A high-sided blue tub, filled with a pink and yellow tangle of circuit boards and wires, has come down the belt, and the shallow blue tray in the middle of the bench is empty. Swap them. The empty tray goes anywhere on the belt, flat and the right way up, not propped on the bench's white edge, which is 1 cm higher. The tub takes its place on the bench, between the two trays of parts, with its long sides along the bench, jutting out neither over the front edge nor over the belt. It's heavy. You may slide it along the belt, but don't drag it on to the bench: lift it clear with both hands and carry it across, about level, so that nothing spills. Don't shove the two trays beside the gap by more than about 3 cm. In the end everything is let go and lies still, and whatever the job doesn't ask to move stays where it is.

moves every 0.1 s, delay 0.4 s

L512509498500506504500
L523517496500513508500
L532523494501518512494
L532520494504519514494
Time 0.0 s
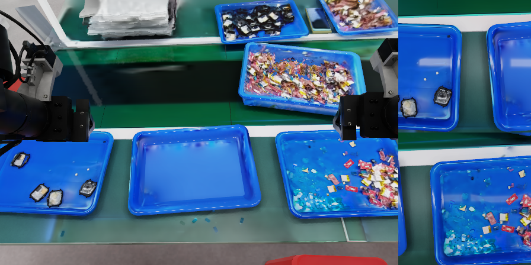C557 R571598320502587549600500496092 L438598322499589546600501499092

L518509498506513512500
L516510499507513512492
L519513500507514513492
L516511499505512511500
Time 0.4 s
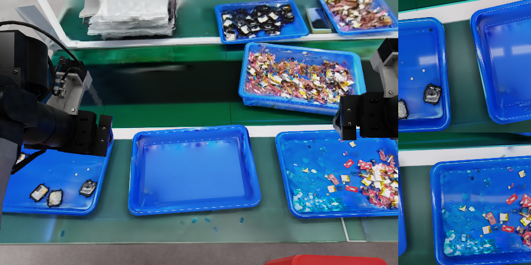C557 R571598320502587549600500496092 L449606319501591542598508482087

L518511498505514511493
L519513498506514512493
L515511497505512510500
L518513495505513510492
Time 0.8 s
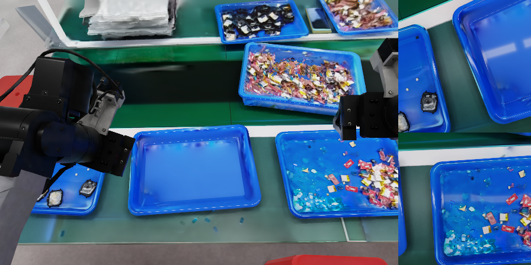C557 R571598320502587549600500496092 L457612316499590544592518465080

L518513496506513511492
L516511496506512510495
L517513495505513510492
L518514495506513511493
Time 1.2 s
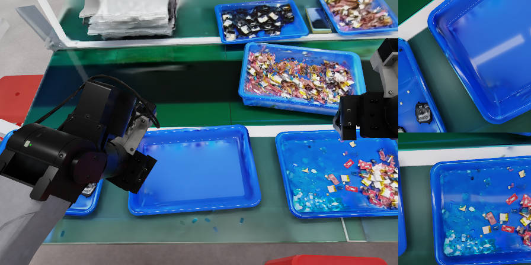C557 R571598320502587548600500496092 L463617314497589546584527454070

L515511496506511509500
L517513493505512510492
L518514493506513510492
L514511494505510509500
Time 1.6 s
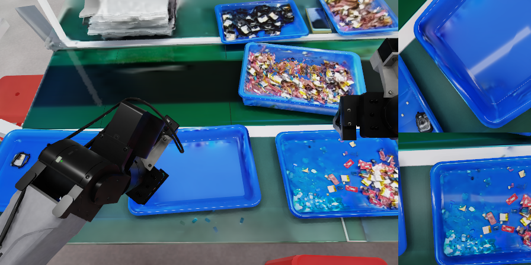C557 R571598320502587548600500496092 L471624311496588548572536440060

L516514492505511509493
L518516492505512510493
L514515493504510509500
L516518491504510510492
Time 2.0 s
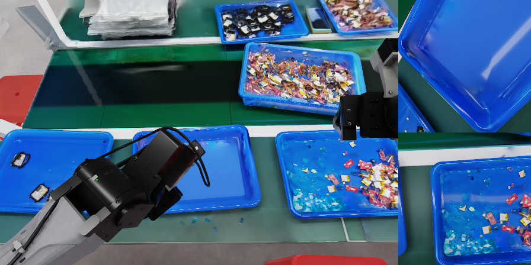C557 R571598320502587548600500496092 L478630306496587550555543429053

L517518490505511510492
L514515492504509508495
L513516491503509508500
L512513493504508508500
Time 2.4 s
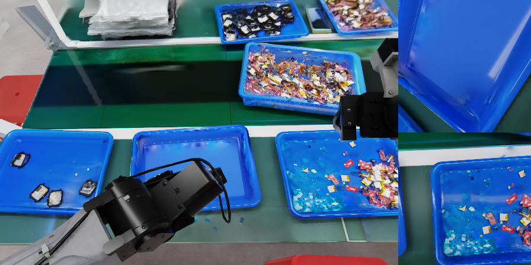C557 R571598320502587548600500496092 L484635302496585553541549423043

L513515490504509509500
L508512494504506506500
L504509496504504505500
L503507497504503504500
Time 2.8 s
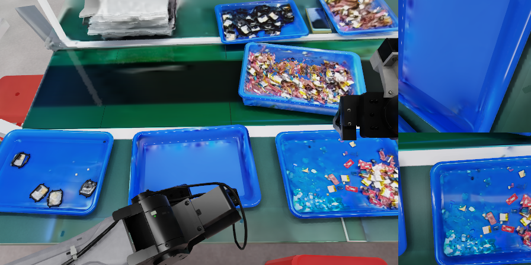C557 R571598320502587548600500496092 L490640297496584554525553419039

L505507496503504505500
L503508497503503505500
L502507497503502505500
L501506497503502504500
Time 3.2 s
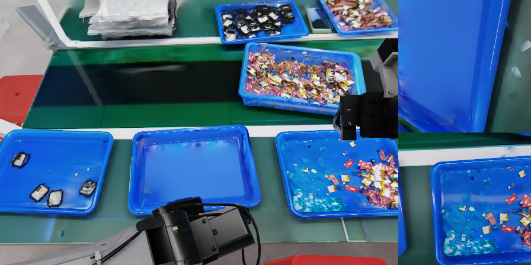C557 R571598320502587548600500496092 L493644294497583556514556418039

L501506497503502504500
L500506498503502504500
L498505499503501504500
L497504501502500503500
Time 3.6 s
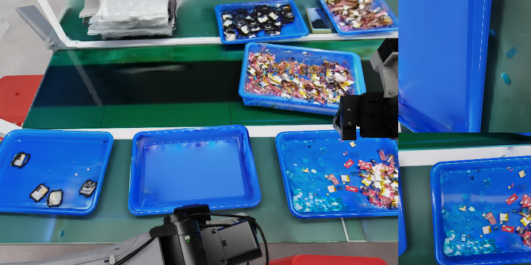C557 R571598320502587548600500496092 L496646292497583556508556418039

L496502502502499503500
L495501502502499503500
L495501502502499503500
L495501502502499502500
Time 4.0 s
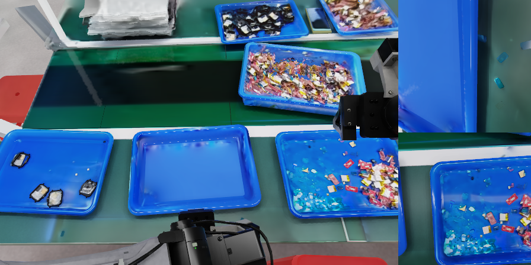C557 R571598320502587548600500496092 L497647291498582557505557418039

L495501501502499502500
L495501501
L497500500
hold
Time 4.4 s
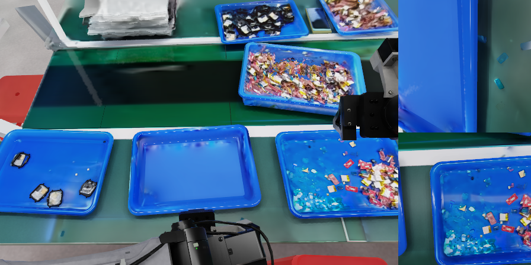C557 R571598320502587548600500496092 L497647291497582557505557418039

hold
hold
hold
L499513506
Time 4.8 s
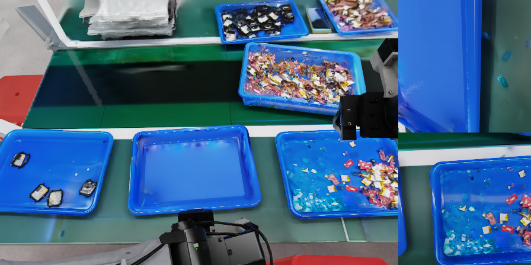C557 R571598320502587548600500496092 L496647292496581559505559419039

L498525513
L498534519
L503533523
L510526522501502496500
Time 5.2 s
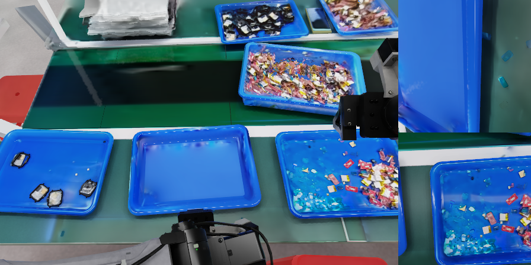C557 R571598320502587548600500496092 L496648291496581559505559419039

L514520520501503495500
L514516518501503495500
L512513516500503495500
L510511513500503496500
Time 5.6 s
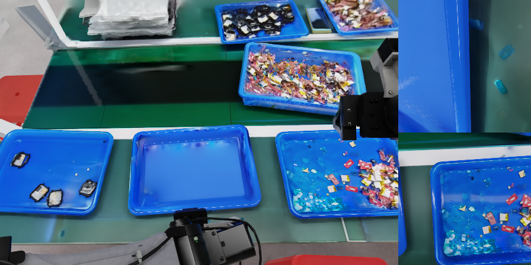C557 R571598320502587548600500496092 L492660296490581558504558419039

L509508510499503496500
L509508508499503496500
L508507508499503496500
L507508507498503497500
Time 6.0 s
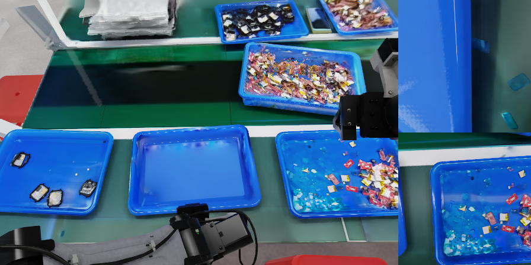C557 R571598320502587548600500496092 L493664301491580559505560420039

L507509508498503497500
L507507507498503497500
L507505505498502497500
L507503503498502497500
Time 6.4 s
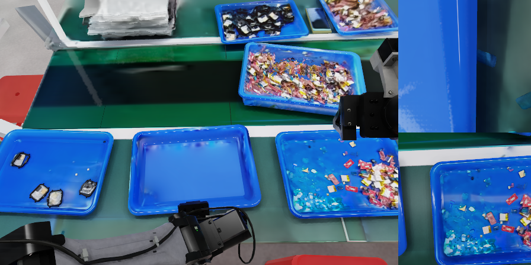C557 R571598320502587548600500496092 L493667302492580560505560420039

L507502502498502497500
L507501502498502497500
L506501502498502497500
L505501502498502498500
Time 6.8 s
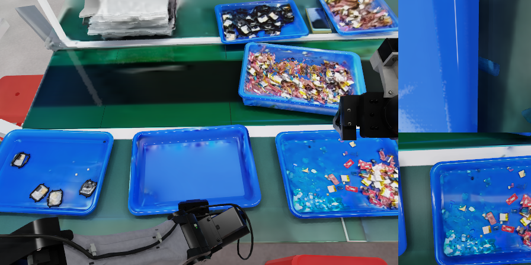C557 R571598320502587548600500496092 L494668304492580560504560420039

L504501501
L503501500
L503501499
L502500499
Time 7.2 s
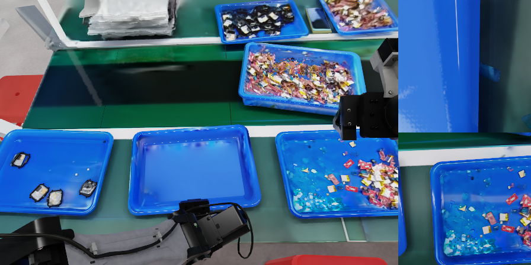C557 R571598320502587548600500496092 L494668304494580559504560420039

hold
hold
hold
L501500500500500499462
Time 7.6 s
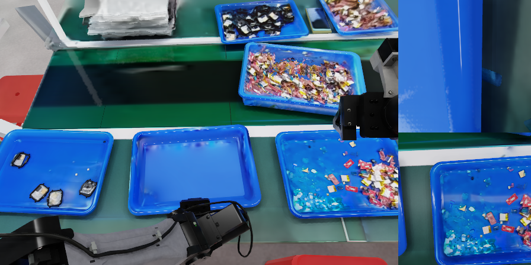C557 R571598320502587548600500496092 L495668304494580559504559420039

L501500500500500499462
L500500500500500500483
L500501499500500500486
L500501499500500500486
L500500499500500500486
L500492499
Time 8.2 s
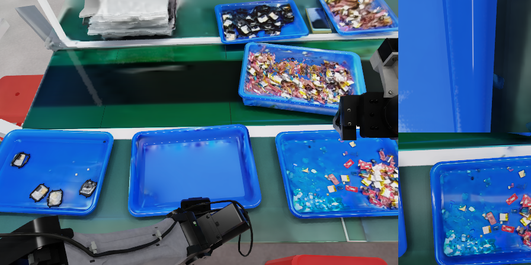C557 R571598320502587548600500496092 L495668305495580559504559420015

L500483499
L500468499
L500454500
L497437505503499500490
L494427510505498501490
L484429518505498503490
L475435524505498505490
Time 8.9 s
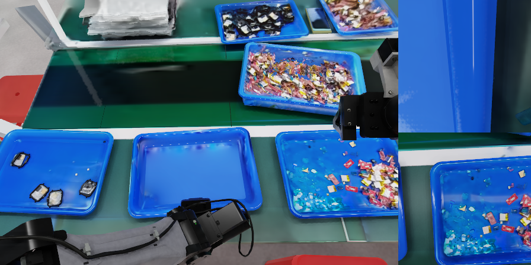C557 R571598320502587548600500496092 L496665303496584555503555416015

L475457519504499506490
L481473510504501507490
L490483503504502505490
L493484504505501504490
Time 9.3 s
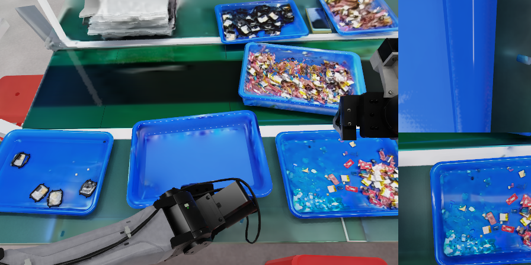C557 R571598320502587548600500496092 L497646307499584555508555417015

L495482506507500502490
L496482507507500501490
L497482508508500501490
L497484508507499500490
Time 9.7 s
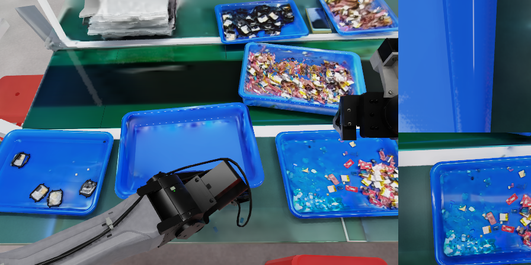C557 R571598320502587548600500496092 L493644308496585553505553415015

L497490507506499501490
L498496504503499501490
L499500502
L500501500
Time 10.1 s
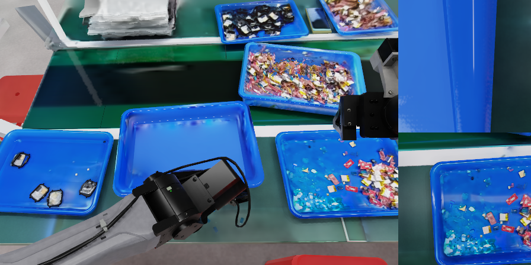C557 R571598320502587548600500496092 L493640309497583556504556417015

hold
hold
hold
L490502510
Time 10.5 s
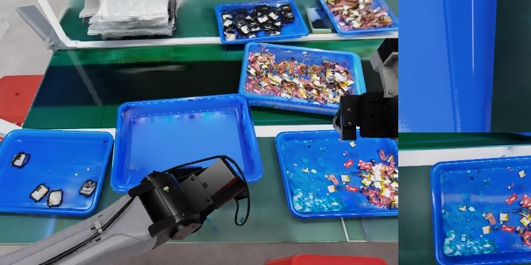C557 R571598320502587548600500496092 L492639310495581558504558419015

L479502520
L480502520
L480504521500503498490
L482507522499506498490
L479509527498506497490
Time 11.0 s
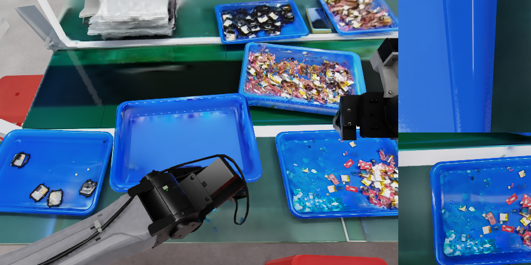C557 R571598320502587548600500496092 L489638312493581558505559419015

L477507531499506497490
L481506532500508496490
L482507533500509496490
L492508525500509496490
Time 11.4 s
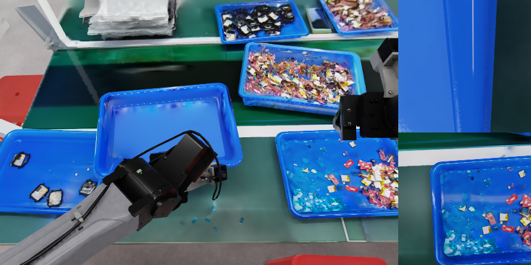C557 R571598320502587548600500496092 L478638320489581558507559419015

L493509527500510495490
L492508531500510495490
L485506537501508494490
L492502532503507494490
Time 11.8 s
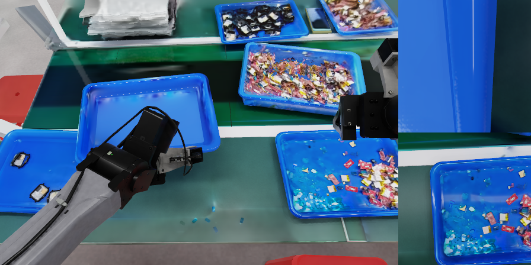C557 R571598320502587548600500496092 L467638329488581557507558419015

L495496536505508493490
L493492541506509493490
L486493547506508493490
L491494539506507494490
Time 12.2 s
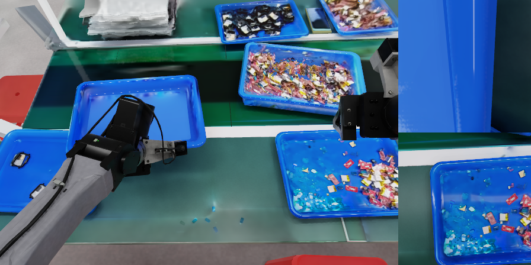C557 R571598320502587548600500496092 L459642335487584553505554416015

L492495537506508494490
L491495539506509493490
L483495545506508493490
L489495539507507494490
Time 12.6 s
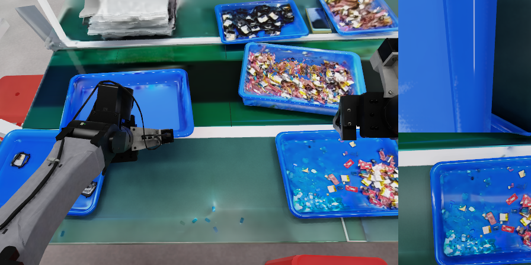C557 R571598320502587548600500496092 L451642344488584553504554416015

L490495538507508494490
L489495539507508494490
L482496545506508493490
L487497538506507494490
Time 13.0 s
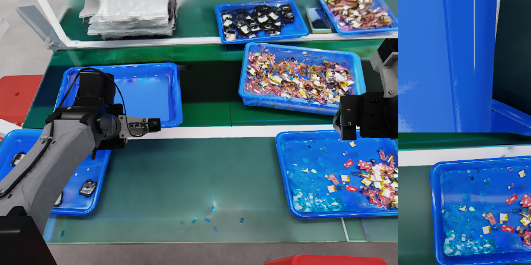C557 R571598320502587548600500496092 L443642352489584553504553415015

L488499537506507494490
L488501537506508494490
L482502543506508493490
L486503535505507494490
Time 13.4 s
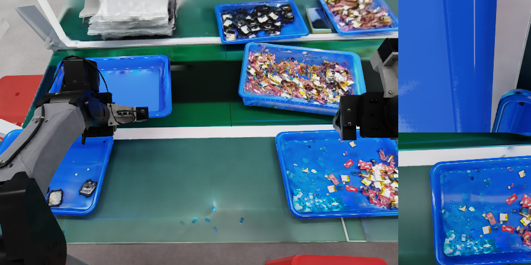C557 R571598320502587548600500496092 L436642361490584553503554416015

L487507533505507494490
L489512533505507493490
L484516539505507493490
L488514532505507493490
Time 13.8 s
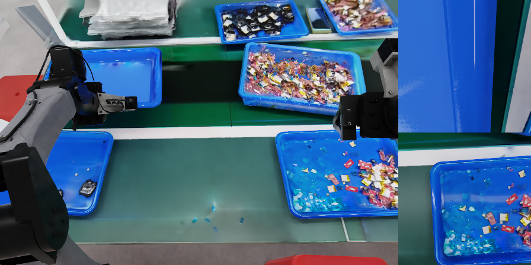C557 R571598320502587548600500496092 L428642370491584554502554416015

L491520528505507494490
L495526526506507494490
L496530530507507494490
L498524527508506494490
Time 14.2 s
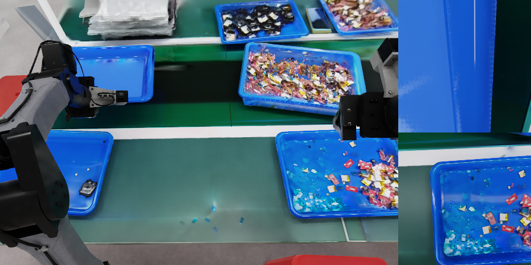C557 R571598320502587548600500496092 L421647377491584553501553415015

L501521522508506494490
L504515520509506494490
L506517519509506494490
L507523515507505494490
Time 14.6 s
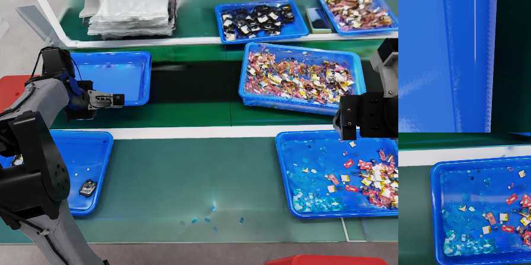C557 R571598320502587548600500496092 L418657380493586551500551414015

L507525510505505493490
L508525507504505493490
L508523507504505493490
L509522507505505493490
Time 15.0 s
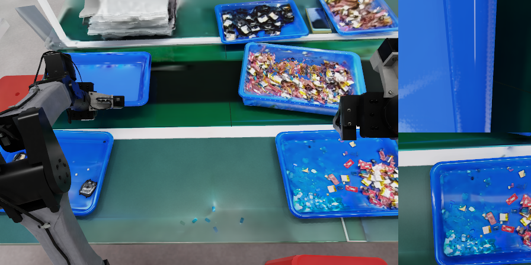C557 R571598320502587548600500496092 L417659384492583555499555416015

L509522507505505493490
L509522506504505493490
L509521506504505493490
L509517506504505493490
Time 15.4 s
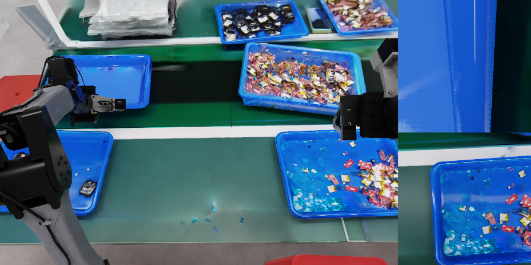C557 R571598320502587548600500496092 L417662384492583555499555416014

L509515506504504493490
L509514506504504493490
L509514505504504493490
L509514505504505493490
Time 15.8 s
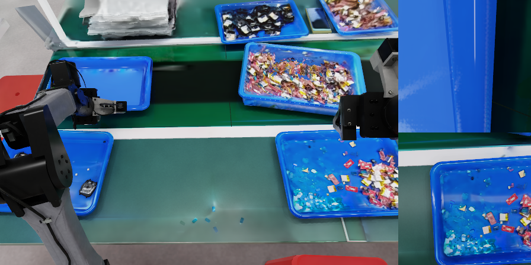C557 R571598320502587548600500496092 L417665384492583555499555416014

L509514504503505493490
L509512504503504493490
L507506504503504494490
L507501504502503496490
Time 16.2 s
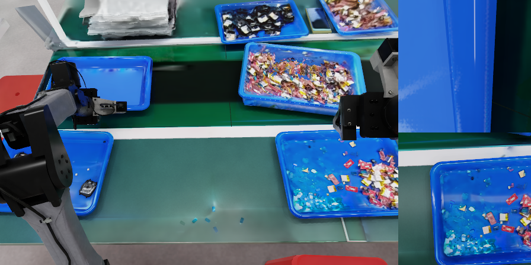C557 R571598320502587548600500496092 L417665384493583556498556417014

L506498503502502497490
L503498502
L501498501
hold
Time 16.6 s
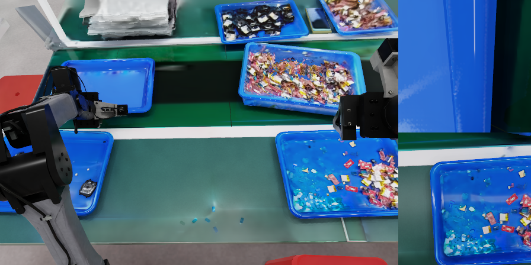C557 R571598320502587548600500496092 L418669385498582557499557418014

hold
hold
L499500499499500501525
L500500499499500501525
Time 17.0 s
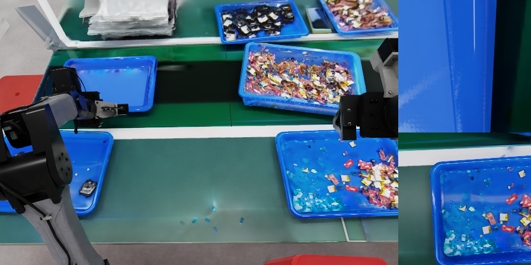C557 R571598320502587548600500496092 L419668385500581558499558419014

L500500499499500501521
L500502496
L501502496
L501502496
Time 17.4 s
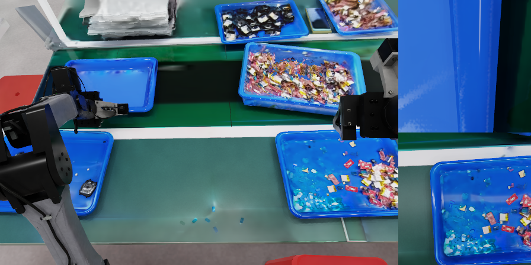C557 R571598320502587548600500496092 L419668386500581559499559419037

R497503505 L501497495497500500513
R495506511501500499500 L500491495497500500513
R492509517502501499500 L500480494498499500519
R491513523503502499500 L500468495499499500512
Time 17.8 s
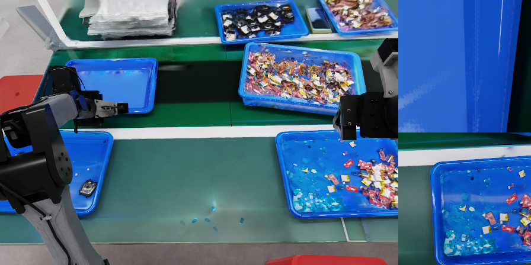C557 R571598320502587548600500496092 L419668386500580560499560420038

R490515528504503498500 L499455496500498499507
R491515531505504498500 L498445498502496498500
R489515536506504497495 L498451498502490493500
R489515538507505497495 L499464495501485488500
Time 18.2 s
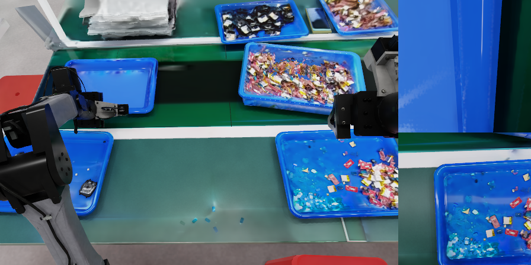C557 R568600323501587549600500498092 L419668384501583556499556417062

R488517542508505497492 L500477493499480483500
R487518544508506497494 L500482493499478481500
R493511534507505498500 L500481495500483485500
R492511535508505498495 L500478498501483485500
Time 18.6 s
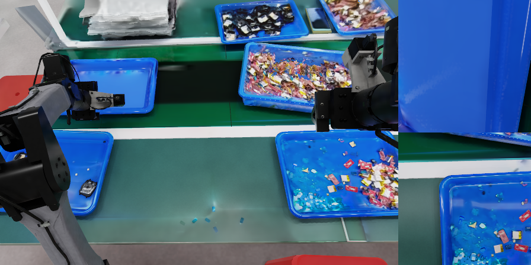C557 R564605331503586551600498498088 L419656385500581559504559419062

R491512536509505497495 L500476498502482484500
R489512533507504497500 L500476499502484486500
R487516536507504497494 L501476499502483485494
R488515539508505497494 L501474499503482485494
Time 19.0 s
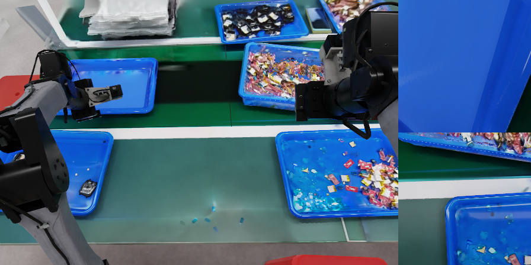C557 R560610341505584554600497495080 L419656384501583556525554420062

R489513535508505498500 L501474499503484486500
R488514537508505498495 L501473499503483486500
R488515538508505497495 L501473499503482485500
R489513534508505497500 L501473500503484486500
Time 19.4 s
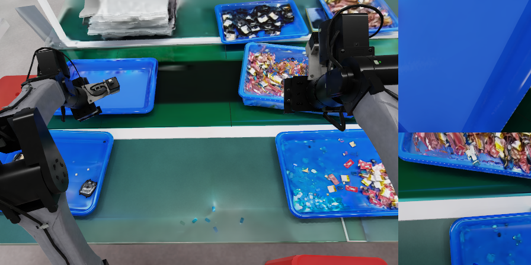C557 R556615350508581558600494494073 L419655384503583556542549424057

R487514536508504497494 L501473500503484485495
R486512539509505497494 L501472501503482485495
R488510535508504498500 L502474500503484486500
R486509538509504498495 L503473500503483486500
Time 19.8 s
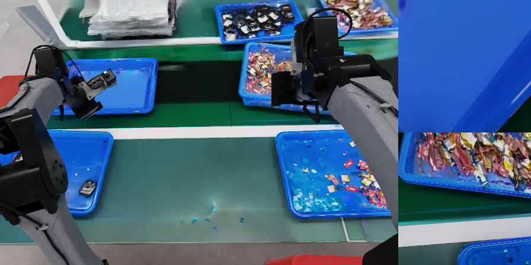C557 R551621360510579560599492493068 L419653383504583556558544431057

R486504542511505498495 L504473501503483485500
R487498540512505498500 L504473501503484486500
R485501542512504498494 L505473502504483485495
R485503542511504498494 L507474502504482485495
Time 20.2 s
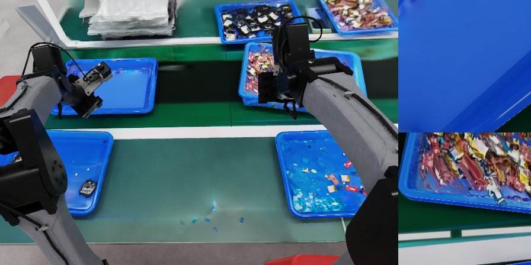C557 R547630368513578561599490491060 L419651383505582556572536440053

R487500538511504499500 L507474502503485487500
R485503539511504499495 L509475503503483485500
R484504539511504498495 L510477504503482483500
R482505544511505498493 L512476505504479482495
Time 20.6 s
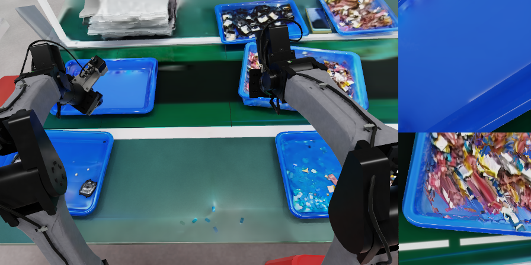C557 R543634379516574565599488489053 L419649384506582557584527452049

R483506541510504498500 L512476505504479482495
R488503530509504499500 L512476505504484486500
R492499525509504499500 L512478505504485487500
R493497523508504499500 L512479505504486488500
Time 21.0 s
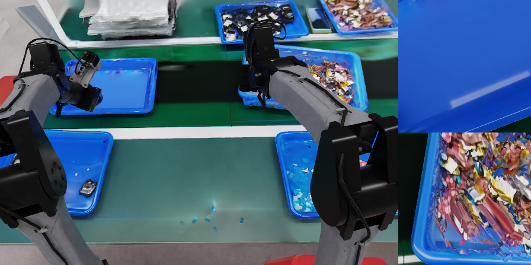C557 R539638389518571569598487488046 L420649384507581558593515467047

R491497524508504499500 L511480505505487488500
R491499520507503499500 L510479505505489490500
R493500516506503499500 L509480505505490491500
R494499515506503499500 L509481505505491492500
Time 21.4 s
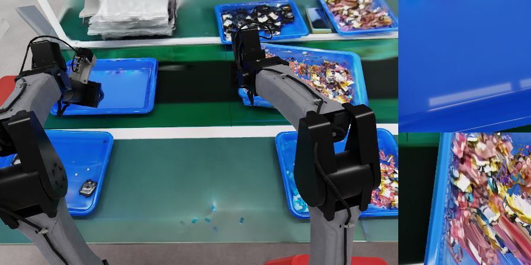C557 R536641396520568571598486486044 L421648384508581558598503482044

R494498516506503499500 L510482506505492492500
R494499516506503500500 L510482506505492492500
R493500515506503500500 L510482506505492493500
R494500514505503500500 L509482505505493494500
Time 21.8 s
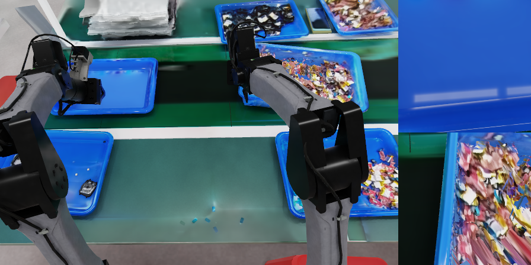C557 R535643399521566572598485485044 L422647384508581559600495493044

R495498511505503500500 L508483505505495495500
R496496509505502500500 L507483504505497497500
R497496507504502500500 L506483504505498498500
R497496507504502500500 L506483503505499499500
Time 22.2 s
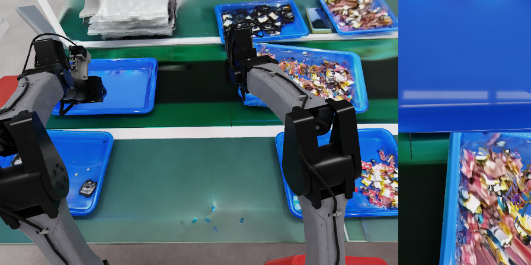C557 R534644402522565573598485484044 L424646385509580559599489500044

R497496507504502499500 L506483503505499499500
R497497506504502500500 L505485503505499499500
R498498504 L503490503504500499500
R499499502 L501497502
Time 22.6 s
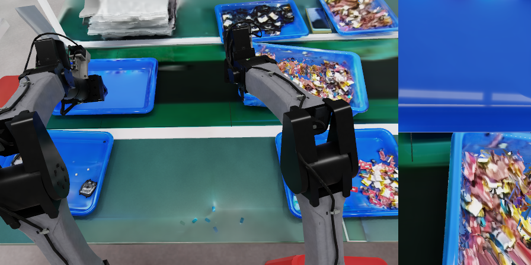C557 R533644403522564573598485484044 L424646385509580559599488502044

L500503500
L500504499
L499504499
L499503500
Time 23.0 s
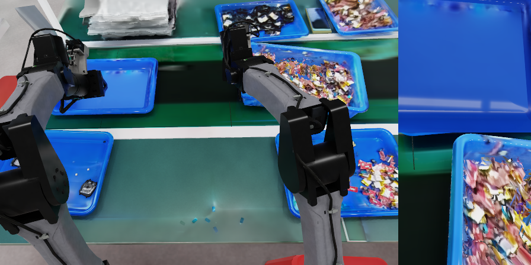C557 R533643404523562575597485482044 L425641386509577564599487502044

L499502500
L499502500
L499502500
L499502500
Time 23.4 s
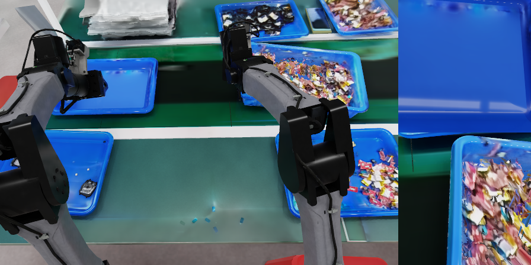C557 R533643404524561575597486481044 L425642386509577563599486502044

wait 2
R501512508498500500500
R501523516496500500500
R503535521494501500500
R506542517491501500500
R507540510490500500500
R509533507491500500500
R510525505493500501500
R509521504494500501500
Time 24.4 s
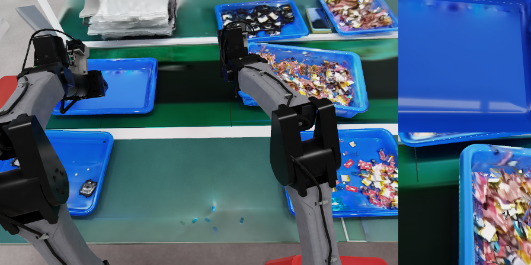C557 R531649412524561575597486481044 L425642386509577563599486502044

R507520501494500501500
R507519500494499501500
R507518499495499500500
R507517499495499500500
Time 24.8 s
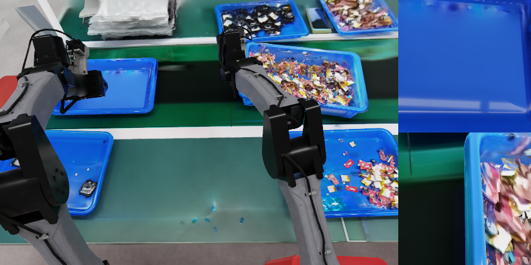C557 R532656416524563573597485480044 L425642386509577563599486502044

R507517500495499500500
R507516501496499500500
R507515500496499500500
R507512499496499500500
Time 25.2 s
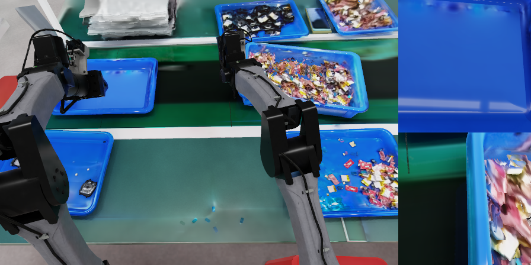C557 R532659417524564573597485481044 L425642386509577563599486502044

R507509499496499501500
R506507499496499501500
R506506498496499500500
R506509496496499500500
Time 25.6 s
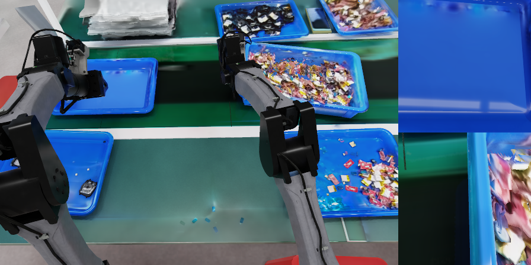C557 R532662418525565572597485480044 L425642386509577563599486502044

R507511495495499500500
R506511495495499500500
R505511495495499499500
R502509495496499499500
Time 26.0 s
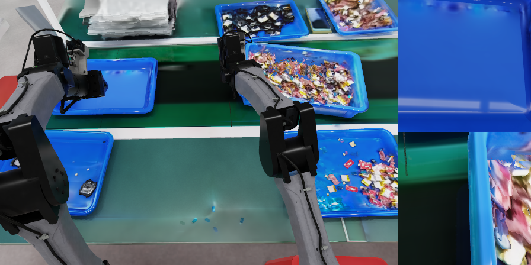C557 R532661419524564573597486480044 L425642386509577563599486502044

R499507496
R498504498
R499503499
R499503499
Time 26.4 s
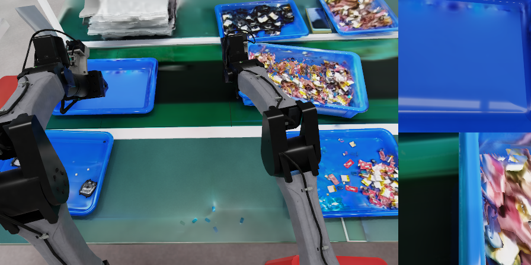C557 R535663418524566571597486481044 L425642386509577563599486502044

hold
hold
hold
R500500500501500500460
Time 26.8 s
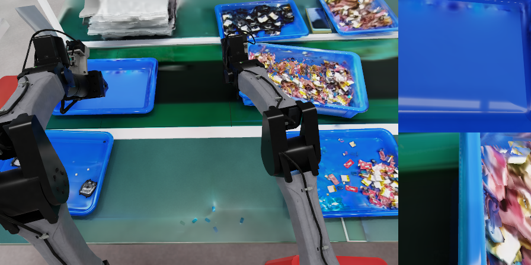C557 R534664418523567570597486481044 L425642386509577563599486502044

R500500500501500500460
R499499501501500500478
R498499502502501502486
R498499502502501502486
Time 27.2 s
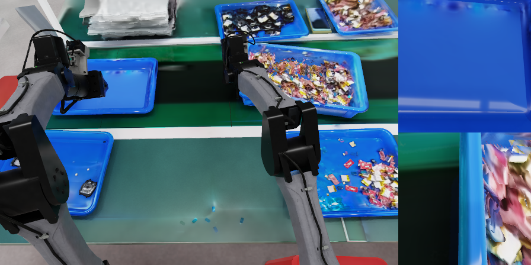C557 R535664417524567570597484482022 L425642386509577563599486502044

R498499502502501502486
R488495499502500502490
R479492496502498502490
R467488491502496502490
R454485487502494502490
R441486482501492502490
R428486478501491502490
R429486478501491503490
R430486479501491503490
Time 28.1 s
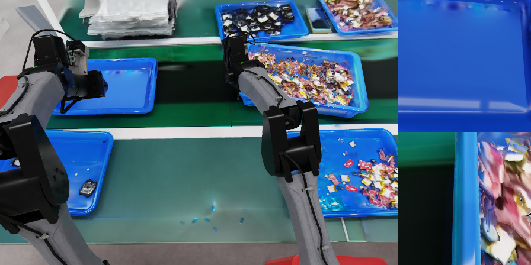C557 R535664417525567570597483482015 L425642386509577563599486502044

R421486477501490505490
R425486479501490506490
R427485481501490507490
R431486483501489508490
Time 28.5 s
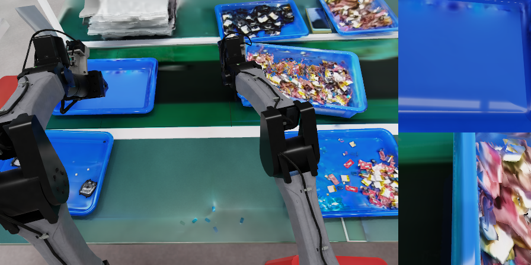C557 R533664416527567569596479482016 L425642386509577563599486502044

R421485480501488509490
R423486481501487509490
R424485481501488509490
R426485483501488509490
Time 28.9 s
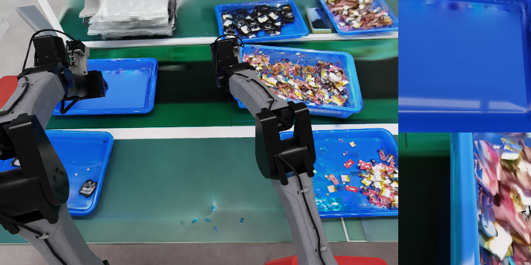C557 R530664414529566569596477482016 L425642386509577563599486502044

R430485484502488509490
R418485481502486510490
R420485481502486510490
R421485482502486510490
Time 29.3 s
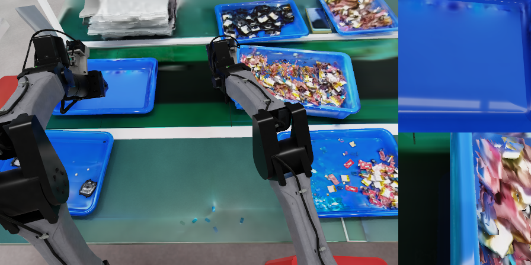C557 R527664413529566569595476482016 L425642386509577563599486502044

R424485483502487510490
R428485485501487511490
R430485486502487511490
R431485486502487511490
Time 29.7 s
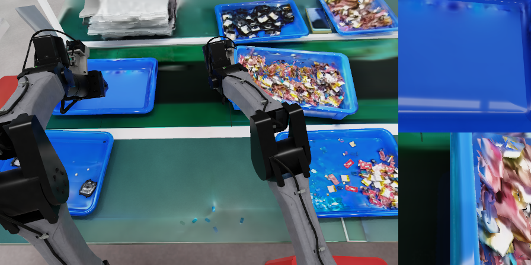C557 R525664412530566569595475483016 L425642386509577563599486502044

R431485486502487511490
R431485486502487511490
R431485486502487511490
R431485486502487511490
R431485486502487511490
R431485486502487511490
R431485486502487511490
R500500500500500500490
hold
R496500499
R495500499
R480496496500497502490
R466492493500495503490
R453488490500494504490
R451487490500494504490
R439485486501492505490
R427483482501490505490
R429483482501490505490
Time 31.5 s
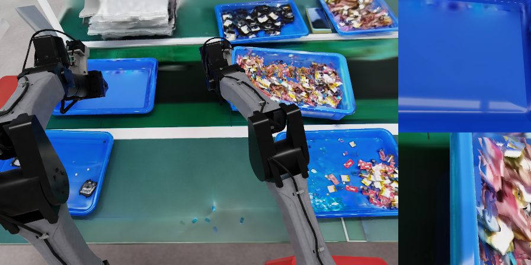C557 R524664412530566569595475483015 L425642386509577563599486502044

R433483484502490506490
R425481483503488507490
R432481486503489508490
R432481487503489508490
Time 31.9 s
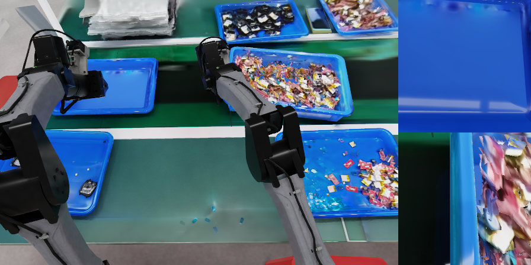C557 R521664411531567567595474482016 L425642386509577563599486502044

R421481483504487509490
R425481485504488510490
R429481487505488510490
R419481484505487511490
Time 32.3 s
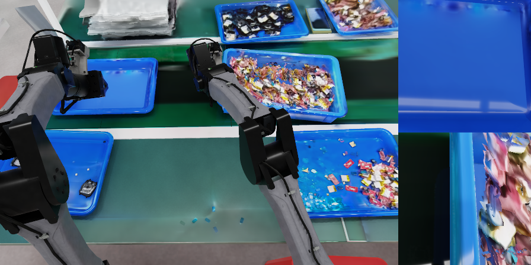C557 R517664409531568567595473484016 L425642386509577563599486502044

R423481486505487512490
R426480488505488512490
R430480489505488512490
R420480485506487513490
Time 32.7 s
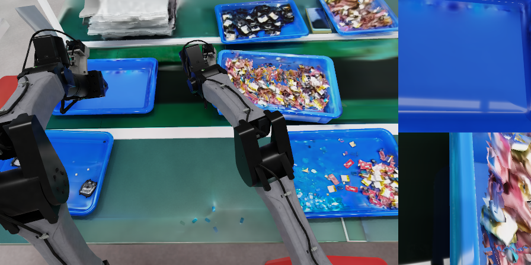C557 R513664407531568567595472485016 L425642386509577563599486502044

R422480486506487513490
R424480487506487513490
R427480488506487513490
R431480490506488514490
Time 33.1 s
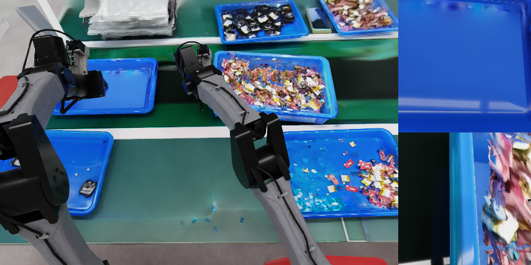C557 R510664406531568567595471486016 L425642386509577563599486502044

R431480491506488514490
R431480491506488514490
R432480491506488514490
R419480484506486515490
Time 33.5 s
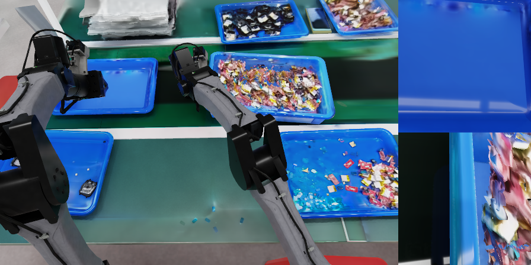C557 R507664405530568567595471487016 L425642386509577563599486502044

R419480485506486515490
R420480485506487514490
R423480486506487515490
R428480488506487515490
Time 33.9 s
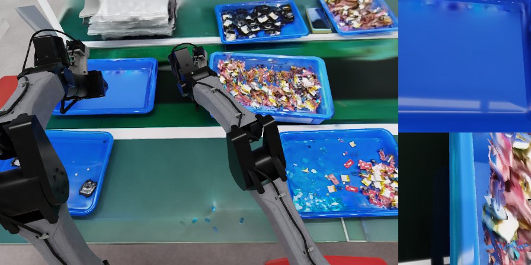C557 R507664405530568567595471487016 L425642386509577563599486502044

R418480483506486516490
R419480484506487516490
R420480484506487516490
R423480485506487516490
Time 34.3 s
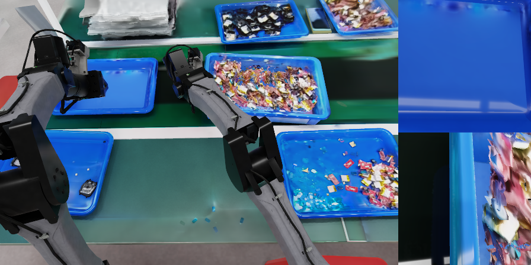C557 R503664404529568567595471488016 L425642386509577563599486502044

R428480487506487516490
R431480489506488516490
R431480489506488516490
R431480489506488516490
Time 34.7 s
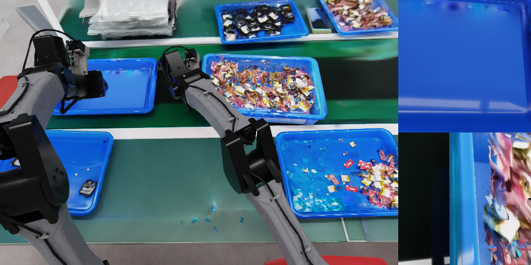C557 R500664403529568567595471489016 L425642386509577563599486502044

R431480489506488516490
R431480489506488516490
R431480489506488516490
R431480489506488516490
R431480489506488516490
R432480489506488516490
R500500500500500500490
hold
R497500499
R495500499
R495500499500499501539
R495500499500499501539
R495500499500499501529
R497499499
R498499499
R498498499
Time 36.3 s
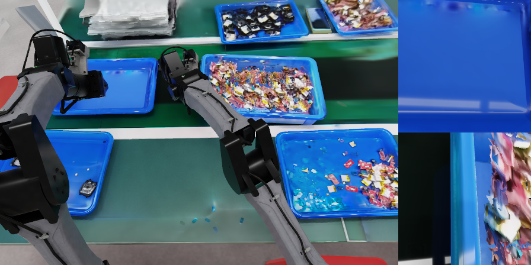C557 R500664403528569567595471490053 L425642386509577563599486502044

R498489499
R498480499
R499468497
R501456496501501501500
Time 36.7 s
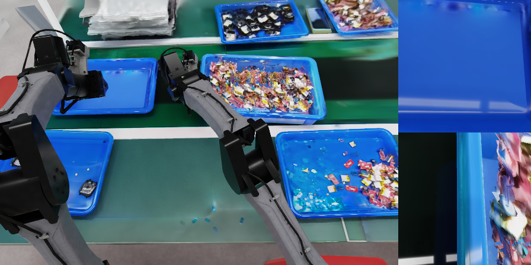C557 R499666402527569567595471491053 L425642386509577563599486502044

R507446490501501506500
R515444483499501509500
R526451474497500511490
R527433480502501517490
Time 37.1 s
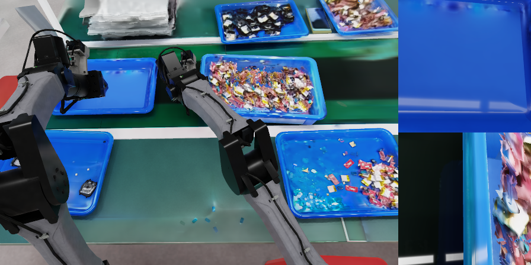C557 R498661402527569567596472491053 L425642386509577563599486502044

R521433494507502516494
R516439507510504512500
R513454511510504508500
R507471506506503506500
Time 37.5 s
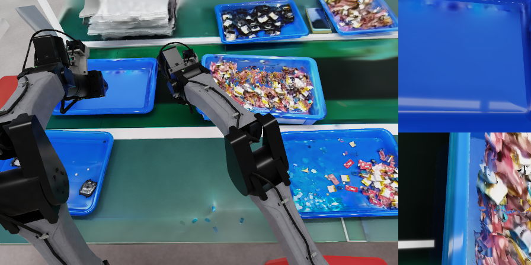C557 R501657391521577560597475497044 L425642386509577563599486502044

R505475503505502505500
R504472504506502505500
R503472503506502504500
R503474504505502503500
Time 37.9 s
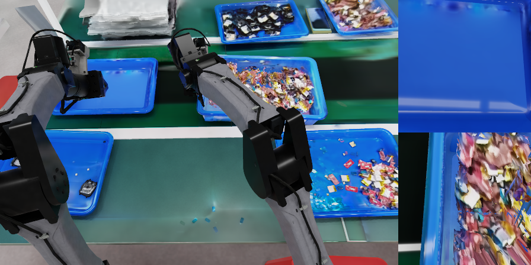C557 R504649392518576563598482494044 L425642386509577563599486502044

R503483503503501502500
R503494503
R502500502
hold
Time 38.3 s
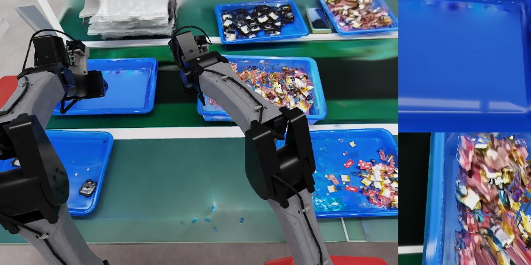C557 R504643393516574566599485493044 L425642386509577563599486502044

R498500501
R498500501
R498501500
R499504499
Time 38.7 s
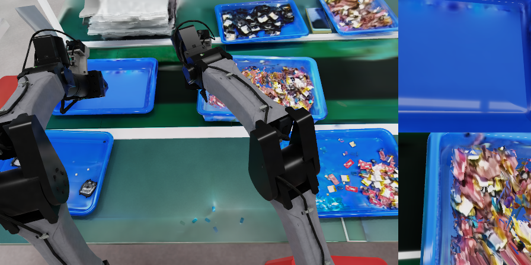C557 R506642393516573566599486492044 L425642386509577563599486502044

R499506498
R499506499
R499506499
R500505499
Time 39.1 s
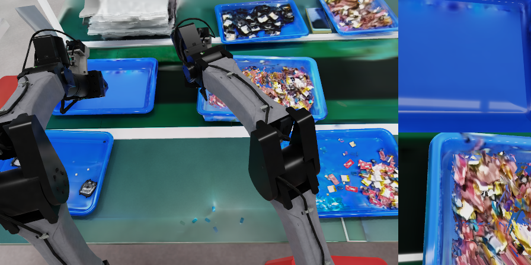C557 R505640394516573567599487491044 L425642386509577563599486502044

R513506498499500500500 L511500501
R526506498499500501500 L522500502
R539506496499500503500 L532501504500501500500
R547494500501500505500 L538501504
R539482504505499506500 L531501502
R535479505506498506500 L528501501500497500500
R533484502505497506500 L528500501501496501500
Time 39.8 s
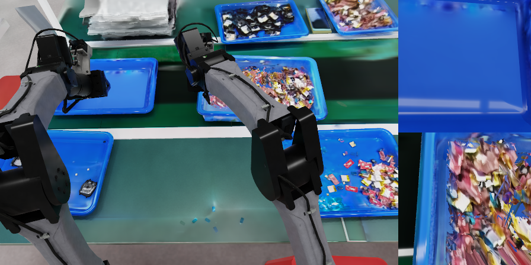C557 R511647391516576563599486492044 L431642387511577563599486499044

R535491500503497506500 L530498502502496501500
R538493499503497506500 L534498503502496500500
R541492500503497505500 L534496504502496500500
R540491500504497505500 L532495504503496500500
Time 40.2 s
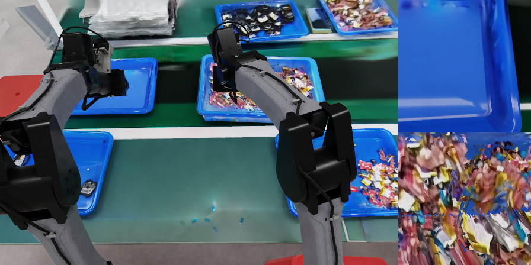C557 R526645391514576563599491489044 L442643388513578561599487496044

R538490500504496505500 L532496505503496500500
R537490499504496506500 L532496506503496500500
R537491499503496505500 L532496507503495500500
R538492499503496505500 L533496509503495500500
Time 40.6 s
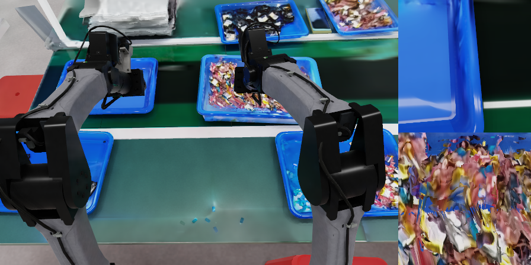C557 R541646390511578562599495489044 L456644388515579560599486493044

R537492498503495505500 L533497511503495500500
R536493497503495505500 L532498512503495500500
R537493497503495505500 L532501510502496500500
R537493497503495505500 L532501509502496500500
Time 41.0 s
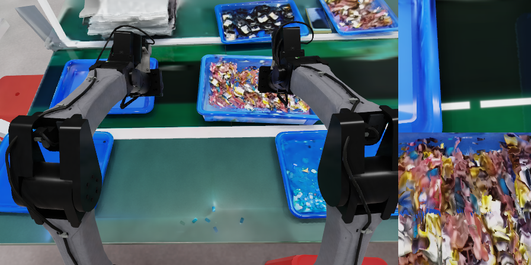C557 R555645389508578562599500488044 L468644387516579560599487492044

R536493497503495505500 L532501509501496500500
R533493497503495505500 L530501508501495500500
R528494497502495504500 L525503506500495500500
R522495498502495504500 L519505503499495501500
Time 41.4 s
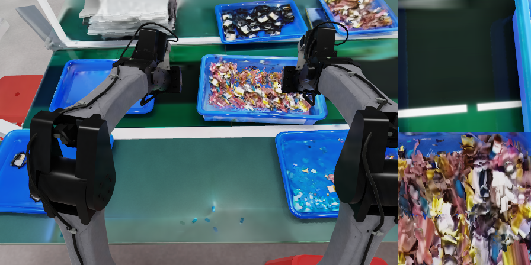C557 R570646388504579562599504487044 L481643389517577561599487490044

R517495500502495504500 L513506502498495501500
R508498500501495503500 L505506501498494501500
R506501499499496503500 L504506500498495501500
R505505498498496502500 L504505500499495501500
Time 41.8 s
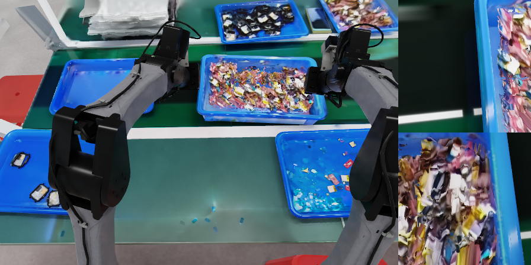C557 R583645386501578563599508488044 L492642391518576562598486488044

R507506498498496503500 L506505501499495501500
R509509498498497503500 L506505500499496501500
R508512497497497503500 L506505500499496501500
R506513498497497503500 L504505500499496501500
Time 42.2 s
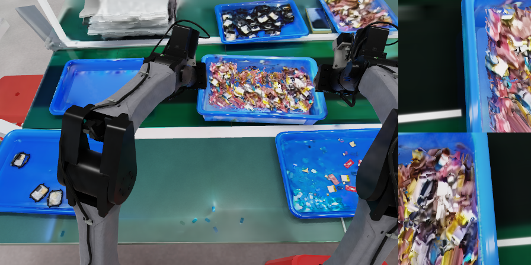C557 R586642386499576565599510490044 L495643392518576562598486489044

R505515498496497503500 L504505501499496501500
R504515499496497503500 L503506501499496501500
R502514498496498502500 L501506500499496501500
R499514498497498502500 L499506500499496501500
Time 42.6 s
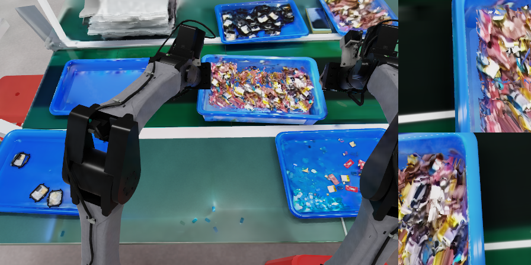C557 R590641386499575566599511490044 L498643392518576562598486488044

R497514498497498502500 L497505500499495501500
R497514498497498502500 L497505500499495501500
R497514498497498502500 L497505500499496501500
R498513498497498502500 L497505500499496501500
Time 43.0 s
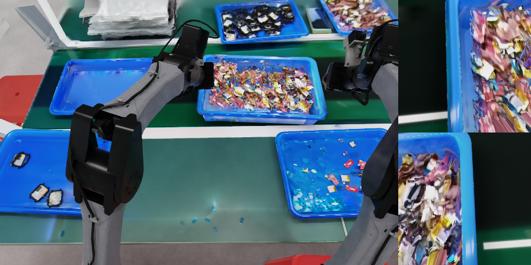C557 R592641386498576565599511490044 L500643392518576562598486488044

R498511498497499502500 L498504500499497501500
R499507498 L499503499
R500502499
hold
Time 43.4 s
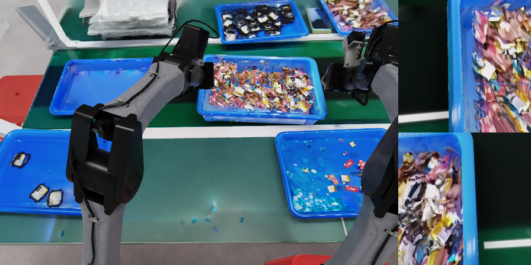C557 R591643386496576565599512491044 L499643392517576562599486490044

hold
hold
hold
R501508510 L501510508
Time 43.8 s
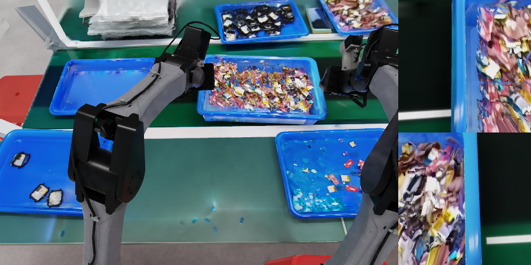C557 R591645385495577563599513492044 L499644392515577562599487492044

R501517519501499500500 L502520516
R501527526 L503530524
R499529527 L502533525
R499520527504499500500 L502525523
R499510526507500499500 L502514522504500499500
R498503525508500499500 L501505522506500498500
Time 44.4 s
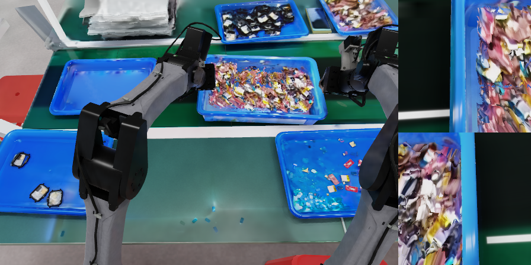C557 R592650388494579561599514491044 L500649395514578561599488492044

R497501523507499499500 L500502522506500498500
R496501521506499499500 L498503519505500498500
R495500518506499499500 L498503517505500498500
R494500516505499499500 L497502515504500498500
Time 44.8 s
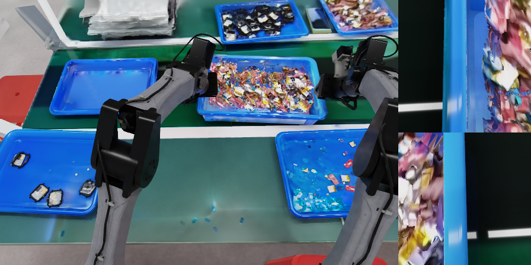C557 R593660392494580560599514491044 L502660398514580558599489493044

R494500516505500499500 L497502515504500498500
R494501517505500499500 L497502516504500498500
R494502516505500499500 L496503515504500498500
R494500515505500499500 L496502514504500498500
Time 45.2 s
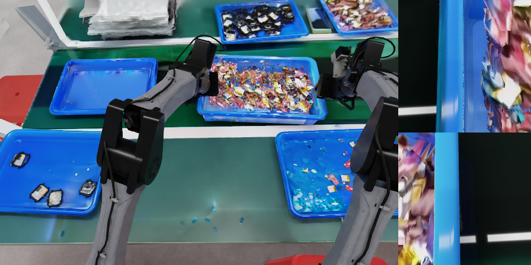C557 R594662395494579561599514491044 L502662400513580559599489493044

R494499514505500499500 L495499512504501498500
R494499512504500500500 L495496512504501498500
R493498511504500500500 L495497511504500498500
R493497511504500500500 L496497510504501498500
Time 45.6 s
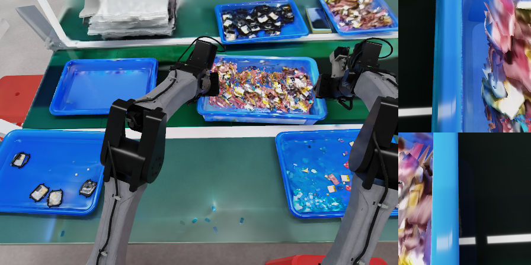C557 R594663396494579562599514492044 L503664402513580559599489493044

R493497510504500500500 L497497510504501498500
R493496510503500500500 L497498508503501499500
R494496508 L498500505
R494496507 L501500502
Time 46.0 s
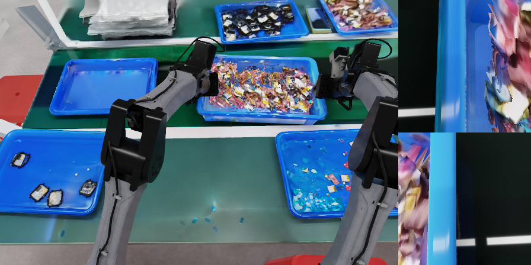C557 R594664397494578562599514492044 L502664403513579560599488493044

R494496505 L503499500
R494496504 L503498500
R495497503 L503498500
R496498502 L502498499
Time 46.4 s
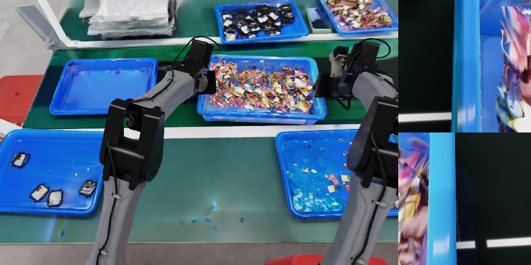C557 R594664398495578563599514491043 L501664405513577562599488494044

R497498501 L501499499
R498499500 L501501498
R498499500 L501501498
R498499500
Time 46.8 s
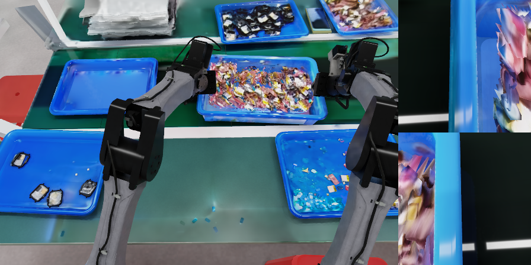C557 R594663399496577564599513491043 L501663405514577562599488493044

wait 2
R498500499
R499501499
R499501498
R499501498
R499501498
R499501498500499500460 L499501499499500500460
R499501498500499500460 L499501499499500500460
R504502498499501499479 L501501499499500499477
R505502497499501499485 L503499500500500499485
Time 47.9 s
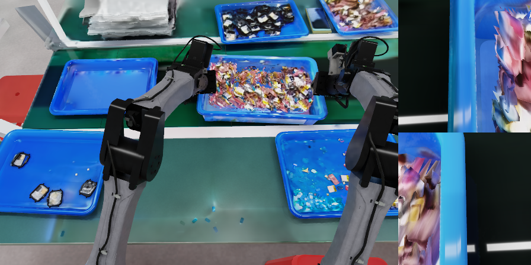C557 R593663400495576564599513492043 L501663405514577562599488493044

R505502498499501498485 L502499500500500500485
R504502498499501498485 L502499500500500500485
R504493498 L502490500
R503484498 L503482500
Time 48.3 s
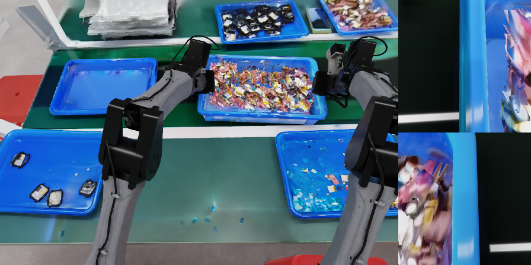C557 R592663400493576565599515493016 L500664405514577562599487493016

R503471498 L503468500
R502458498 L504456500
R502445499 L505443501
R502432501503500498490 L506434503504500499490
R502436502504500497490 L507441505506500498490
R503442506507500496490 L508450509509500498490
R503450508509500496490 L508459511510500498490
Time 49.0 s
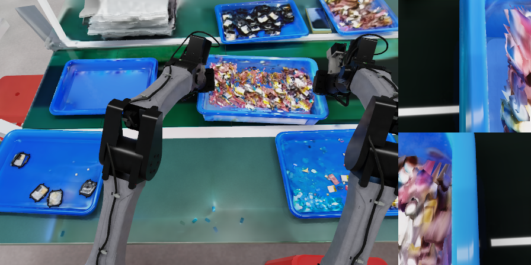C557 R592661399492579561598516491016 L500660404513581557599488494015

R504454508509500496490 L508462512511500498490
R504453510510500496490 L509461514512500497490
R504451512511500496490 L509460516513500497490
R504453512511500496490 L508461516513500497490
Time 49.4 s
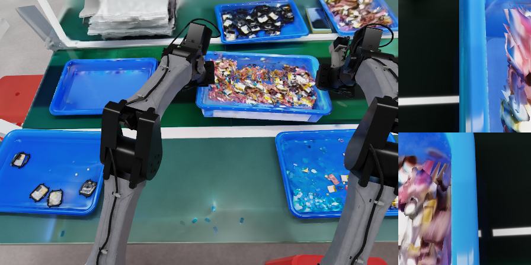C557 R591657397491582557598517491016 L499655402512584553599489495015

R503459509510500496490 L507466514512500498490
R502466506508500497490 L506472511510500499490
R501472504507500498490 L505475508508500499490
R500477504506500498490 L503477507507500500490
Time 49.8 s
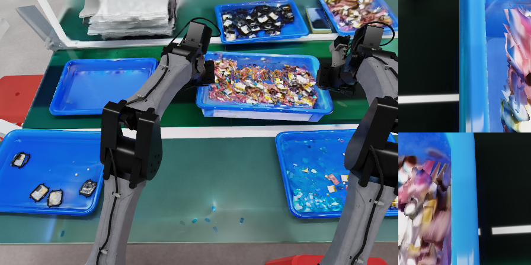C557 R591654398492581558598516491016 L500653403513583555599488495015

R498482503505499499490 L502481505506499501490
R496489503503499500490 L499486503505499501490
R494497502 L497492501503498502490
R494504501 L497498500
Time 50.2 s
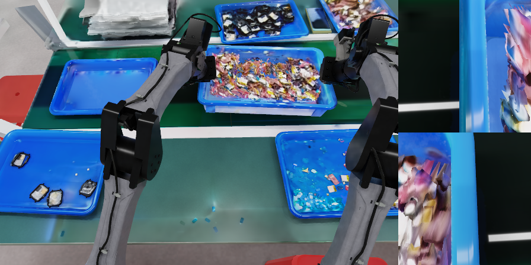C557 R593648399495579561599514491016 L501650404516580558599486493015

R494507501 L497503500
R495509500 L497505500
R495508500 L497505500
R495508500 L497505500
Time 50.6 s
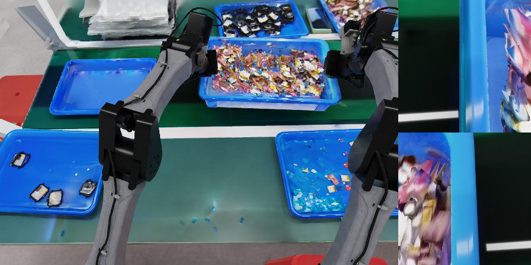C557 R594643400496576565599513491016 L502645405516577561599486492015

R495508500 L498505499
R495508500 L497505500
R495508500 L498505500
R495508500 L498505500
R495508500 L498505500
R490508493 L492505492
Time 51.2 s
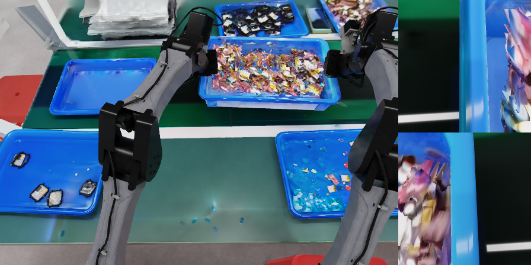C557 R594643400496576565599513491016 L502645405515577562599486493016

R485508486 L486505485
R477508476497498501490 L479504475498499501490
R475500469 L476500472
R473490469 L474493473
R472484469503500498490 L474490474503501497490
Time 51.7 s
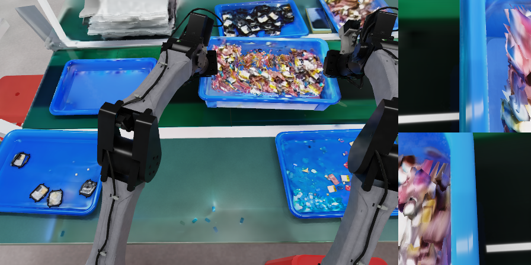C557 R592646399495576564599514492016 L500646403513578562599487494016

R477485475503500498490 L479491481503501497490
R478490474503501498490 L479495481503502497490
R477497471501501499490 L479502478501502497490
R474502465 L476507471499502497490
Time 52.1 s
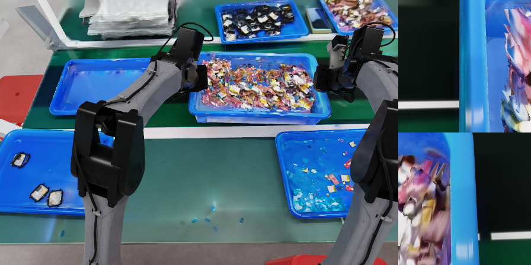C557 R583648388492579561599515494016 L491647391510580559599490497016

R481503474 L482506480498502497490
R481502475499501499490 L482504481499502497490
R480501474 L482504480500502497490
R476503465499500499490 L477506471499502496490
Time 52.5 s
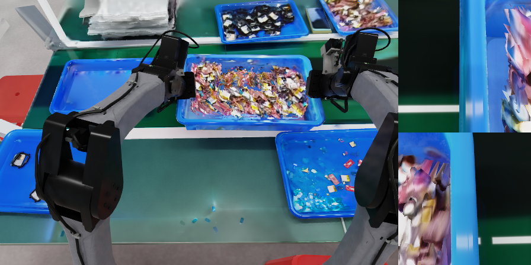C557 R575645380492578563599514495016 L483645381510579561599489498016

R480505471 L482506478498502497490
R480505473 L482505479499502497490
R480506472 L481506479499502496490
R475508465 L477508470498502496490
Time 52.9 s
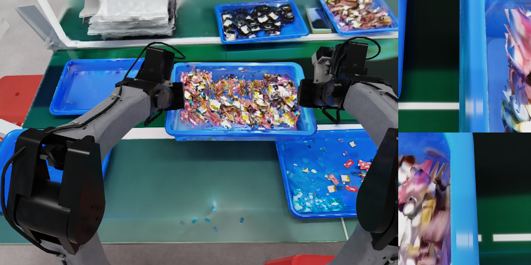C557 R568644372492578563599514496016 L476645373509578561599490499016

R480509471 L482507477497502496490
R481508472498501500490 L483507478498502496490
R480509471 L483507477498502496490
R476512464497500500490 L478510469497502496490
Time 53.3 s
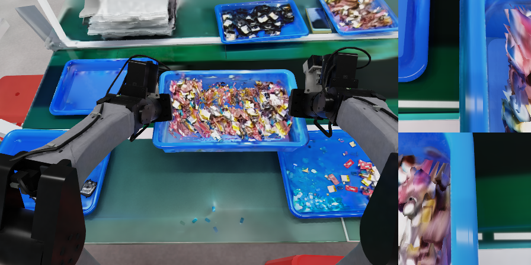C557 R561644364492577563599513497016 L468645364508578562599490499016

R481513471497500500490 L483510476496502496490
R481514472 L484510476496502495490
R481516470497500500490 L483512474496502495490
R477519463496500500490 L479516466495501495490
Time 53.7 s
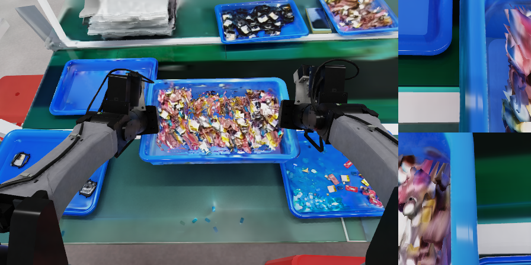C557 R553643356492577563599513498016 L461644355507577563600490500016

R483517472496500500490 L486514474495501495490
R485520472496500500490 L488516475495502494490
R485524470496500500490 L488521472495502494490
R485527468496500500490 L488524470495502493490
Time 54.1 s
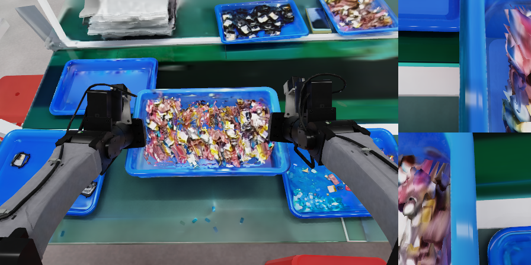C557 R546643348491577563599513498016 L454645346507577563600491501017

R490534470496500500490 L493531472495501493490
R495537475 L499533479496502494490
R498531484 L502527487497502493490
R499529487 L502525490497501493490
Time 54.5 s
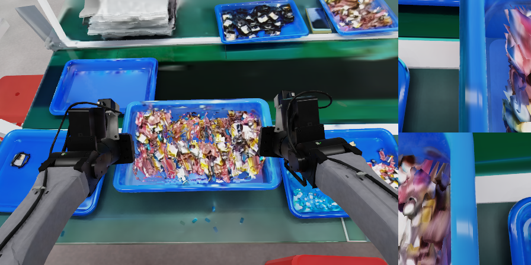C557 R540646339491578562599513498016 L448648337506578563600492501017

R498524492 L502520494499501493490
R499518496 L503515498500501493490
R499518495 L503515496499501493490
R499518496500499500490 L503515496499501493490
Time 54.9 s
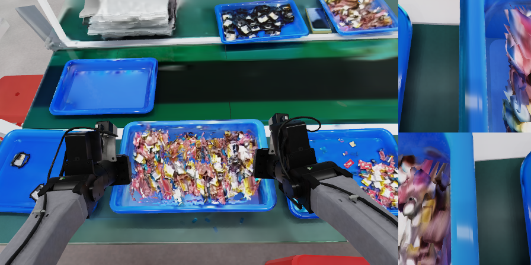C557 R539655331491580559599513497016 L447656330506580559600492501017

R499515497 L503512497499500493490
R499516496 L503513496498500493490
R499517496 L503513496498501493490
R499517495 L504514496497501493490
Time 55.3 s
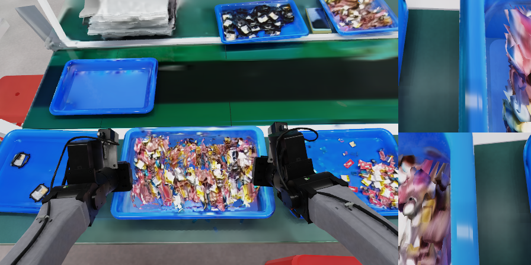C557 R539659329491579560599513497016 L447660328506579560600493500017

R500516495 L504513496496501492490
R500516495 L504512496496501492490
R500510497497499500490 L504507498495501492490
R500505499497499500490 L504502500495501492490
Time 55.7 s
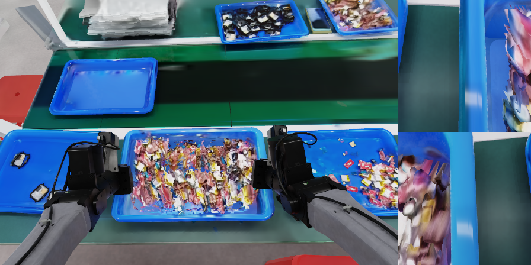C557 R539660329491578562599513498016 L446661327505578562600493501017

R500505499497499500490 L504502500495501492490
R500505499497499500490 L504502500495501492490
R500505499497499500490 L504502500495501492490
R500505499497499500490 L504502500495501492490
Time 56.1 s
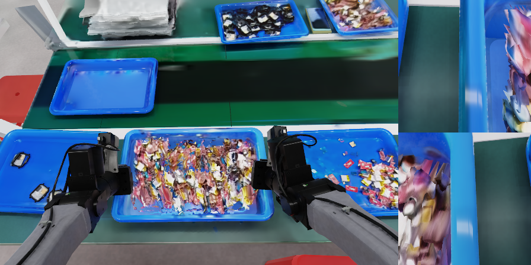C557 R539660329491578562599513498016 L446661328505578562600493500017

R500505499497499500490 L504502500495501492490
R500505499 L506503500496501492490
R500506499 L506504499496501492490
R501506499 L507504498497501493490
R501506499 L507503497498501494490
R501506499 L506503497498501495490
R501506499 L506503497498500496490
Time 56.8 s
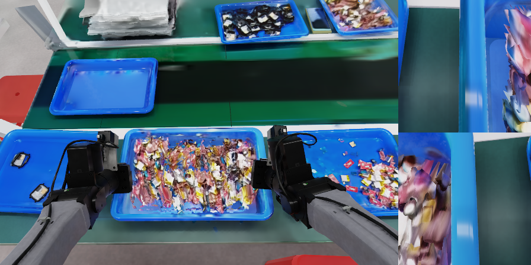C557 R538659329491579561599514497016 L446661328507579561600492500017

R501505499 L505503497498500496490
R501504498 L505503497499500497490
R501504498 L505503498499500497490
R500504497 L505503498499501497490
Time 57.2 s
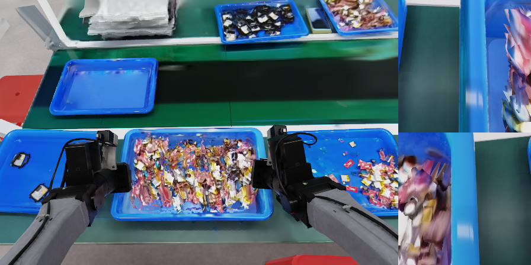C557 R538660329491579561599514497016 L446661328508580560599490500016

R500504497 L504503498499500497490
R500504497499500499524 L504503498499501498523
R500504497498500499524 L504503498499501498523
R501504497498501499520 L504504497499501498520
R504506496498504500500 L503512489495502500500
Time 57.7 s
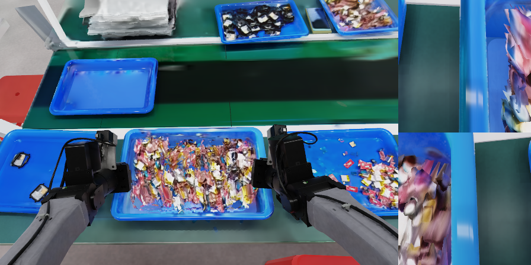C557 R538660329490579561599514498016 L446661328508580560599489501016

R510508496497507499500 L503517484492502501500
R510508496497507499500 L502517484492502501500
R510503495497506499500 L501511483492502501500
R510497493497506498500 L501505482493502501500
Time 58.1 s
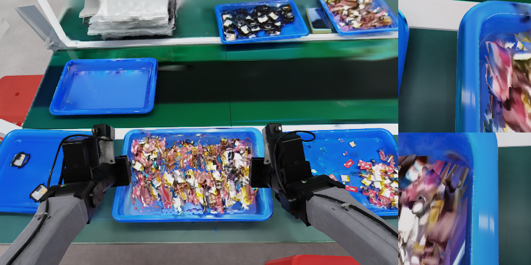C557 R536659330486578561599514505039 L447657332510576564599486501038

R510487492497505498516 L501493483494502501517
R510478490498504497516 L501480487497502502517
R510465489499504497527 L501467488499502502528
R510461485498504497519 L500458490500502502520
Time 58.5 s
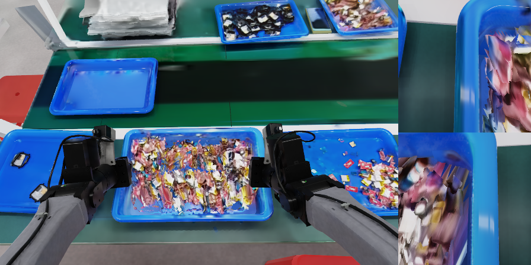C557 R536659330486578561599515503039 L447659330510578561599485502038

R512461479496504496529 L500454485499502502529
R513463474495505496519 L500455480498502501519
R514464469494505495510 L500457474496501501511
R515465467494505495500 L499459470496501501500
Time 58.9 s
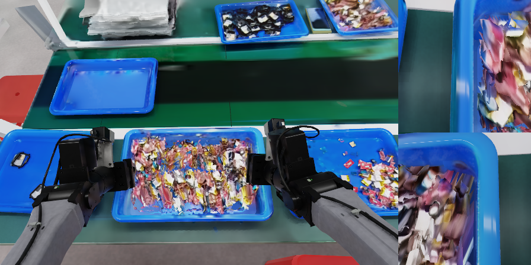C557 R535649329485576563599517504073 L447651327510579561599486502073

R517467467494506494500 L499461469495501501500
R519470467494506493500 L499464469495501501500
R519484474494506493500 L500477476495501501500
R520496481494507493500 L501490482496502501500
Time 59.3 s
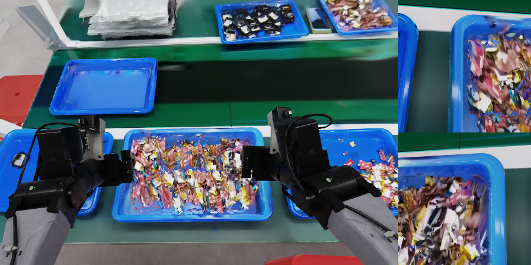C557 R533634324482575563598519505091 L448636323510577562599486501091

R520505486494507493500 L500499487496502501500
R518505489496506493500 L500499491
R517502492498506494500 L499497494
R516501494498506494500 L499495495
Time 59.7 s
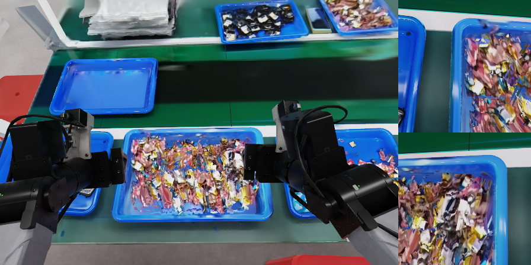C557 R533625319482576562598519505091 L447627318510579561599486501091

R514500495499505495500 L499495497
R510498497500504497500 L499494499
R507498499 L499496500
R504498500 L499498500
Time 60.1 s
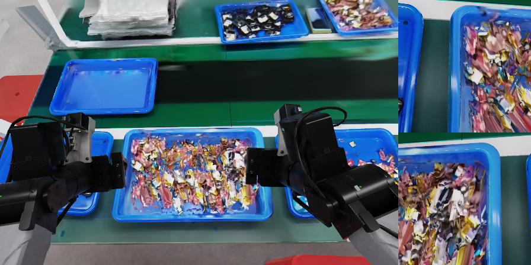C557 R535627317486579560599516502091 L447628316511581558599486501091

hold
hold
hold
hold
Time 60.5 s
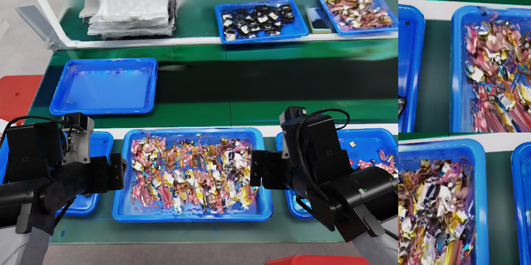C557 R537627316490580560599513500091 L447627315510580559599487500091

hold
hold
hold
hold
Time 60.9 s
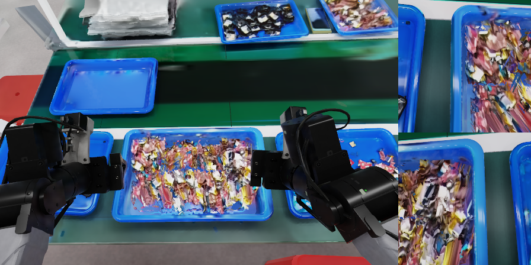C557 R537627316490580560599513499091 L447627315510580559599487500091

hold
hold
hold
hold
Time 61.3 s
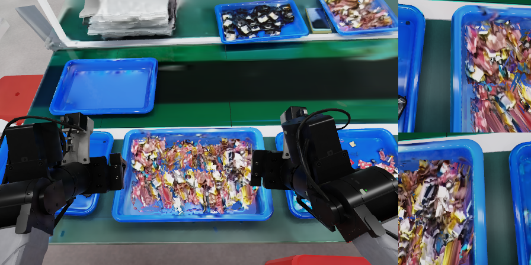C557 R537627316490580560599513499091 L447627315510580559599487500091

hold
hold
hold
hold
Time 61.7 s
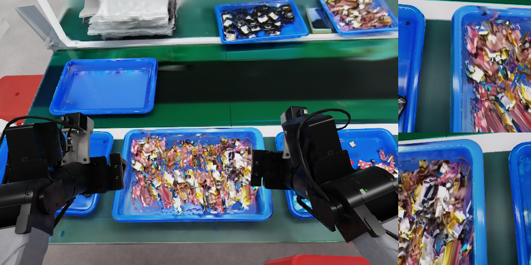C557 R537627316490580560599513499091 L447627315510580559599487500091

done
